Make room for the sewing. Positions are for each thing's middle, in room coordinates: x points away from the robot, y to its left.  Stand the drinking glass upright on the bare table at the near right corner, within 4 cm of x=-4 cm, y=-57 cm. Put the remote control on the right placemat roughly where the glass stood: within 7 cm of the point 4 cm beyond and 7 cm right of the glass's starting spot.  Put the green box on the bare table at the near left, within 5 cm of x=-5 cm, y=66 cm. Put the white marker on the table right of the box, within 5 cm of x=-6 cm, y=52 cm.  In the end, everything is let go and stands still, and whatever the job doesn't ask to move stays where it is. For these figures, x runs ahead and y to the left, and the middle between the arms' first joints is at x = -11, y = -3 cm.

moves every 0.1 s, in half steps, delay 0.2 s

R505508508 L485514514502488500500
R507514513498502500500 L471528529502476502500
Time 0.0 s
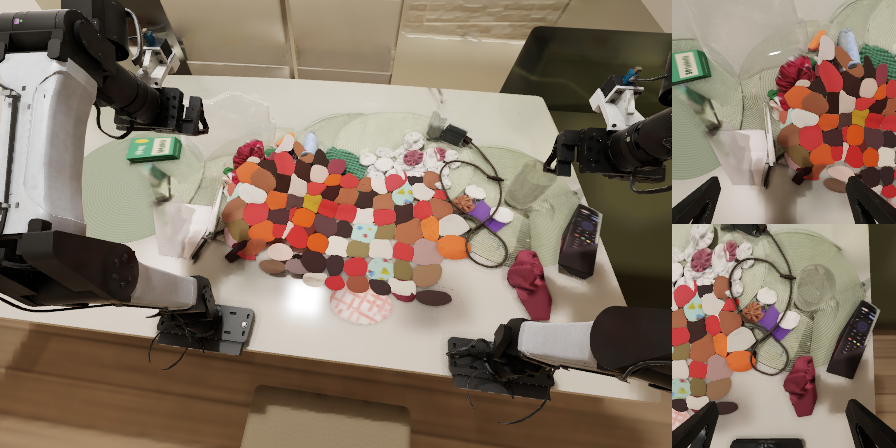C559 R601608339504589546599502488095 L429603366507590544599497490095

R515526527496504500500 L449550552504458504500
R520534538496506500500 L431558572511442505500
R528546549494510501500 L415566588513430505500
R530552557496512502500 L408568597515424506500
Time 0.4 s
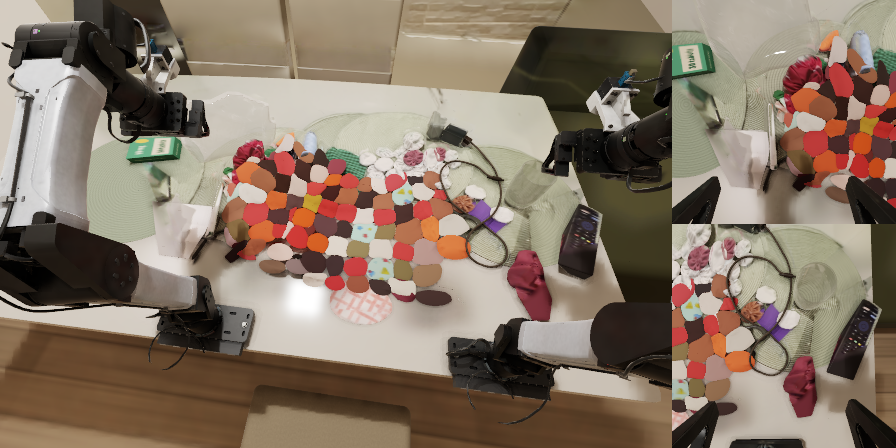C559 R603611342504590544599502487095 L425611371500590544600498504095

R535556567496514502500 L404564601519422506500
R540560570496514500500 L402562599521420508500
R542560574496516500500 L402560597521418508500
R544562572496516500500 L400560595521418510500
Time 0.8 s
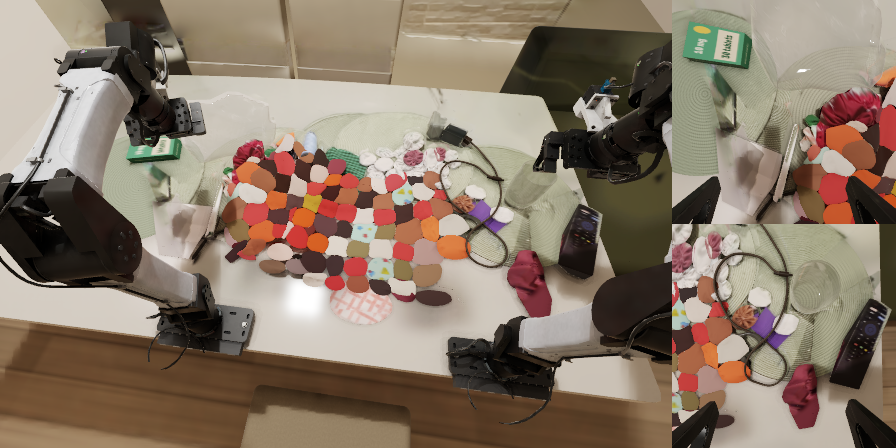C559 R606621350504592539598503483095 L412625385482589542593501538095

R544562572496516500500 L399562591519418510500
R544558572496516500500 L399558589521416510500
R542550570498516498500 L397548592523416512500
R542542570500516498500 L399544589524416514500
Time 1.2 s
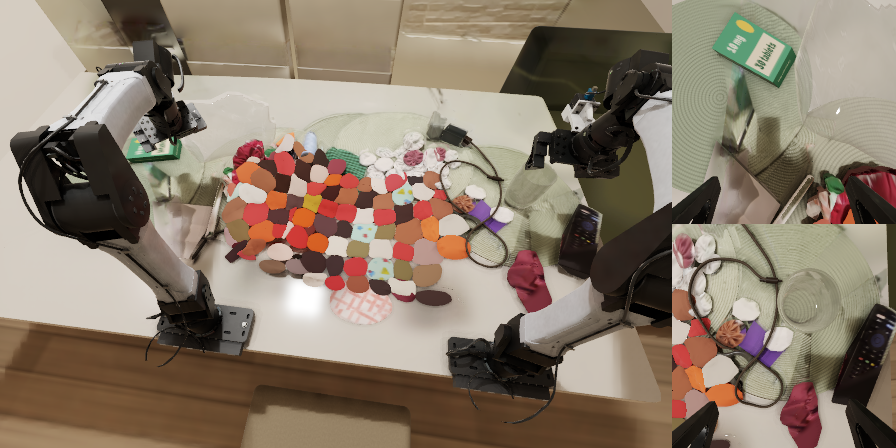C559 R611632358504594533597504477095 L400638397466587535575503566095

R539532562502514498500 L398548584522416514500
R536528556502514498500 L400556575520416514500
R529522545502512498500 L408556562515422512500
R526518539502510498500 L415554548509426511500
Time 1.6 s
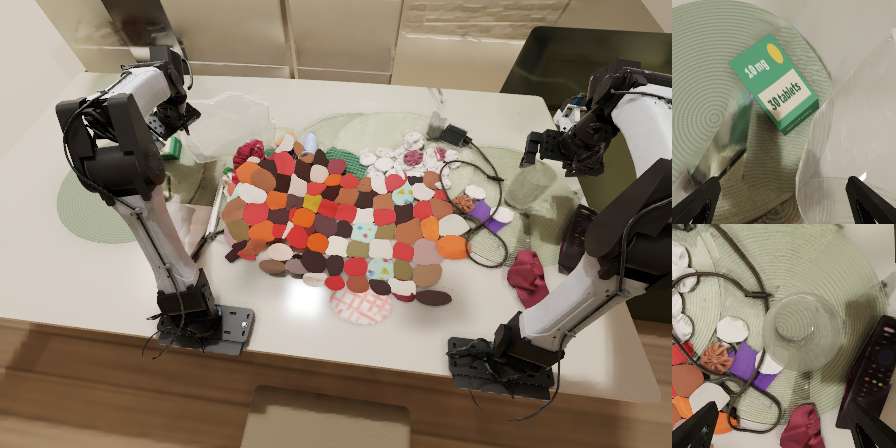C559 R616641367505596528596503471095 L386649413451583526545499589095

R519512530502508500500 L434542523503440508500
R517508526502506500500 L448530504499452506500
R514502519 L469518477492468505500
R511498513 L481508470490480505500
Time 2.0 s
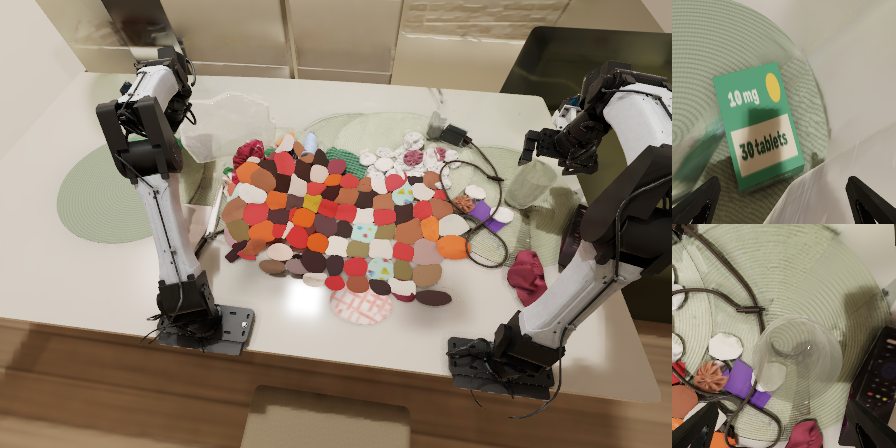C559 R619646373506596527595503468095 L373658426441579515513491599095

R509496509 L489506469489488505500
R507496509 L489504475490492505500
R507494509 L490504479492494505500
R507494509 L490504481492494505500
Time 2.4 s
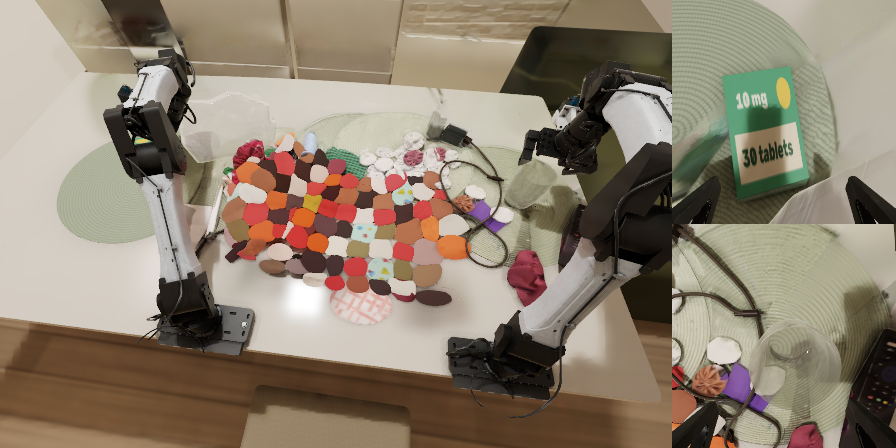C559 R620646373506596527595503467095 L372659425440579511507491599095

R505496506 L490504485492496503500
L493506487494496503500
L495506492
L498504498
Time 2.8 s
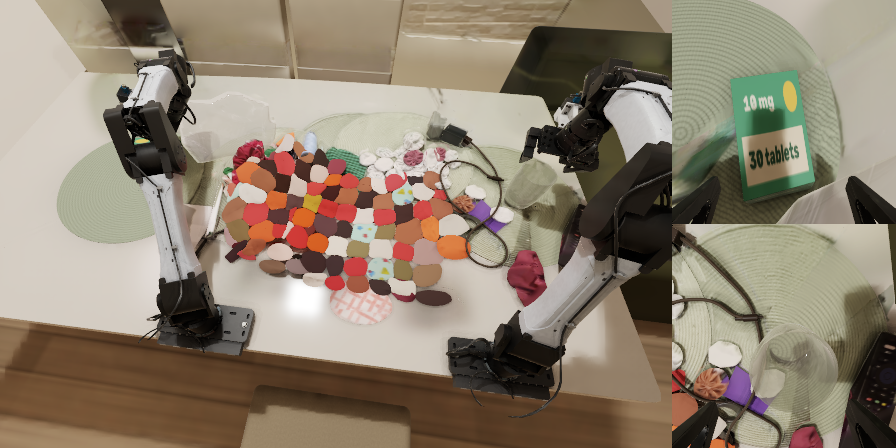C559 R620645374507596528594503467095 L371658423438578508505494600095

L500504502
L502504502
L502502504
L500498504
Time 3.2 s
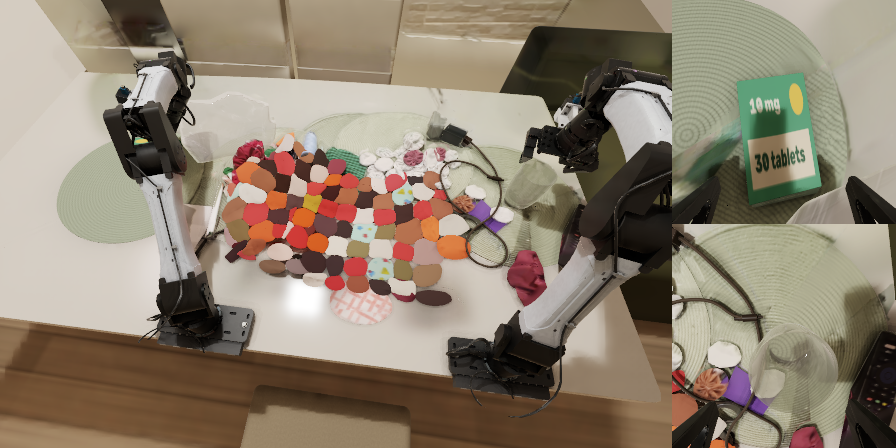C559 R620645374507596528594503466095 L370659423438578506504495600095

L500496504
L500496504
L502496502
L502498502
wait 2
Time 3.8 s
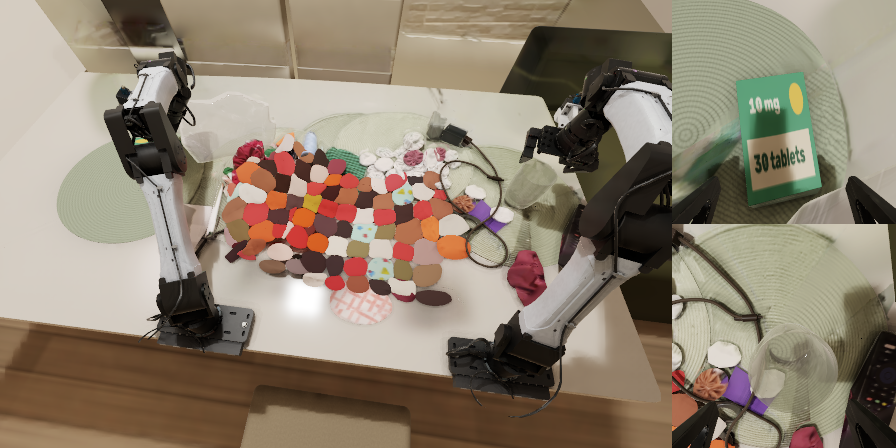C559 R620645374507596528594503466095 L370659423438578507504494600095

R511512513500502498500 L486506502
R525522525 L472512501
R527536527 L448522504
R522544522 L428530506500500500500
R509544509 L434538507
R500546504 L451542507
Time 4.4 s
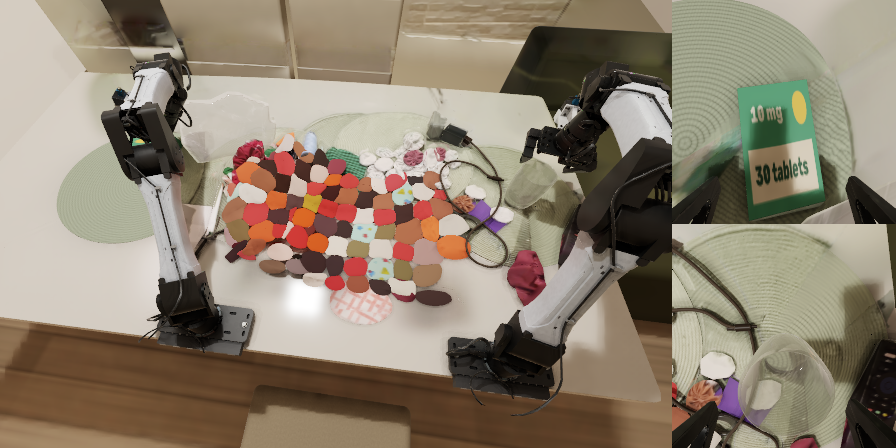C559 R624650378508596527593502464095 L364661422437578505502495600095

R498550496 L479540510
R498548496 L497542510502506496500
R498544498 L507548507500506496500
R498540498 L509546505500506496500
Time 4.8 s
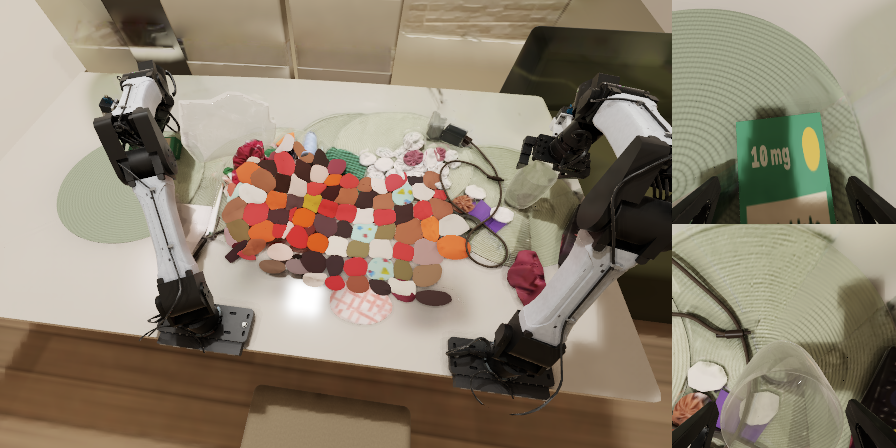C559 R624656378508596527593502464095 L356665421436577504500494600095

R498526500 L509536505500506496500
R498516500 L509522507502506496500
R498510500 L507510509502504496500
R498510496 L507510509502504496500
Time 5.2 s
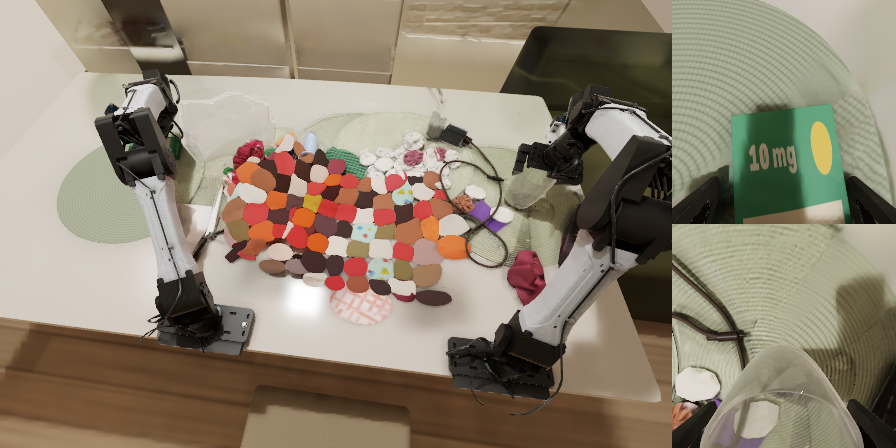C559 R624661378508596528593502464095 L356670421437577504500495600095

R495508494 L509508507502504496500
R497504494 L509508507502504496500
L507508507
L506506503
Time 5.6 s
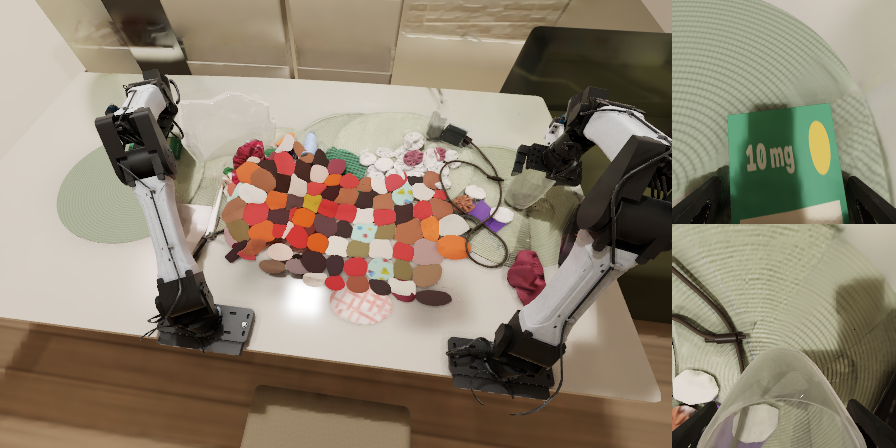C559 R624662377508596528594502465095 L357670421437578505500494600095

L504506502
L504506500
L502504500
hold
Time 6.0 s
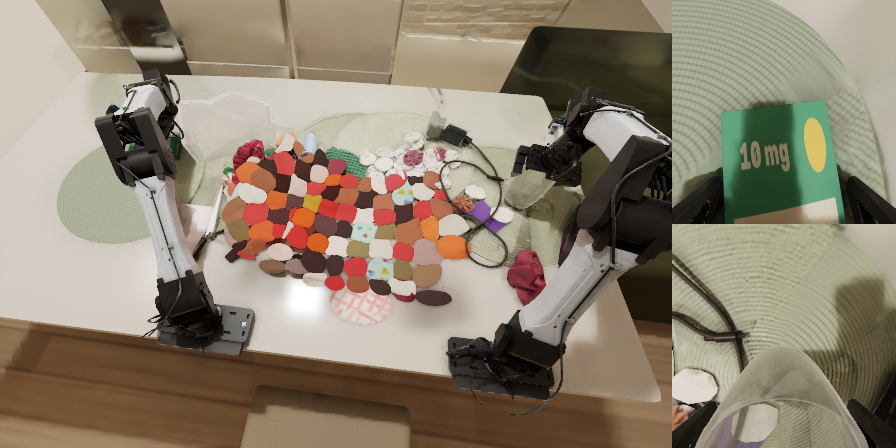C559 R624662377508596528594502465095 L357671422438578506501493600095

hold
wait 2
R498498500500502500481 L500500498498500500469
R498498500500502500481 L500500498498500500469
R498498500500502500489 L500500498498500500484
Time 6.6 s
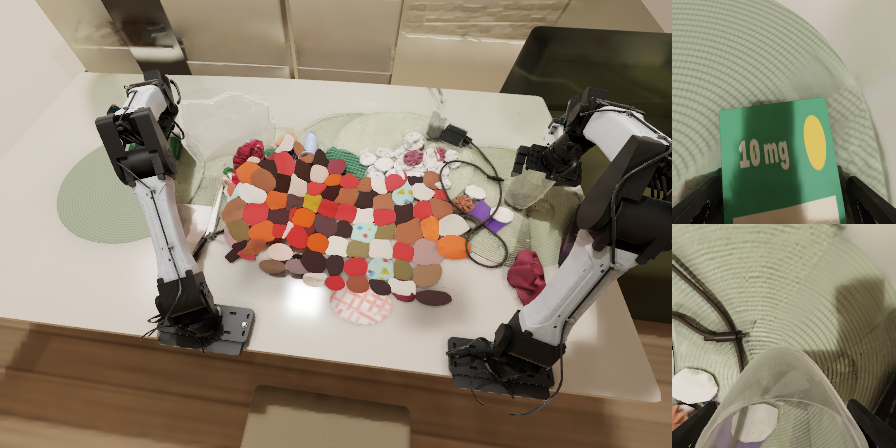C559 R624662377508596528594502465086 L357671422438578506502494600080

R500498500500502500492 L500500498500500500489
R500498498500502500492 L500500500500500500489
R500498500500502500492 L500500498498500500489
R500486500 L499488492
R500474500 L498478486
R502454498 L501462476
R502434500 L502448464
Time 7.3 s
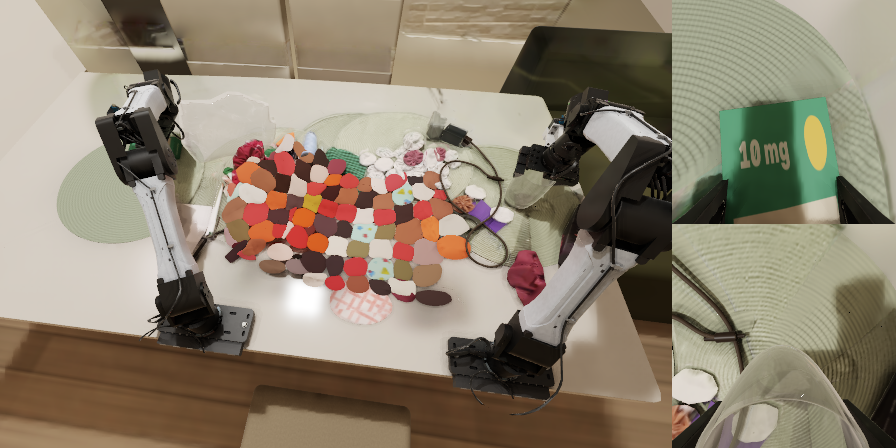C559 R624662377508596528594502465084 L357671422438578506502494600076

R505422508 L507430449
R505418511508500497490 L510414449
R503432510508500497490 L508412461508500503490
R501444506506500497490 L503414475513500505490
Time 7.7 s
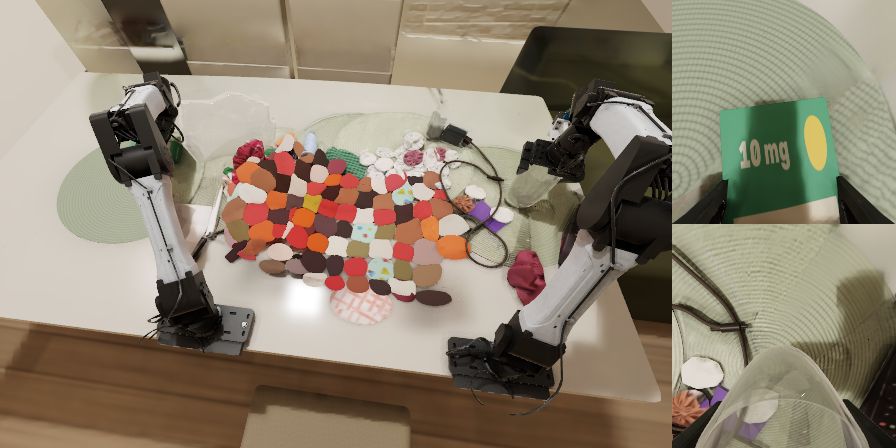C559 R624656376507597525593502464084 L359670416439579502502499600076

R501458506506500497490 L499432488513498505490
R503462508508500497490 L496450498512498503490
R505466511510500497490 L494460503510498503490
R508466515510500497490 L494462501510498503490
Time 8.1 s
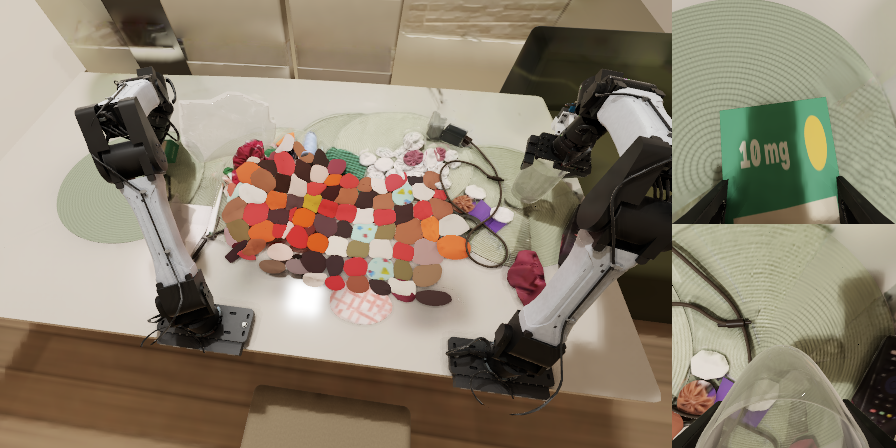C559 R624653375507597524593502464084 L361663411439579503503499600076

R506466517512498497490 L494460501510498503490
R506466517512498497490 L494460501510498503490
R504472516510498497490 L494462503510498503490
R503478512508498497490 L496470504508500503490
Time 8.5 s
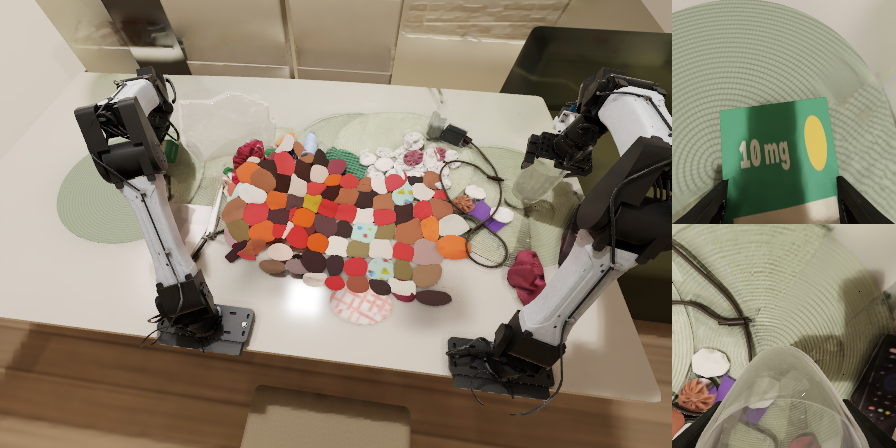C559 R624651375507597524593502464084 L361663411439579503503498600076

R503482508506498497490 L498484504
R502488504
R500490502 L500508498
R500492502 L500508498
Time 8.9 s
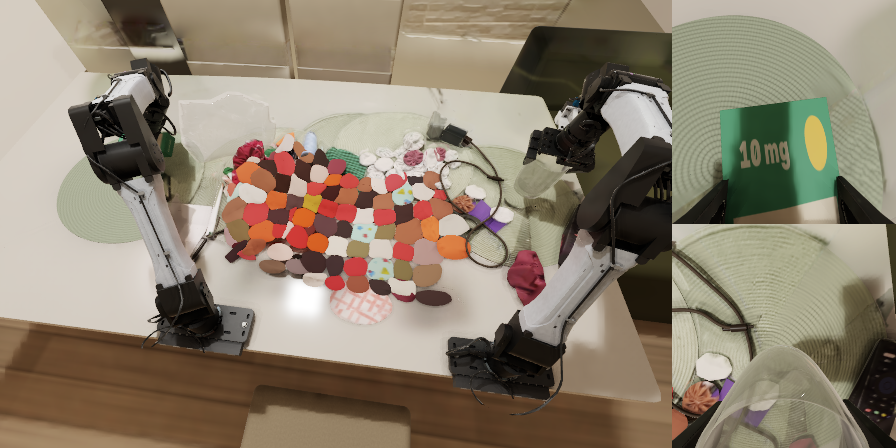C559 R624650377508596526593502464084 L360657412438578507503494600075

R500492502 L500506500
R500496502
hold
hold
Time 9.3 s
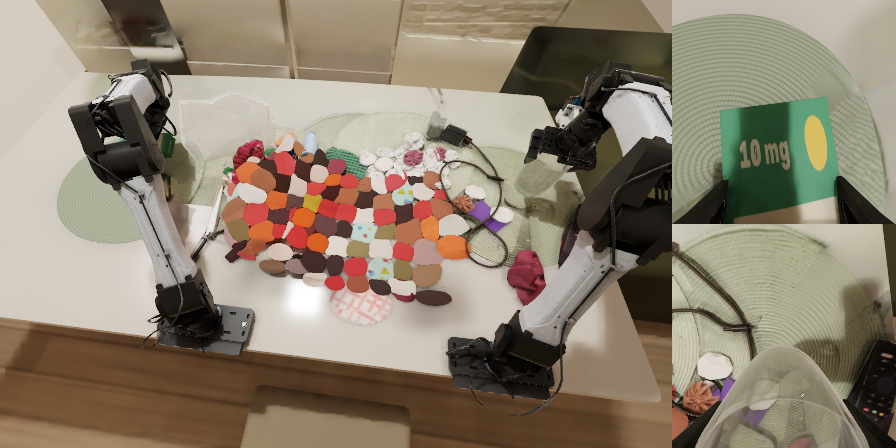C559 R624648377508596527594502465084 L361658412438578506503494600075

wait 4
R505502475500502500490 L492504479
R509502451500504500490 L485502455
R516504404498508500490 L472502410500504500490
R524504369496510500490 L459484382
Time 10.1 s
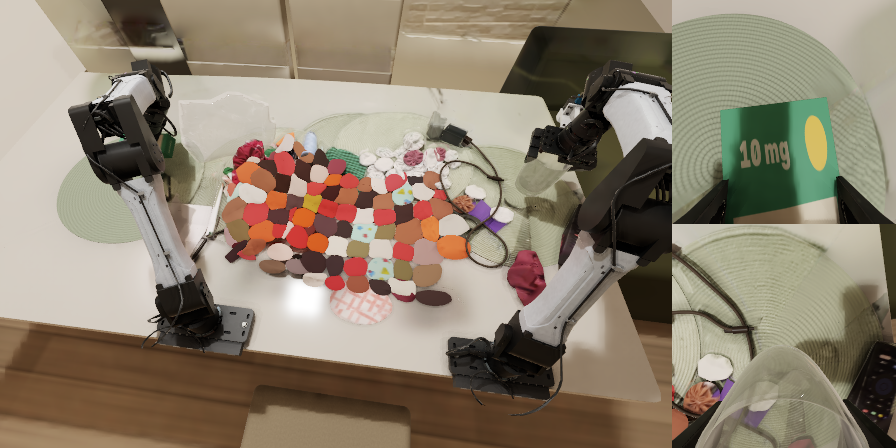C559 R625648375509595529594502465084 L361661410438579505503496600075

R527508346496510502490 L447466367510506503490
R529510340498508502490 L440460372515508506490
R527514340498506502490 L444470371513512507490
R523516341498504504490 L446482371511516505490
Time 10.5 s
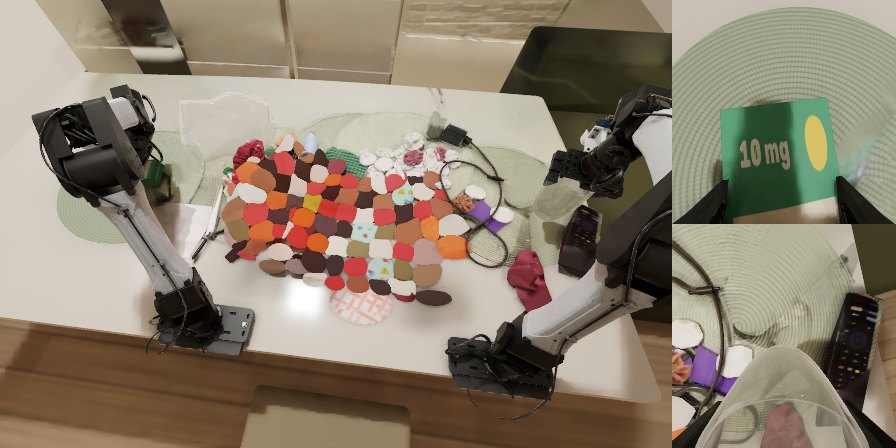C559 R629646354512596527591501458084 L355661387440580501502500600075

R519518343496502504490 L448488371509518505490
R517520341497502506490 L448486373509518505490
R513522340495500509490 L448484373509520507490
R509526338495498511490 L448484375509522507490
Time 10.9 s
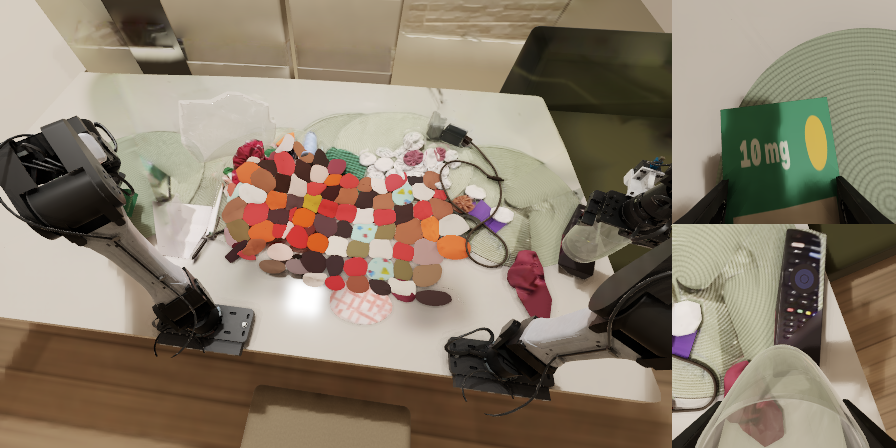C559 R636645327517595527586499449084 L347660361440580503503498600075

R503528341495494513490 L450488375507524507490
R499530343496492515490 L450490375507524507490
R492556374498488516490 L459516402505524508490
R488582405500484516490 L468540427505524508490
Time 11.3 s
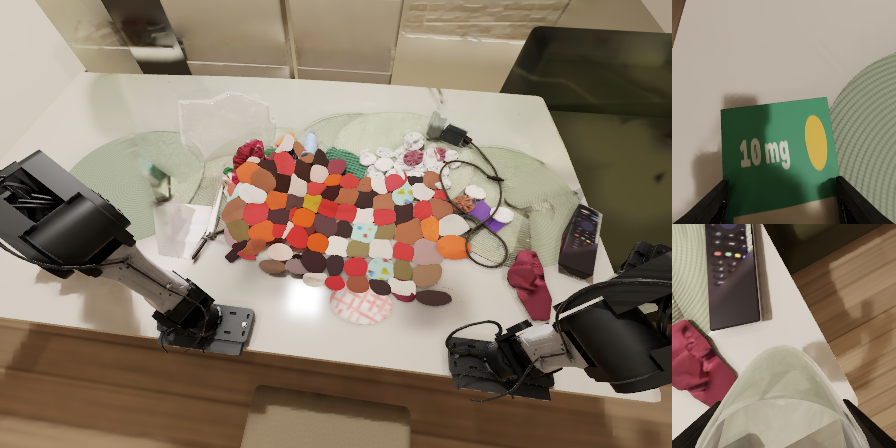C559 R643644297522595524581496441084 L338660334441580505504497600075

R479598456504480516490 L481556474505524508490
R485596492507482513490 L486560504507522507490
R491578513509486509490 L488546519507518507490
R496564517509490509490 L488530519507512509490
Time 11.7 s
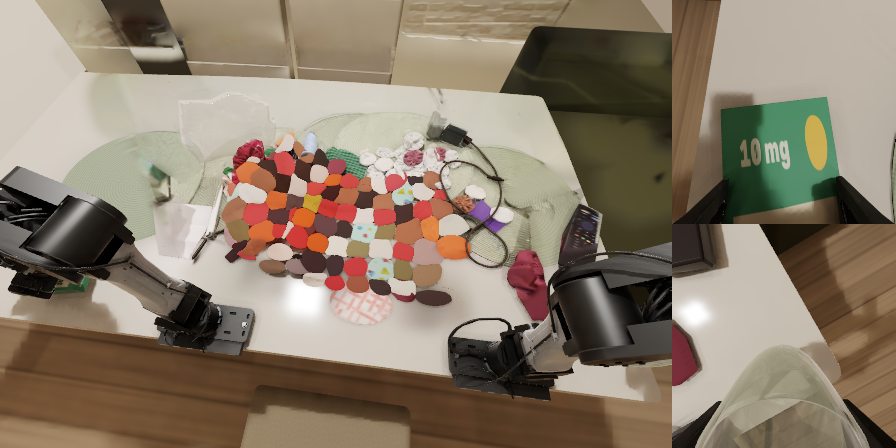C559 R643654279518596520581497442084 L335668318442581508509497600075

R496546515509494509490 L486510516507508511490
R491536513507496511490 L491506513505506510490
R485532512507498511490 L495504511505504506490
R481530512507498513490 L497502508504504504490
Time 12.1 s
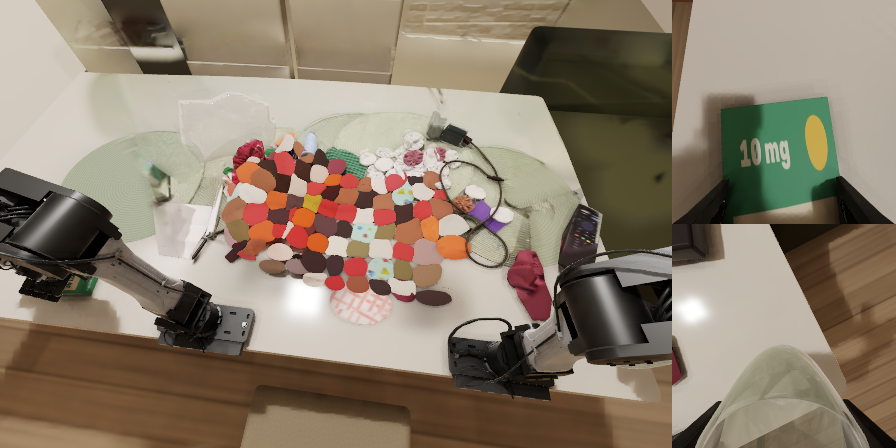C559 R644659279519596521583495444084 L334672320441580511512496599075

R477532513508498515490 L499504506504504504490
R477530513508498515490 L499504508504504504490
R479526510508498515490 L501504506
R485516508505500511490 L500504504
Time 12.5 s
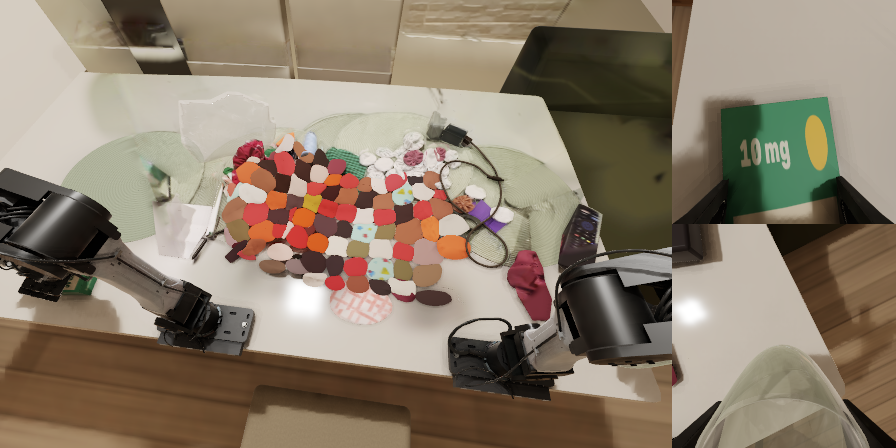C559 R645660280519596522583496445084 L333672320440579512513495599075

R490506505503500506490
R492502503
R494502501
R494500499
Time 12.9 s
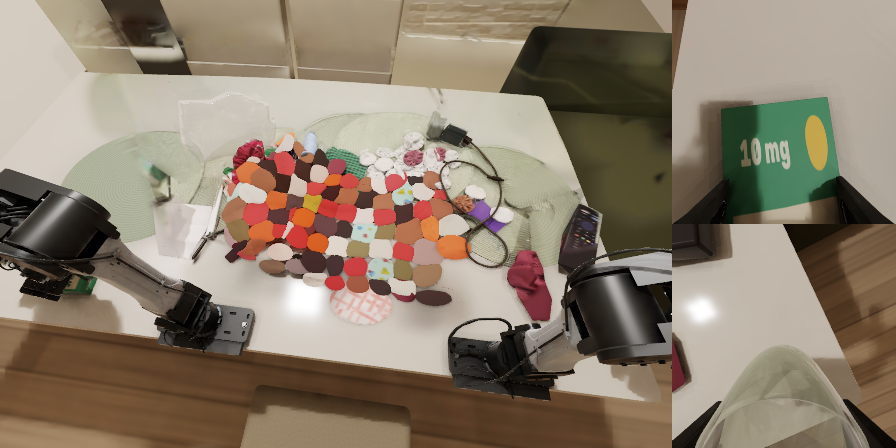C559 R643662281515596525584501445084 L333672321439578514515494599075

hold
hold
hold
hold
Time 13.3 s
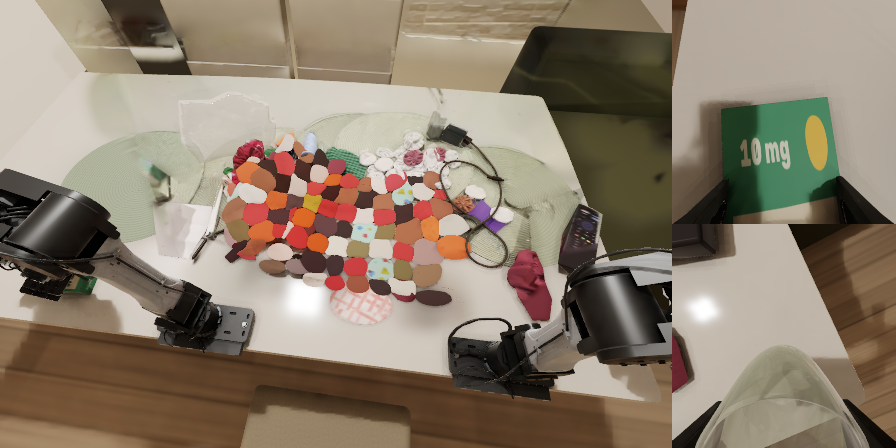C559 R642662281514596525584502445084 L333672321439578514515494599075

hold
hold
R502500500500500500514 L502502500500500498521
R502500500500500500511 L502502500500500498521
R502500500500500500508 L502500500500500498514
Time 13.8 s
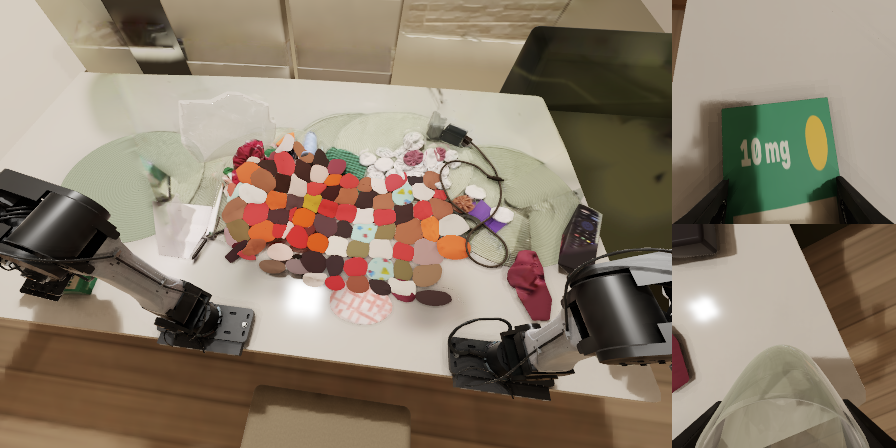C559 R642662281513596525584502445085 L333672321439578514515494599077

hold
hold
hold
R498488498 L504474498
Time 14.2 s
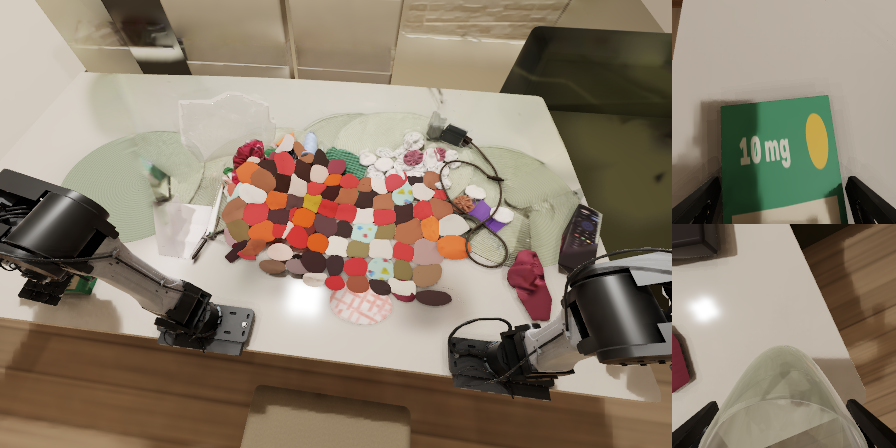C559 R642662281513596525584503445093 L334673321440578514515494599094

R494476499 L508452497
R492454499 L513410505
R494432499 L513374513500504504500
R497418512 L547396541498524498492
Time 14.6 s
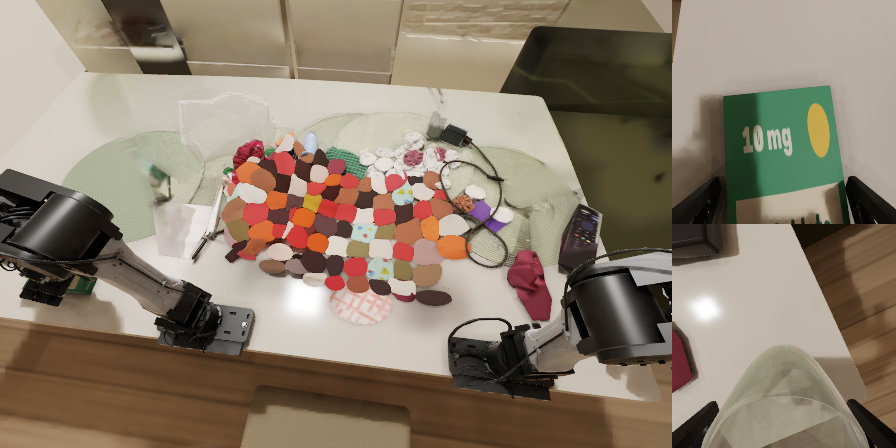C559 R642661281513596525584503445093 L336671321441580513515494599094

R495416529 L585440561493542489492
R495452561 L625494579485558475487
R495486587499502506500 L640516581483564472491
R499516599499506506500 L643520577483566472486
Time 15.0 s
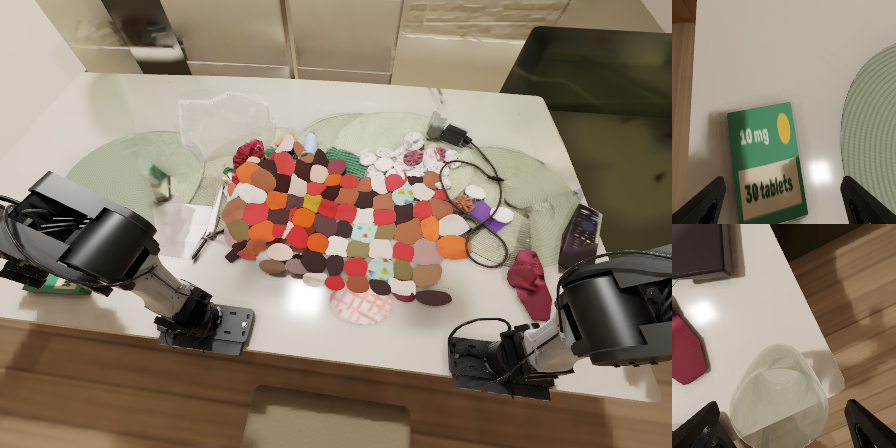C559 R644648286516595526585500447093 L344654329443579522530495595083

R510526595496510504500 L641516575485566475491
R524528594496514500500 L639512573485566475487
R532526595496516498500 L637512574485568477491
R539522598497516494500 L637508572485566477487
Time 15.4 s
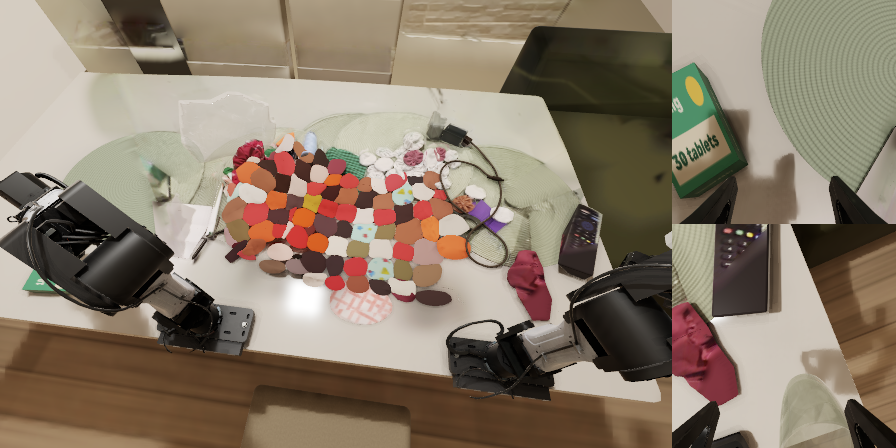C559 R642651303510596527587505450093 L366657343464587532560496580066

R543516602499514490500 L631500574488566479491
R541514602501514490500 L625492579490564481487
R541516600499512490500 L623494579490564481491
R538514590499512492500 L623496577490562479487
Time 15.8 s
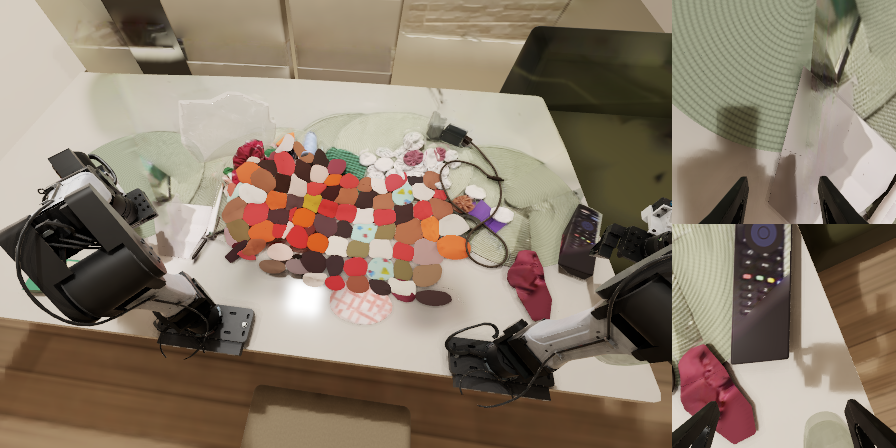C559 R644655318509596526586506449093 L385660353484593534582494557051

R537514582499510492500 L625498575490562479491
R531510567499510492500 L612496568490556481490
R528508557499508492500 L603494561492552481494
R523506542499508492500 L577492544494540485494
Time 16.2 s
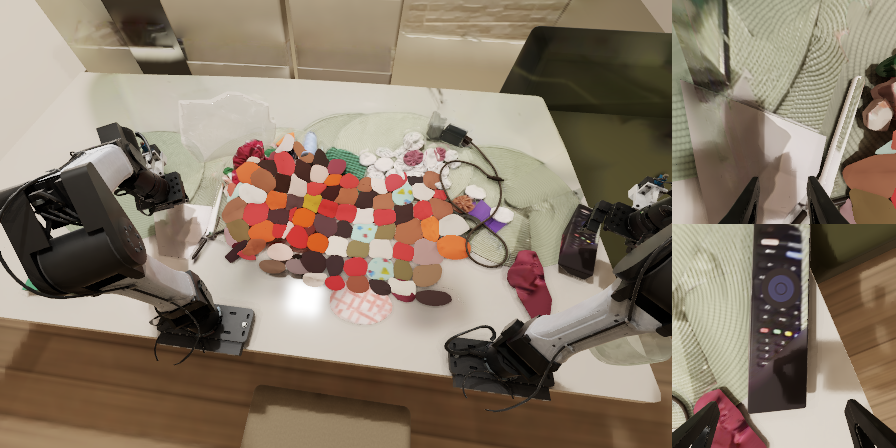C559 R647658332510596526585506447093 L405661365504595530595487527035

R522506532499506492500 L560492532497530488500
R518504520499504492500 L538492514497518492500
R517502512497504492500 L523492508497512494500
R515500508497502492500 L513490505500506496500
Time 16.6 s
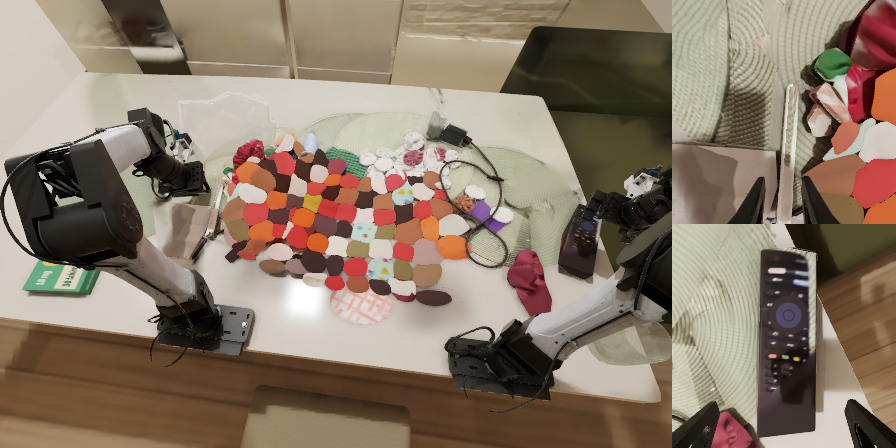C559 R648659339511596526584506445093 L417661372516596525598482509029

R515500506497502492500 L511490505500506498500
R513502507497502492500 L511490505
R513502507497502492500 L509490505
R513500507497502494500 L509492505
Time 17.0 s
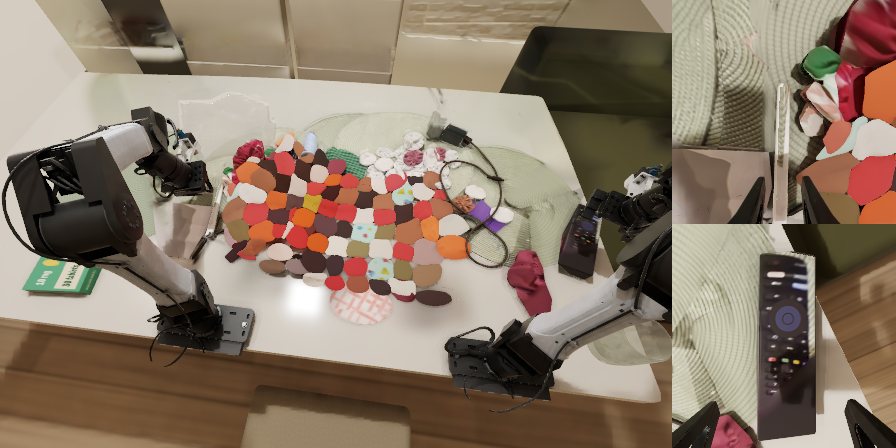C559 R649659339512596526583505445093 L418661372517596523598481507029

R508500503 L506496503
R506498501 L504500500
hold
hold
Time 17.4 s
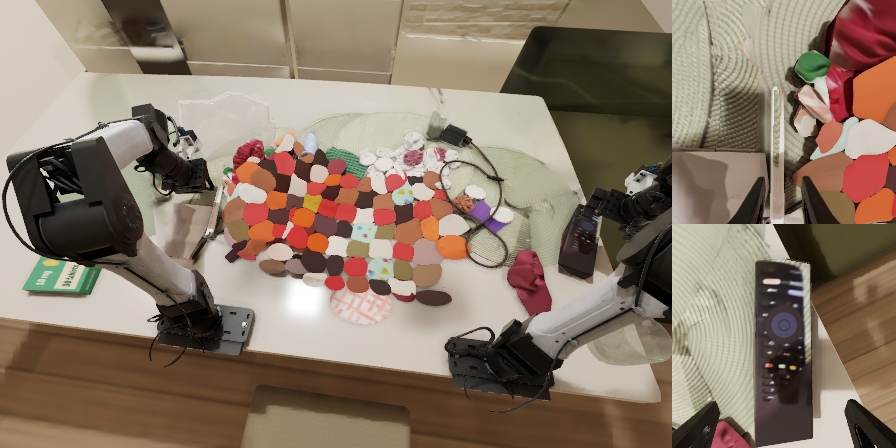C559 R650659340514596525583502444093 L419660373518596523598480505029

hold
hold
R501524506 L500516516
R503546512500496500500 L501532528
R505572513 L501546530
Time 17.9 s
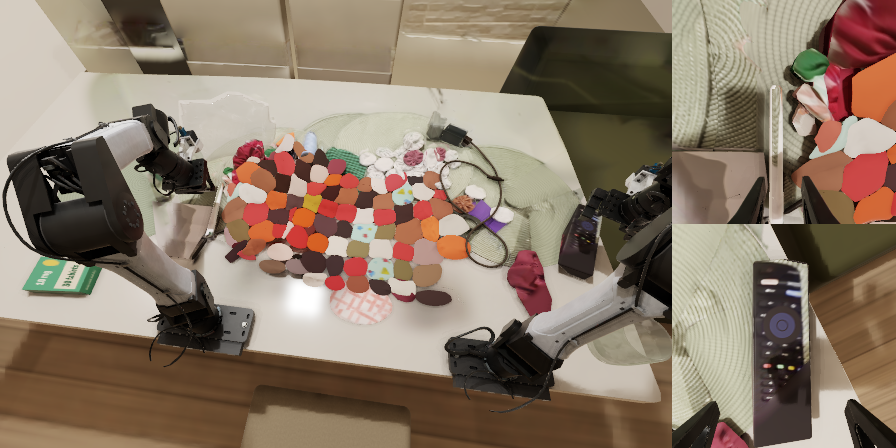C559 R651659340515596525583502444093 L419660373519596523598480504029

R501590510 L499550526
R498582502 L496544517506498501500
R498566500 L498548504506498501500
R498550500 L500550496
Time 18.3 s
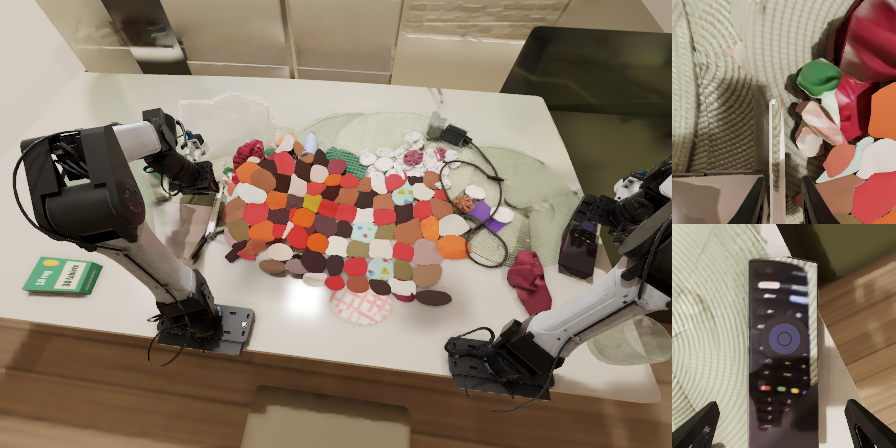C559 R651669342514596525583502444093 L420666376519596522598480503029

R498546498 L500546496
R496536496 L498532500
R495526494 L498520500
R495516494 L500512500
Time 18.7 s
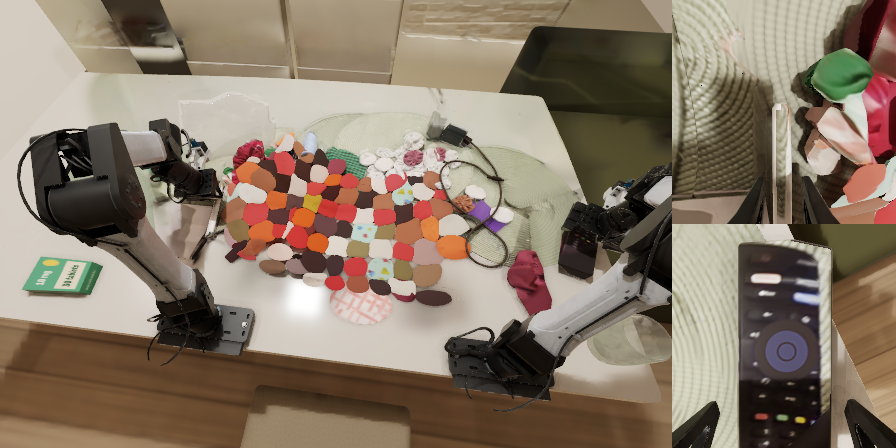C559 R651676342515596526583502445093 L420673376519596523598480503029

R493514493 L500510496
R491514491 L501512492
R489514489 L501512490
R491512491 L501510492
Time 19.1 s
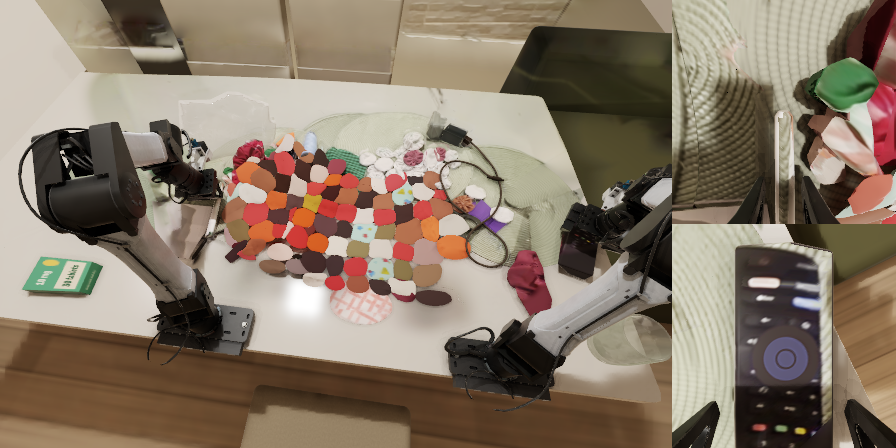C559 R652677343516595527583501445093 L420673377519595524598480502029

R493508495 L500504496
R498504496
R498504498
hold
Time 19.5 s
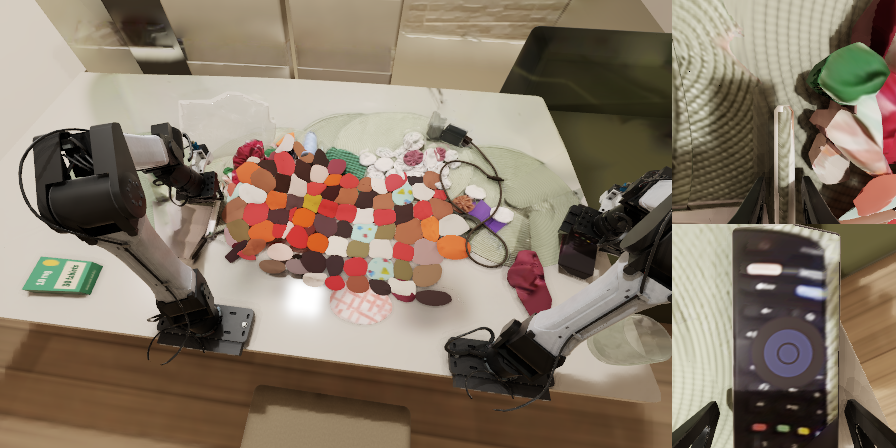C559 R651678342515596525583502445093 L420674376519595524598480503029

hold
hold
hold
hold
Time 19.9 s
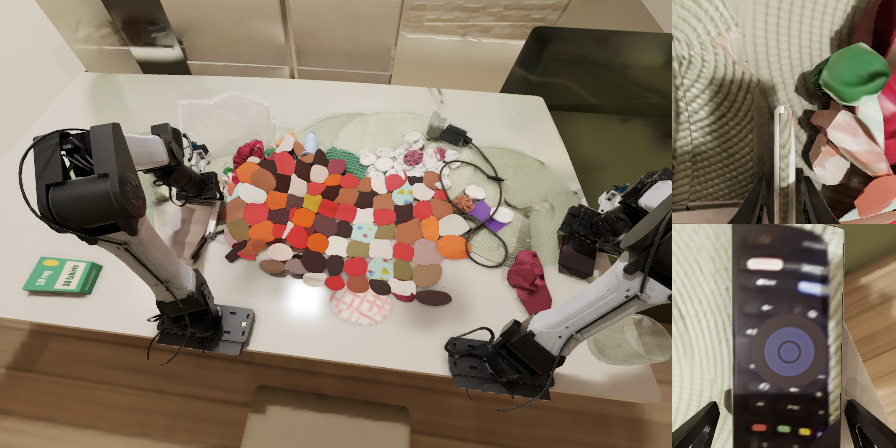C559 R651678342514596525583502445093 L420674376519595524598480503029

R500498500500500500471 L500500500498500500480
R500498500500500500471 L500500500500500500480
R500498500500500500484 L500500500500500500490
R500498500500500500492 L500500500500500500494
R500500500500500500492 L500500500500500500494
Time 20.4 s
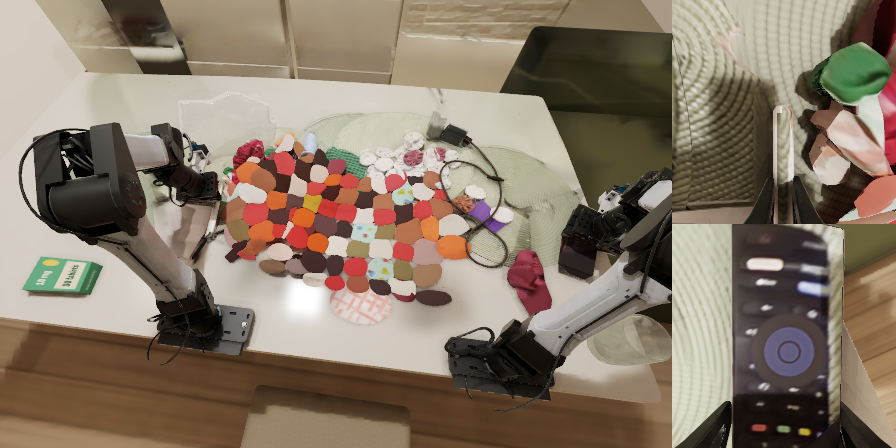C559 R651679342515596525584502445073 L420674376519595524598480503014

R500498500500500500492 L500500500498500500494
R500482500 L492486501
R500466500 L484472500
R500446500 L476448501
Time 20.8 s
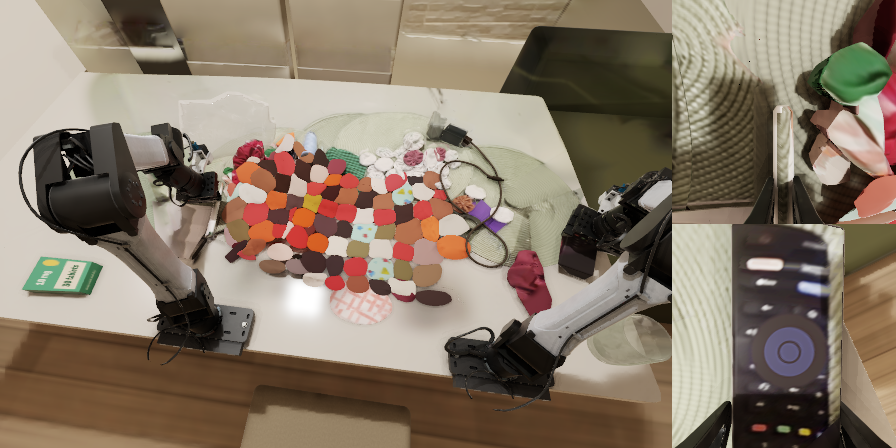C559 R651679342515596525584502445073 L420674376519595523598480503014

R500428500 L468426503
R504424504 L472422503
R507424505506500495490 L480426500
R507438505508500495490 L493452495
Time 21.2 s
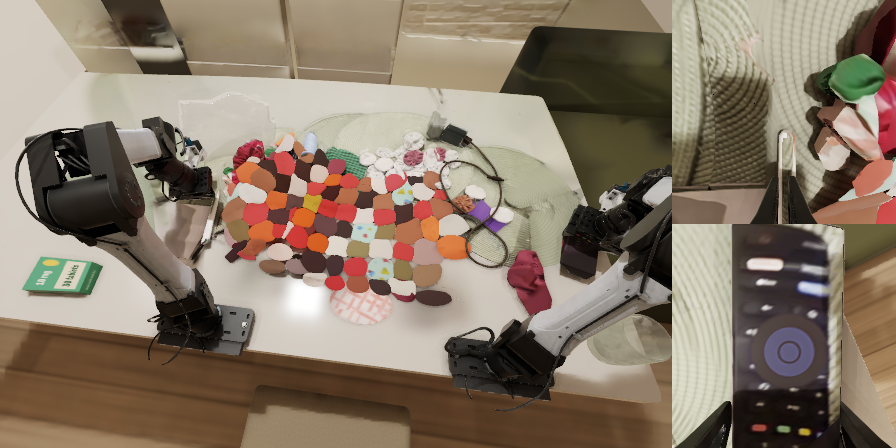C559 R650676341512597522583503445073 L416669376519596522598480506007

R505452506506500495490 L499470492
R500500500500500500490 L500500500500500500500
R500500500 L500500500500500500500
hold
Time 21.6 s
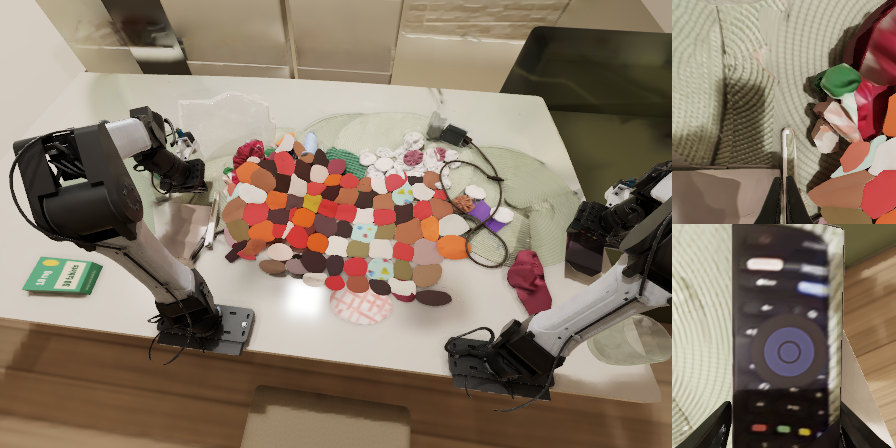C559 R649672340511597522584503445073 L415664376519596521598479505006

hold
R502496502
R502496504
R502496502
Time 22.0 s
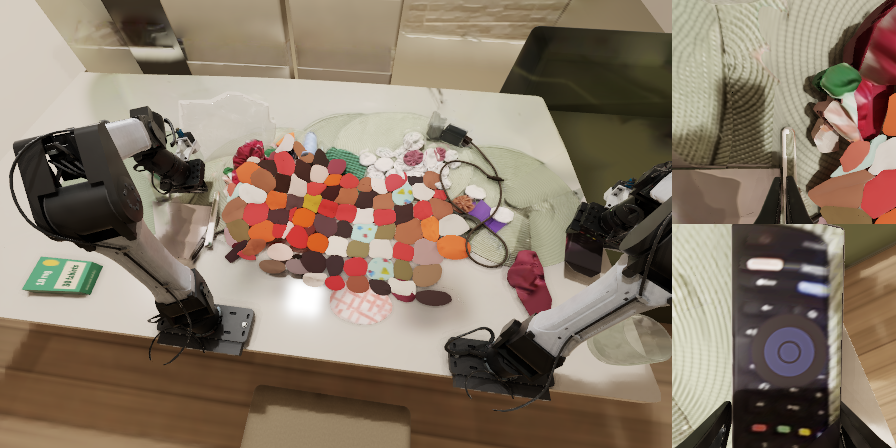C559 R649673340511597522584503445073 L415664376519596521598480505006

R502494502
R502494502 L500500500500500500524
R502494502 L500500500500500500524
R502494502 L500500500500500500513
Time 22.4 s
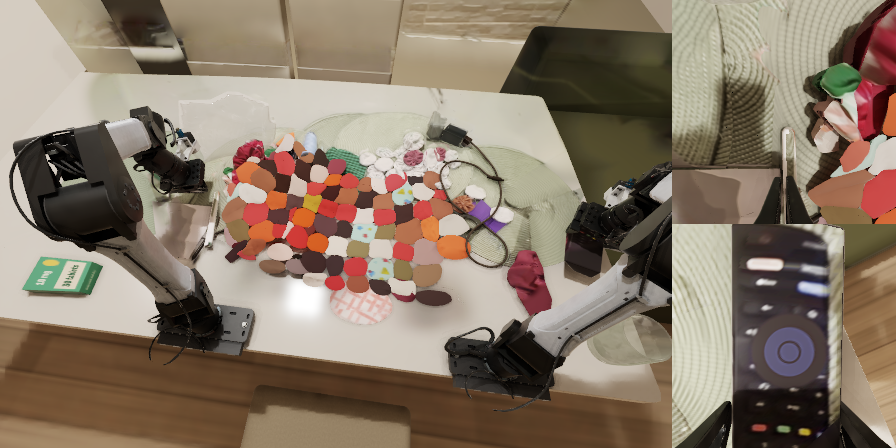C559 R649673340511597522584503445073 L415664376519596521598480505016

R502494502
R502494502 L500500500
R502494502
R502494502 L512508503504494514500
R502494502 L525516505505490526500
R502496502 L521526504505490524500
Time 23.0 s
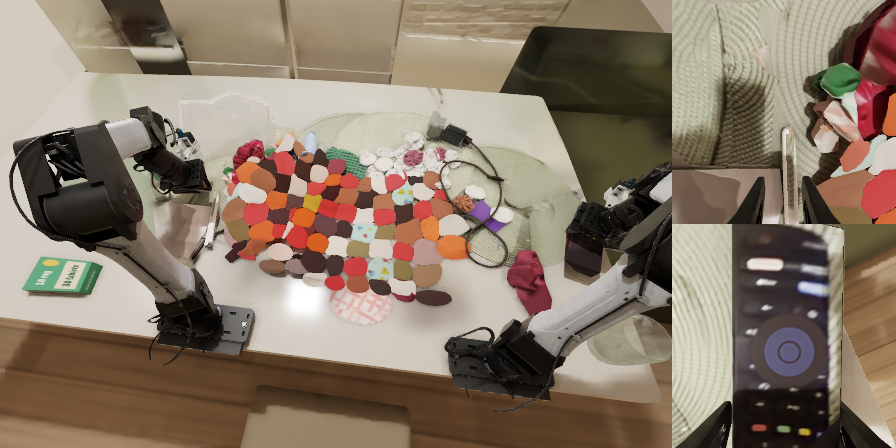C559 R649673340511597522584503445073 L415664376519596522598480506029

R502496502 L505522510506490517500
R502496502 L483524514509488513500
R502496502 L479528510507490509500
R502496502 L485532506505494508500
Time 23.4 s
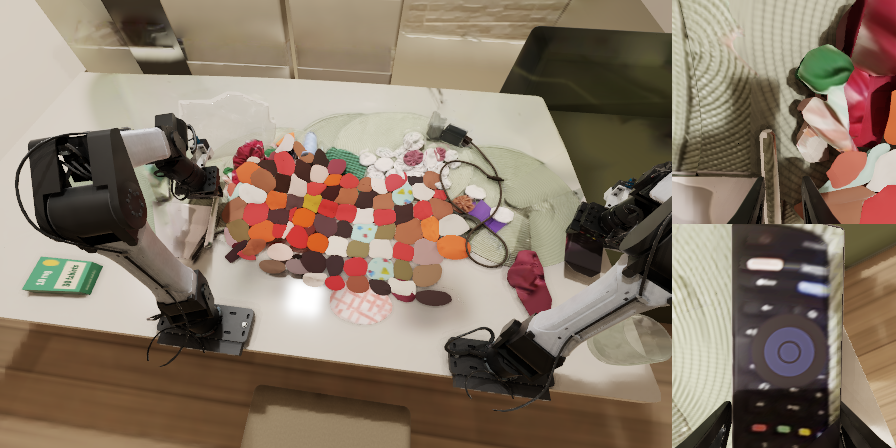C559 R649673340511597522584503445073 L421669375512597521599487506029

R502496502 L487532505503496506500
R502496502 L487524505503496506500
R502496502 L489514505503496506500
R500496502 L489506505503496506500
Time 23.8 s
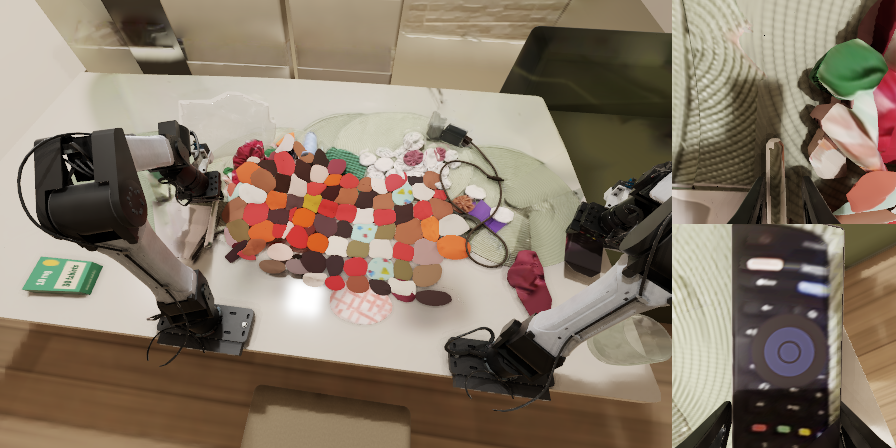C559 R649673340511597522584503445073 L420674375510597523599488508029

R500496502 L488504503501496506500
R502496502 L490504501
L490504499
L492504499
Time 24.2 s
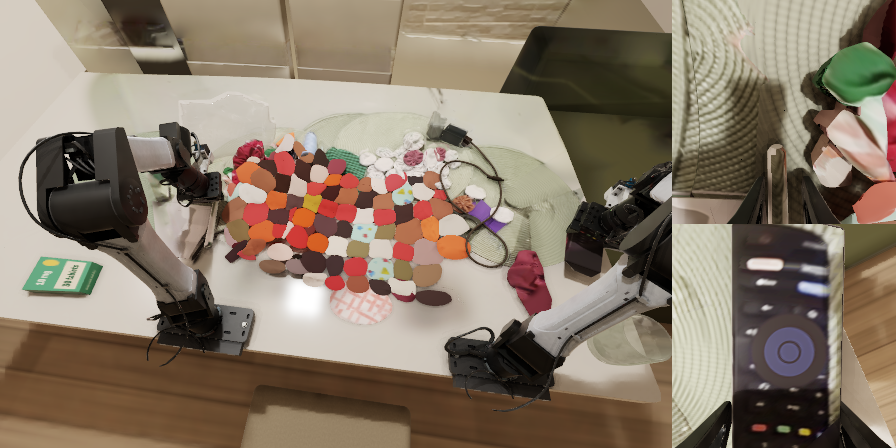C559 R649672341512597522584503445073 L420674376509597525599489508029

L496504498
L498504498
L500504498
hold
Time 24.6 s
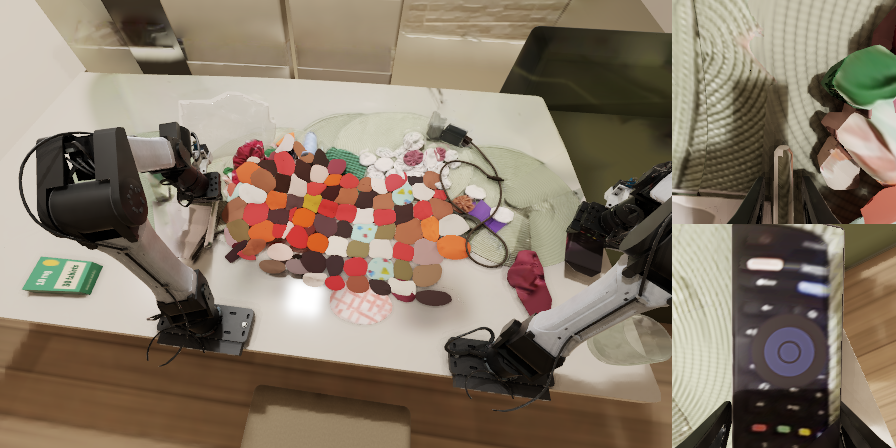C559 R649672341512597522584503445073 L419675376507597524599491509029

hold
hold
hold
L500500500500500498478
L500500500500500498478
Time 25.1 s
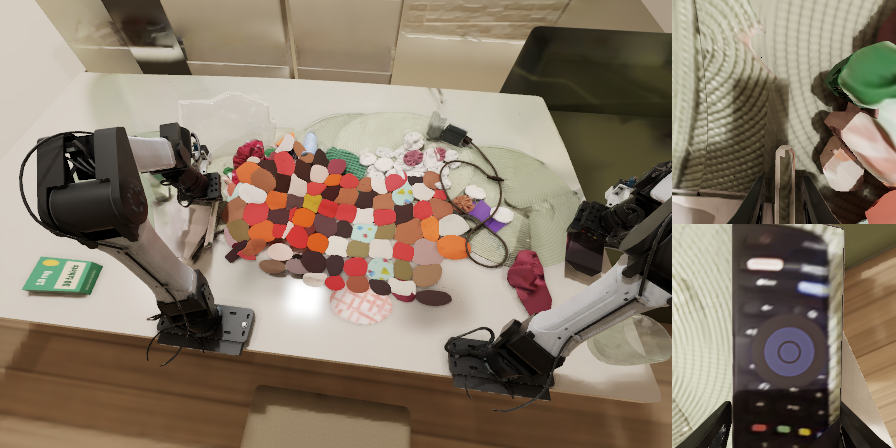C559 R650672341512597523584503445073 L418675376506597524599491510029

L500500500500500500490
L500498500500500498495
L500498500500500498495
L500498500500500500495
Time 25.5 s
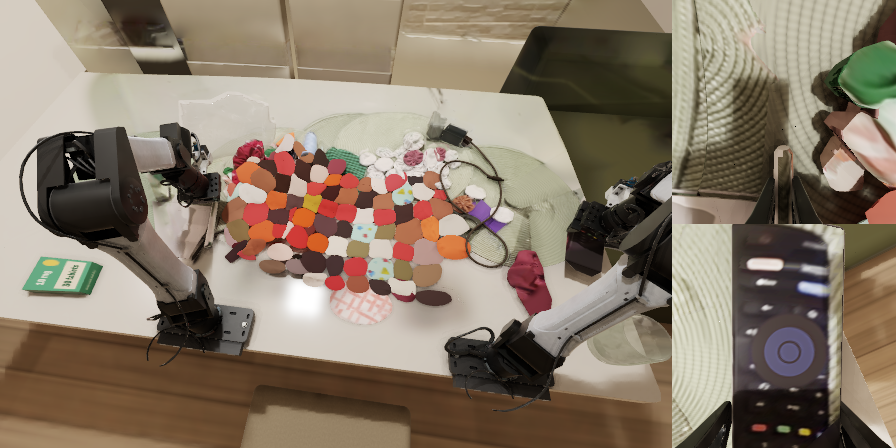C559 R650672341512597523584503445073 L418675376507597524599491510013

L502482500
L502466500
L498442500
L494418505
L491414509
L490426505
L496454496
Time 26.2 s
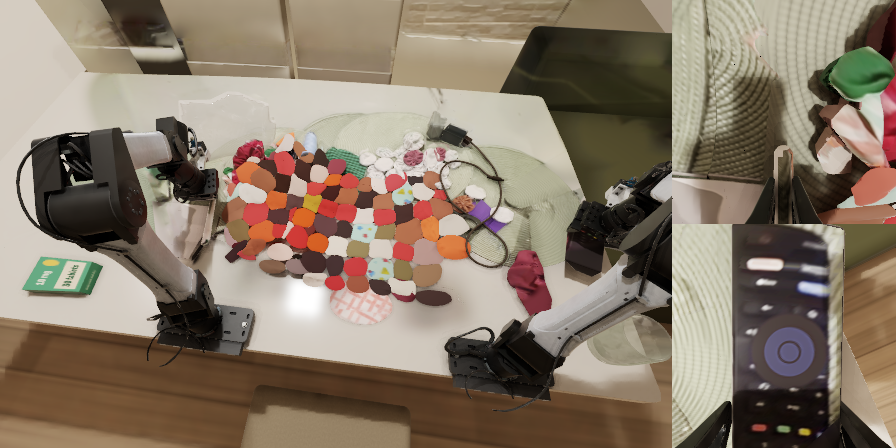C559 R650672341512597523584503445073 L418670376507597523599491510013

L499472492
L502476496
L500476502504504500490
L501474506506504501490
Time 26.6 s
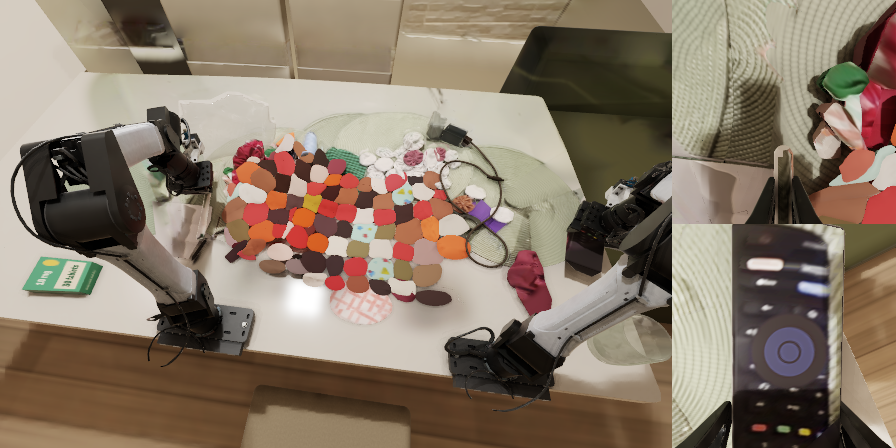C559 R650672341512597523584503445073 L417665375507597521599491512013

L499474508508504501490
L501476510508504501490
L501482508506504499490
L500492504
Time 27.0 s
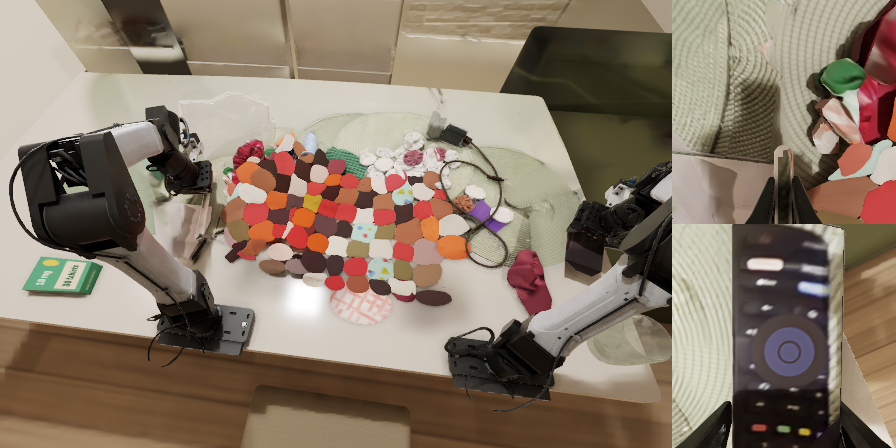C559 R650672341512597523584503445073 L417664375507597522599491511013

hold
hold
hold
hold
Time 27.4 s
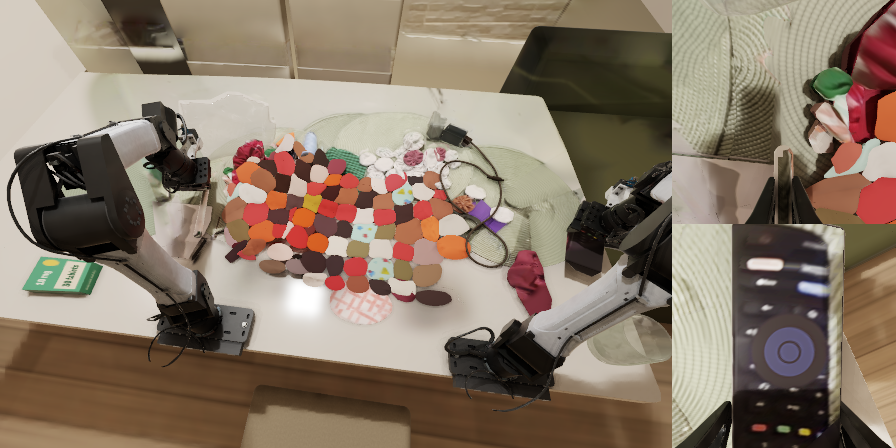C559 R650672341512597523584503445073 L417662376507597524599490509013

R496498515500492500490 L486502483
R493494531500486500490 L470502469500504500490
R486490558500472500490 L443502438498508502490
R478494577500462502490 L428508411496514500490
R468504592496454504490 L415512389494518501490
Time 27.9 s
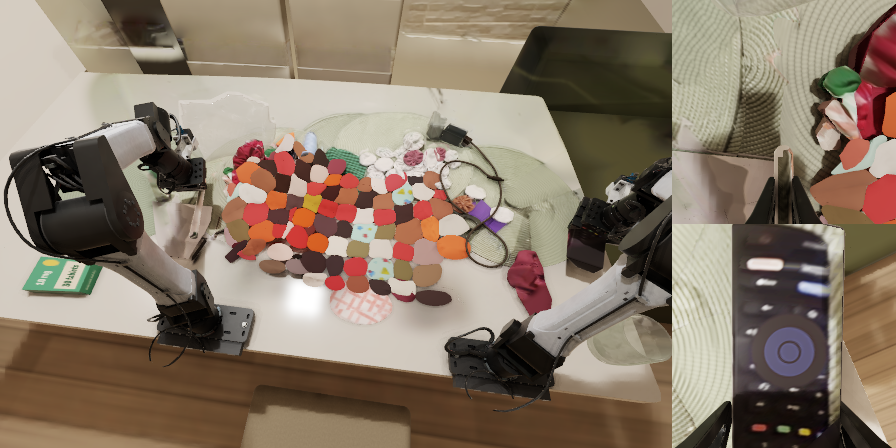C559 R650670344513596524585502448073 L413661375507596526599490510013

R460510597495448507490 L414512379494524501490
R459508601495444507490 L416512376494530499490
R459506601497442506490 L418512378496534498490
R460516593495444507490 L422516380496538496490
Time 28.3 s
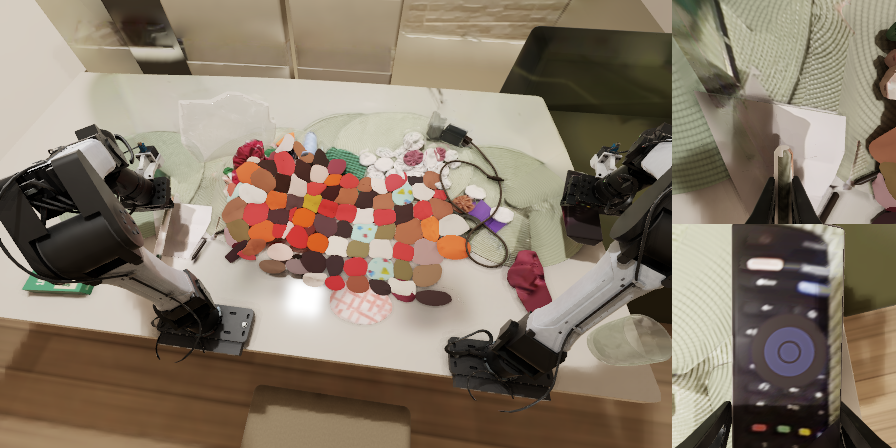C559 R648665363509595530596499472073 L393660356505597525599492509013

R459528587495444507490 L425518385498538496490
R462556558491460509490 L444542414497536494490
R467578534491476511490 L461564438499532494490
R477582507491488511490 L489574469499526494490
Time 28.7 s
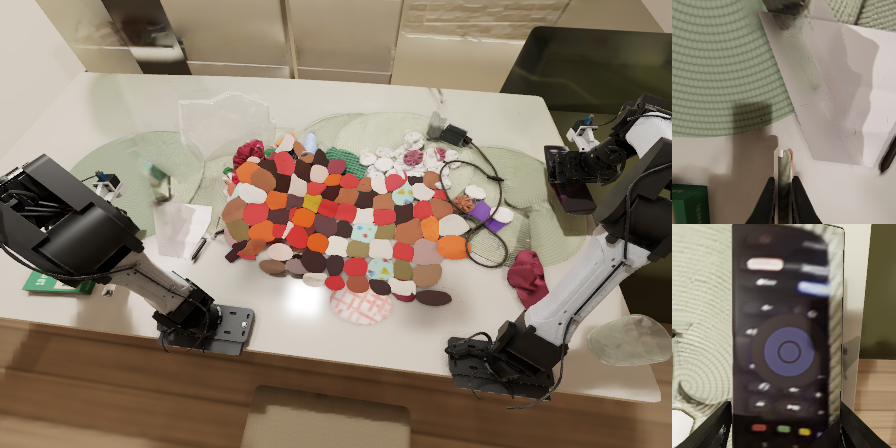C559 R645664381503594533600497498073 L376662336506597523600493501013

R486576498493494509490 L501574490502520496490
R490566497497496506490 L510562501502512496490
R488564497497498506490 L508552503504506496490
R488556497495498507490 L508538503
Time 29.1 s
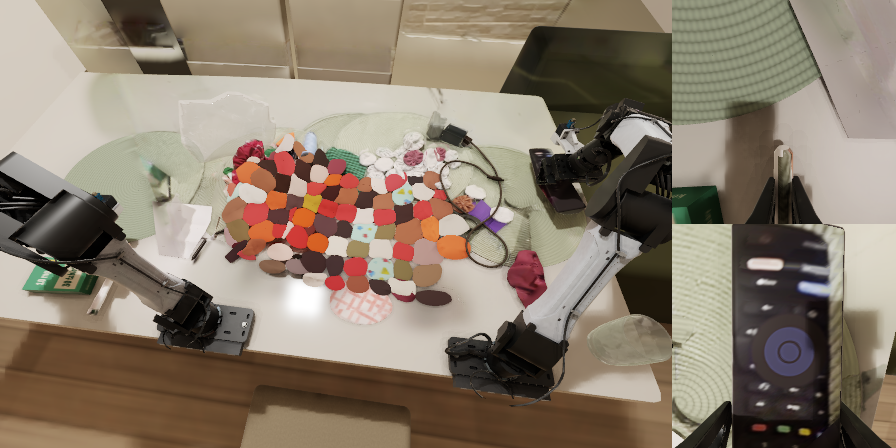C559 R643670382501595531600499502073 L374670332510597521599492491013

R489550495495498509490 L512528501
R487544495495498509490 L514522498501502494490
R487540495495498507490 L516520498499500492490
R487538495495498507490 L520520498499500492490
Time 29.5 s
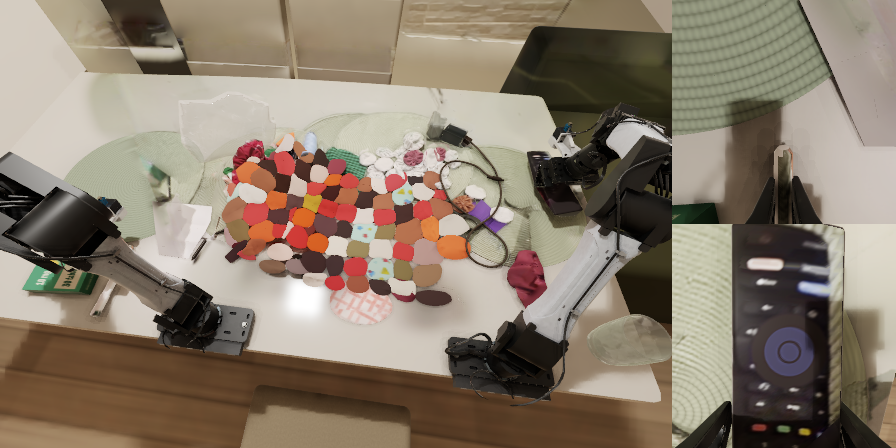C559 R643673382501595531600499502073 L373673333508597523599494489013

R487540493495498509490 L522520496499500490490
R487536493495498509490 L520516496499500490490
R489526493497498506490 L512508499499500494490
R494510497 L506502501
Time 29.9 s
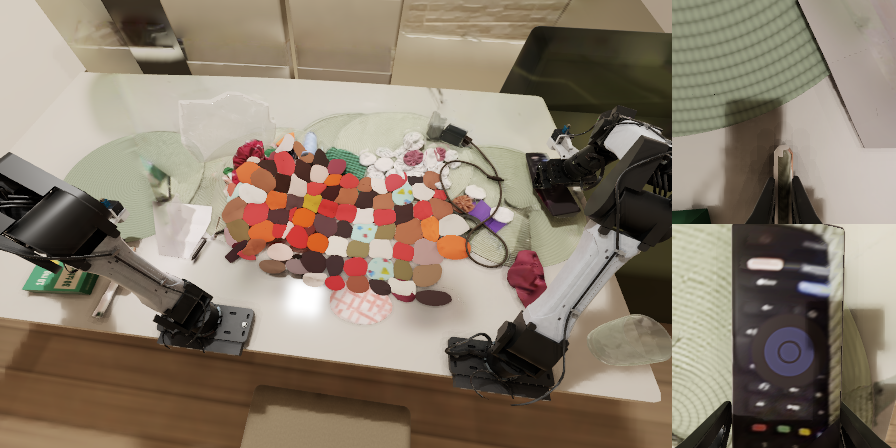C559 R642676381499595530600501502073 L374675332510597522599492489013

L504502500
R500494502 L504502500
R500494500 L504502500
R500494500 L504502500
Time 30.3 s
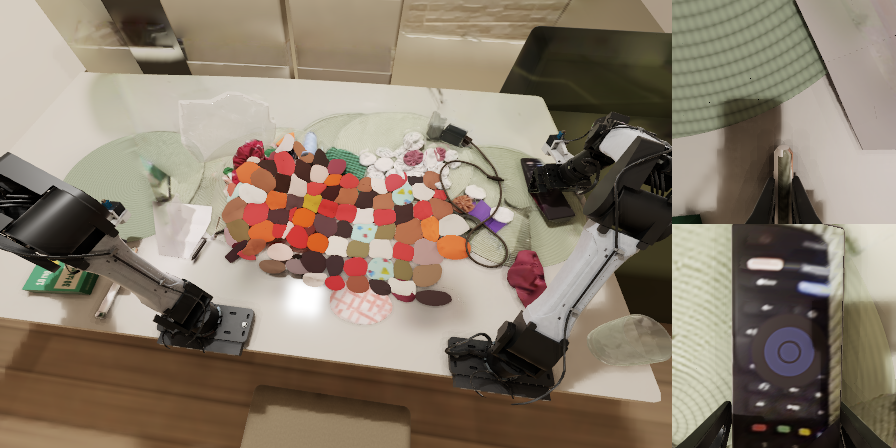C559 R641678381497596529600502503073 L375676332511597522599491489013

R500494500 L504502500
R500494500 L504500500
R500494500
R500494500
R500494500
R500494500
R500494500500500500522 L502500500500500498522
R500494500500500500522 L502500500500500498522
R500494500500500500515 L502500500500500500517
R500494500
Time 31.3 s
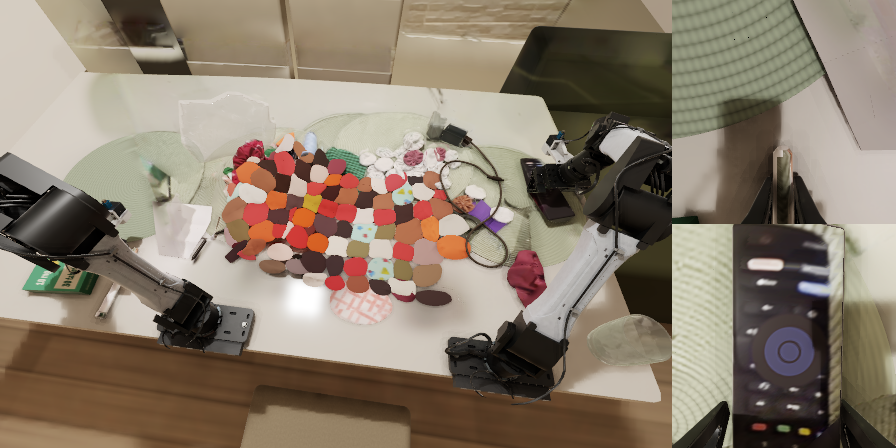C559 R641678381497596529600502503086 L375676332512597523599490489025

R500494500
R500496500
R500476496 L500484496
R497458492 L505468493
R497420492 L505434493
R500388496 L500404496
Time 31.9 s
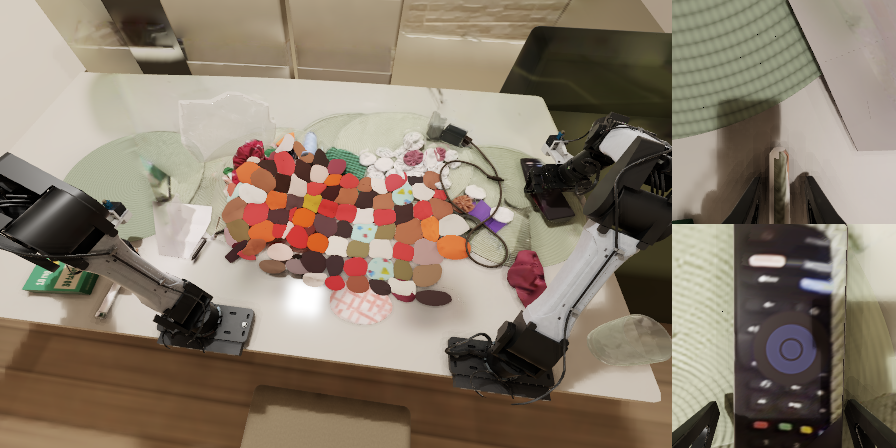C559 R641678380496596528600503503093 L376675332513597523599489489034

R489374477 L490382501500500504524
R472378451 L488372503500500504524
R462406430 L496386498498500500539
R462432428492500503500 L504402496498500498527
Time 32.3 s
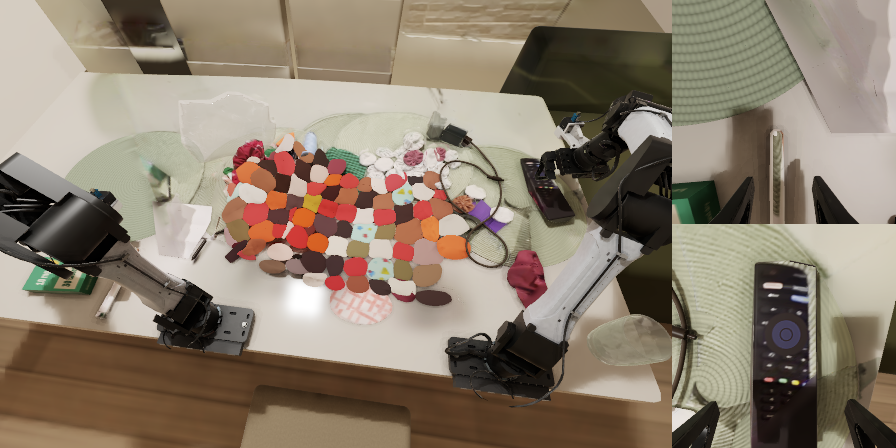C559 R641661380498595532600501503093 L375663332511597523599491489051

R469468439490500505500 L507426493496500496525
R477490452490500505500 L508442495498500498512
R489506469490502505500 L506460495498500500506
R494512481492502505500 L502472496
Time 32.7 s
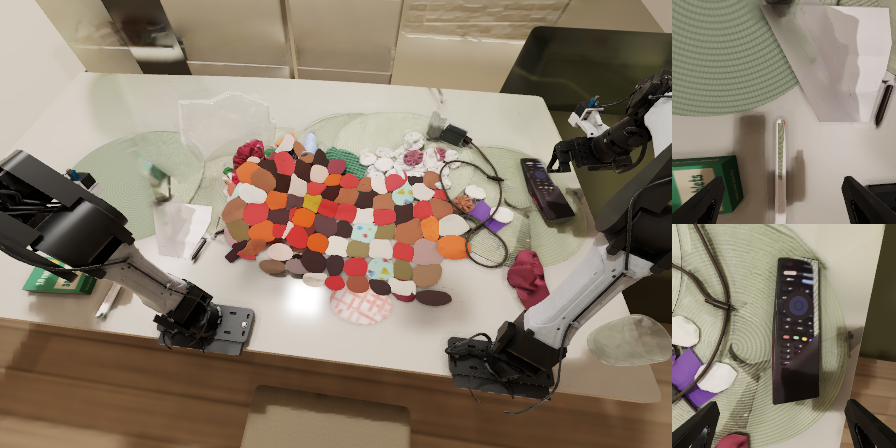C559 R636646372499595533600500503093 L374650333512597523599490489091

R499512488494502503500 L496476498
R501512490 L492476501501500506500
R501512492 L490478503501500508500
R501510492 L488478503501500508500
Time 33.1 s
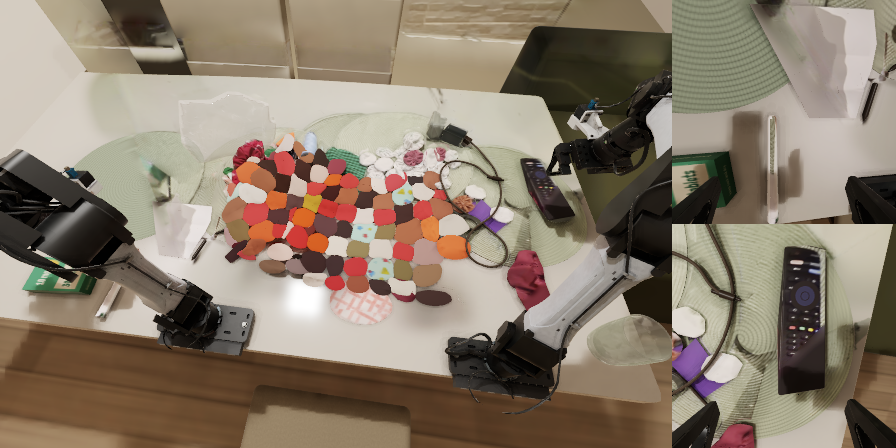C559 R634646369498595531600501504093 L376648332515596522599487489094

R503508494 L490482501501500508500
R504506496 L492488499
R504506496 L496496498
R502506498 L498500498
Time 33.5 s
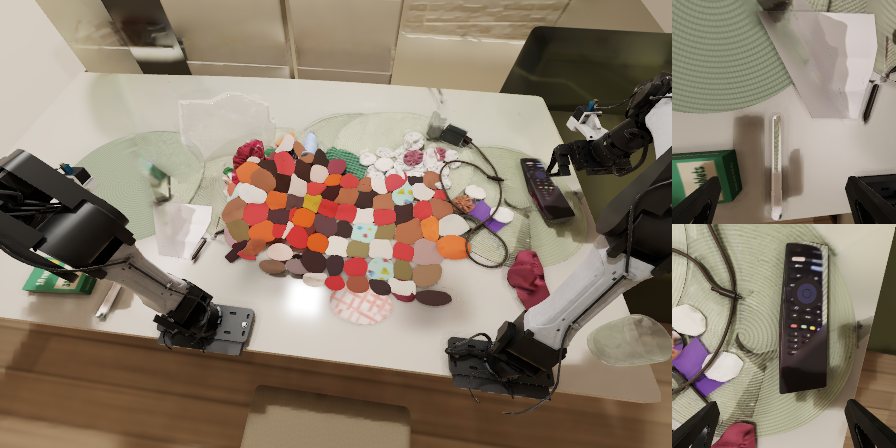C559 R634647369497595530600502504093 L375646332513597523599489489094

R502504498
hold
hold
hold
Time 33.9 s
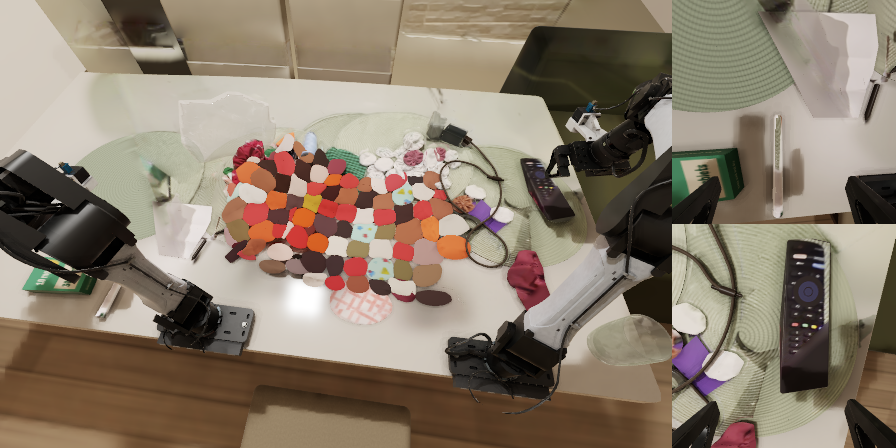C559 R634647369497596529600502504093 L375646332512597522599490489094

hold
hold
hold
hold
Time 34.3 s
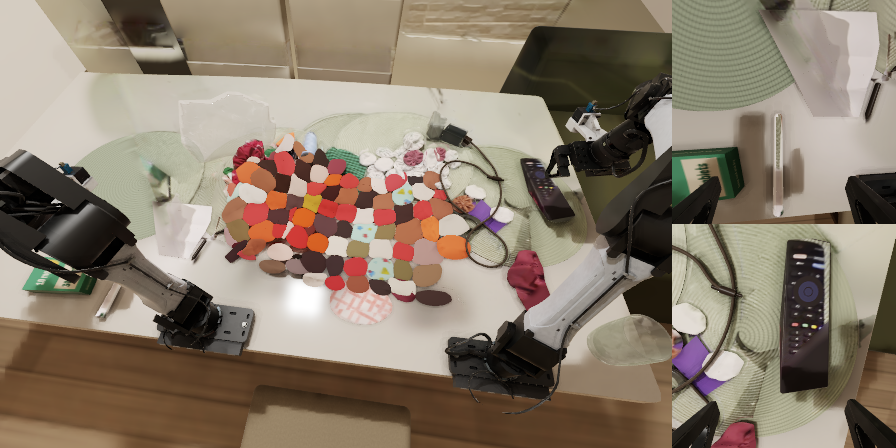C559 R634647369497596529600502504093 L375646332512597522599490489094

hold
hold
hold
hold
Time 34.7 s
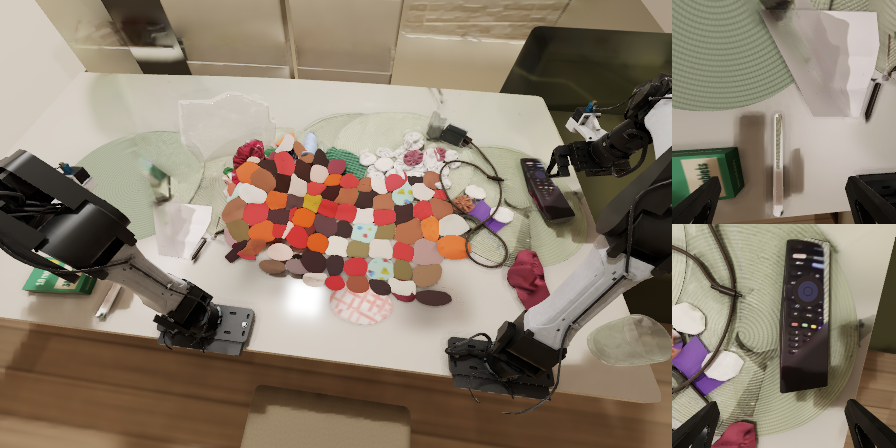C559 R634647368497596529600502503093 L375646332512597522599490489094

hold
hold
hold
hold
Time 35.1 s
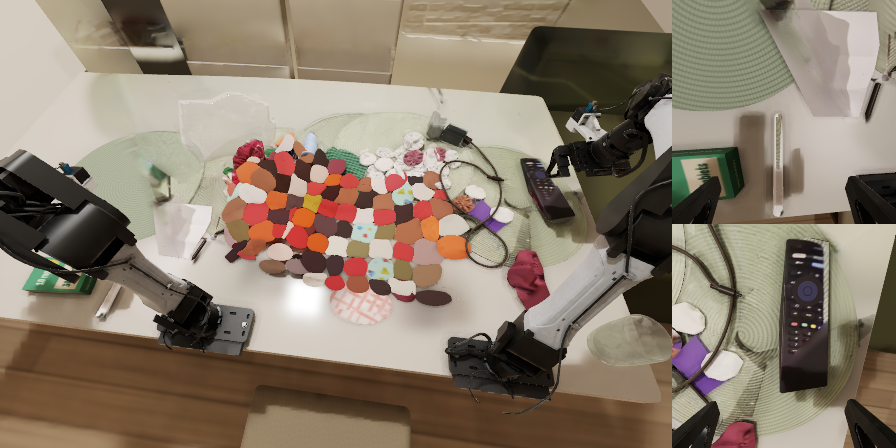C559 R634647368497596529600502503093 L375646332512597522599490489094

done
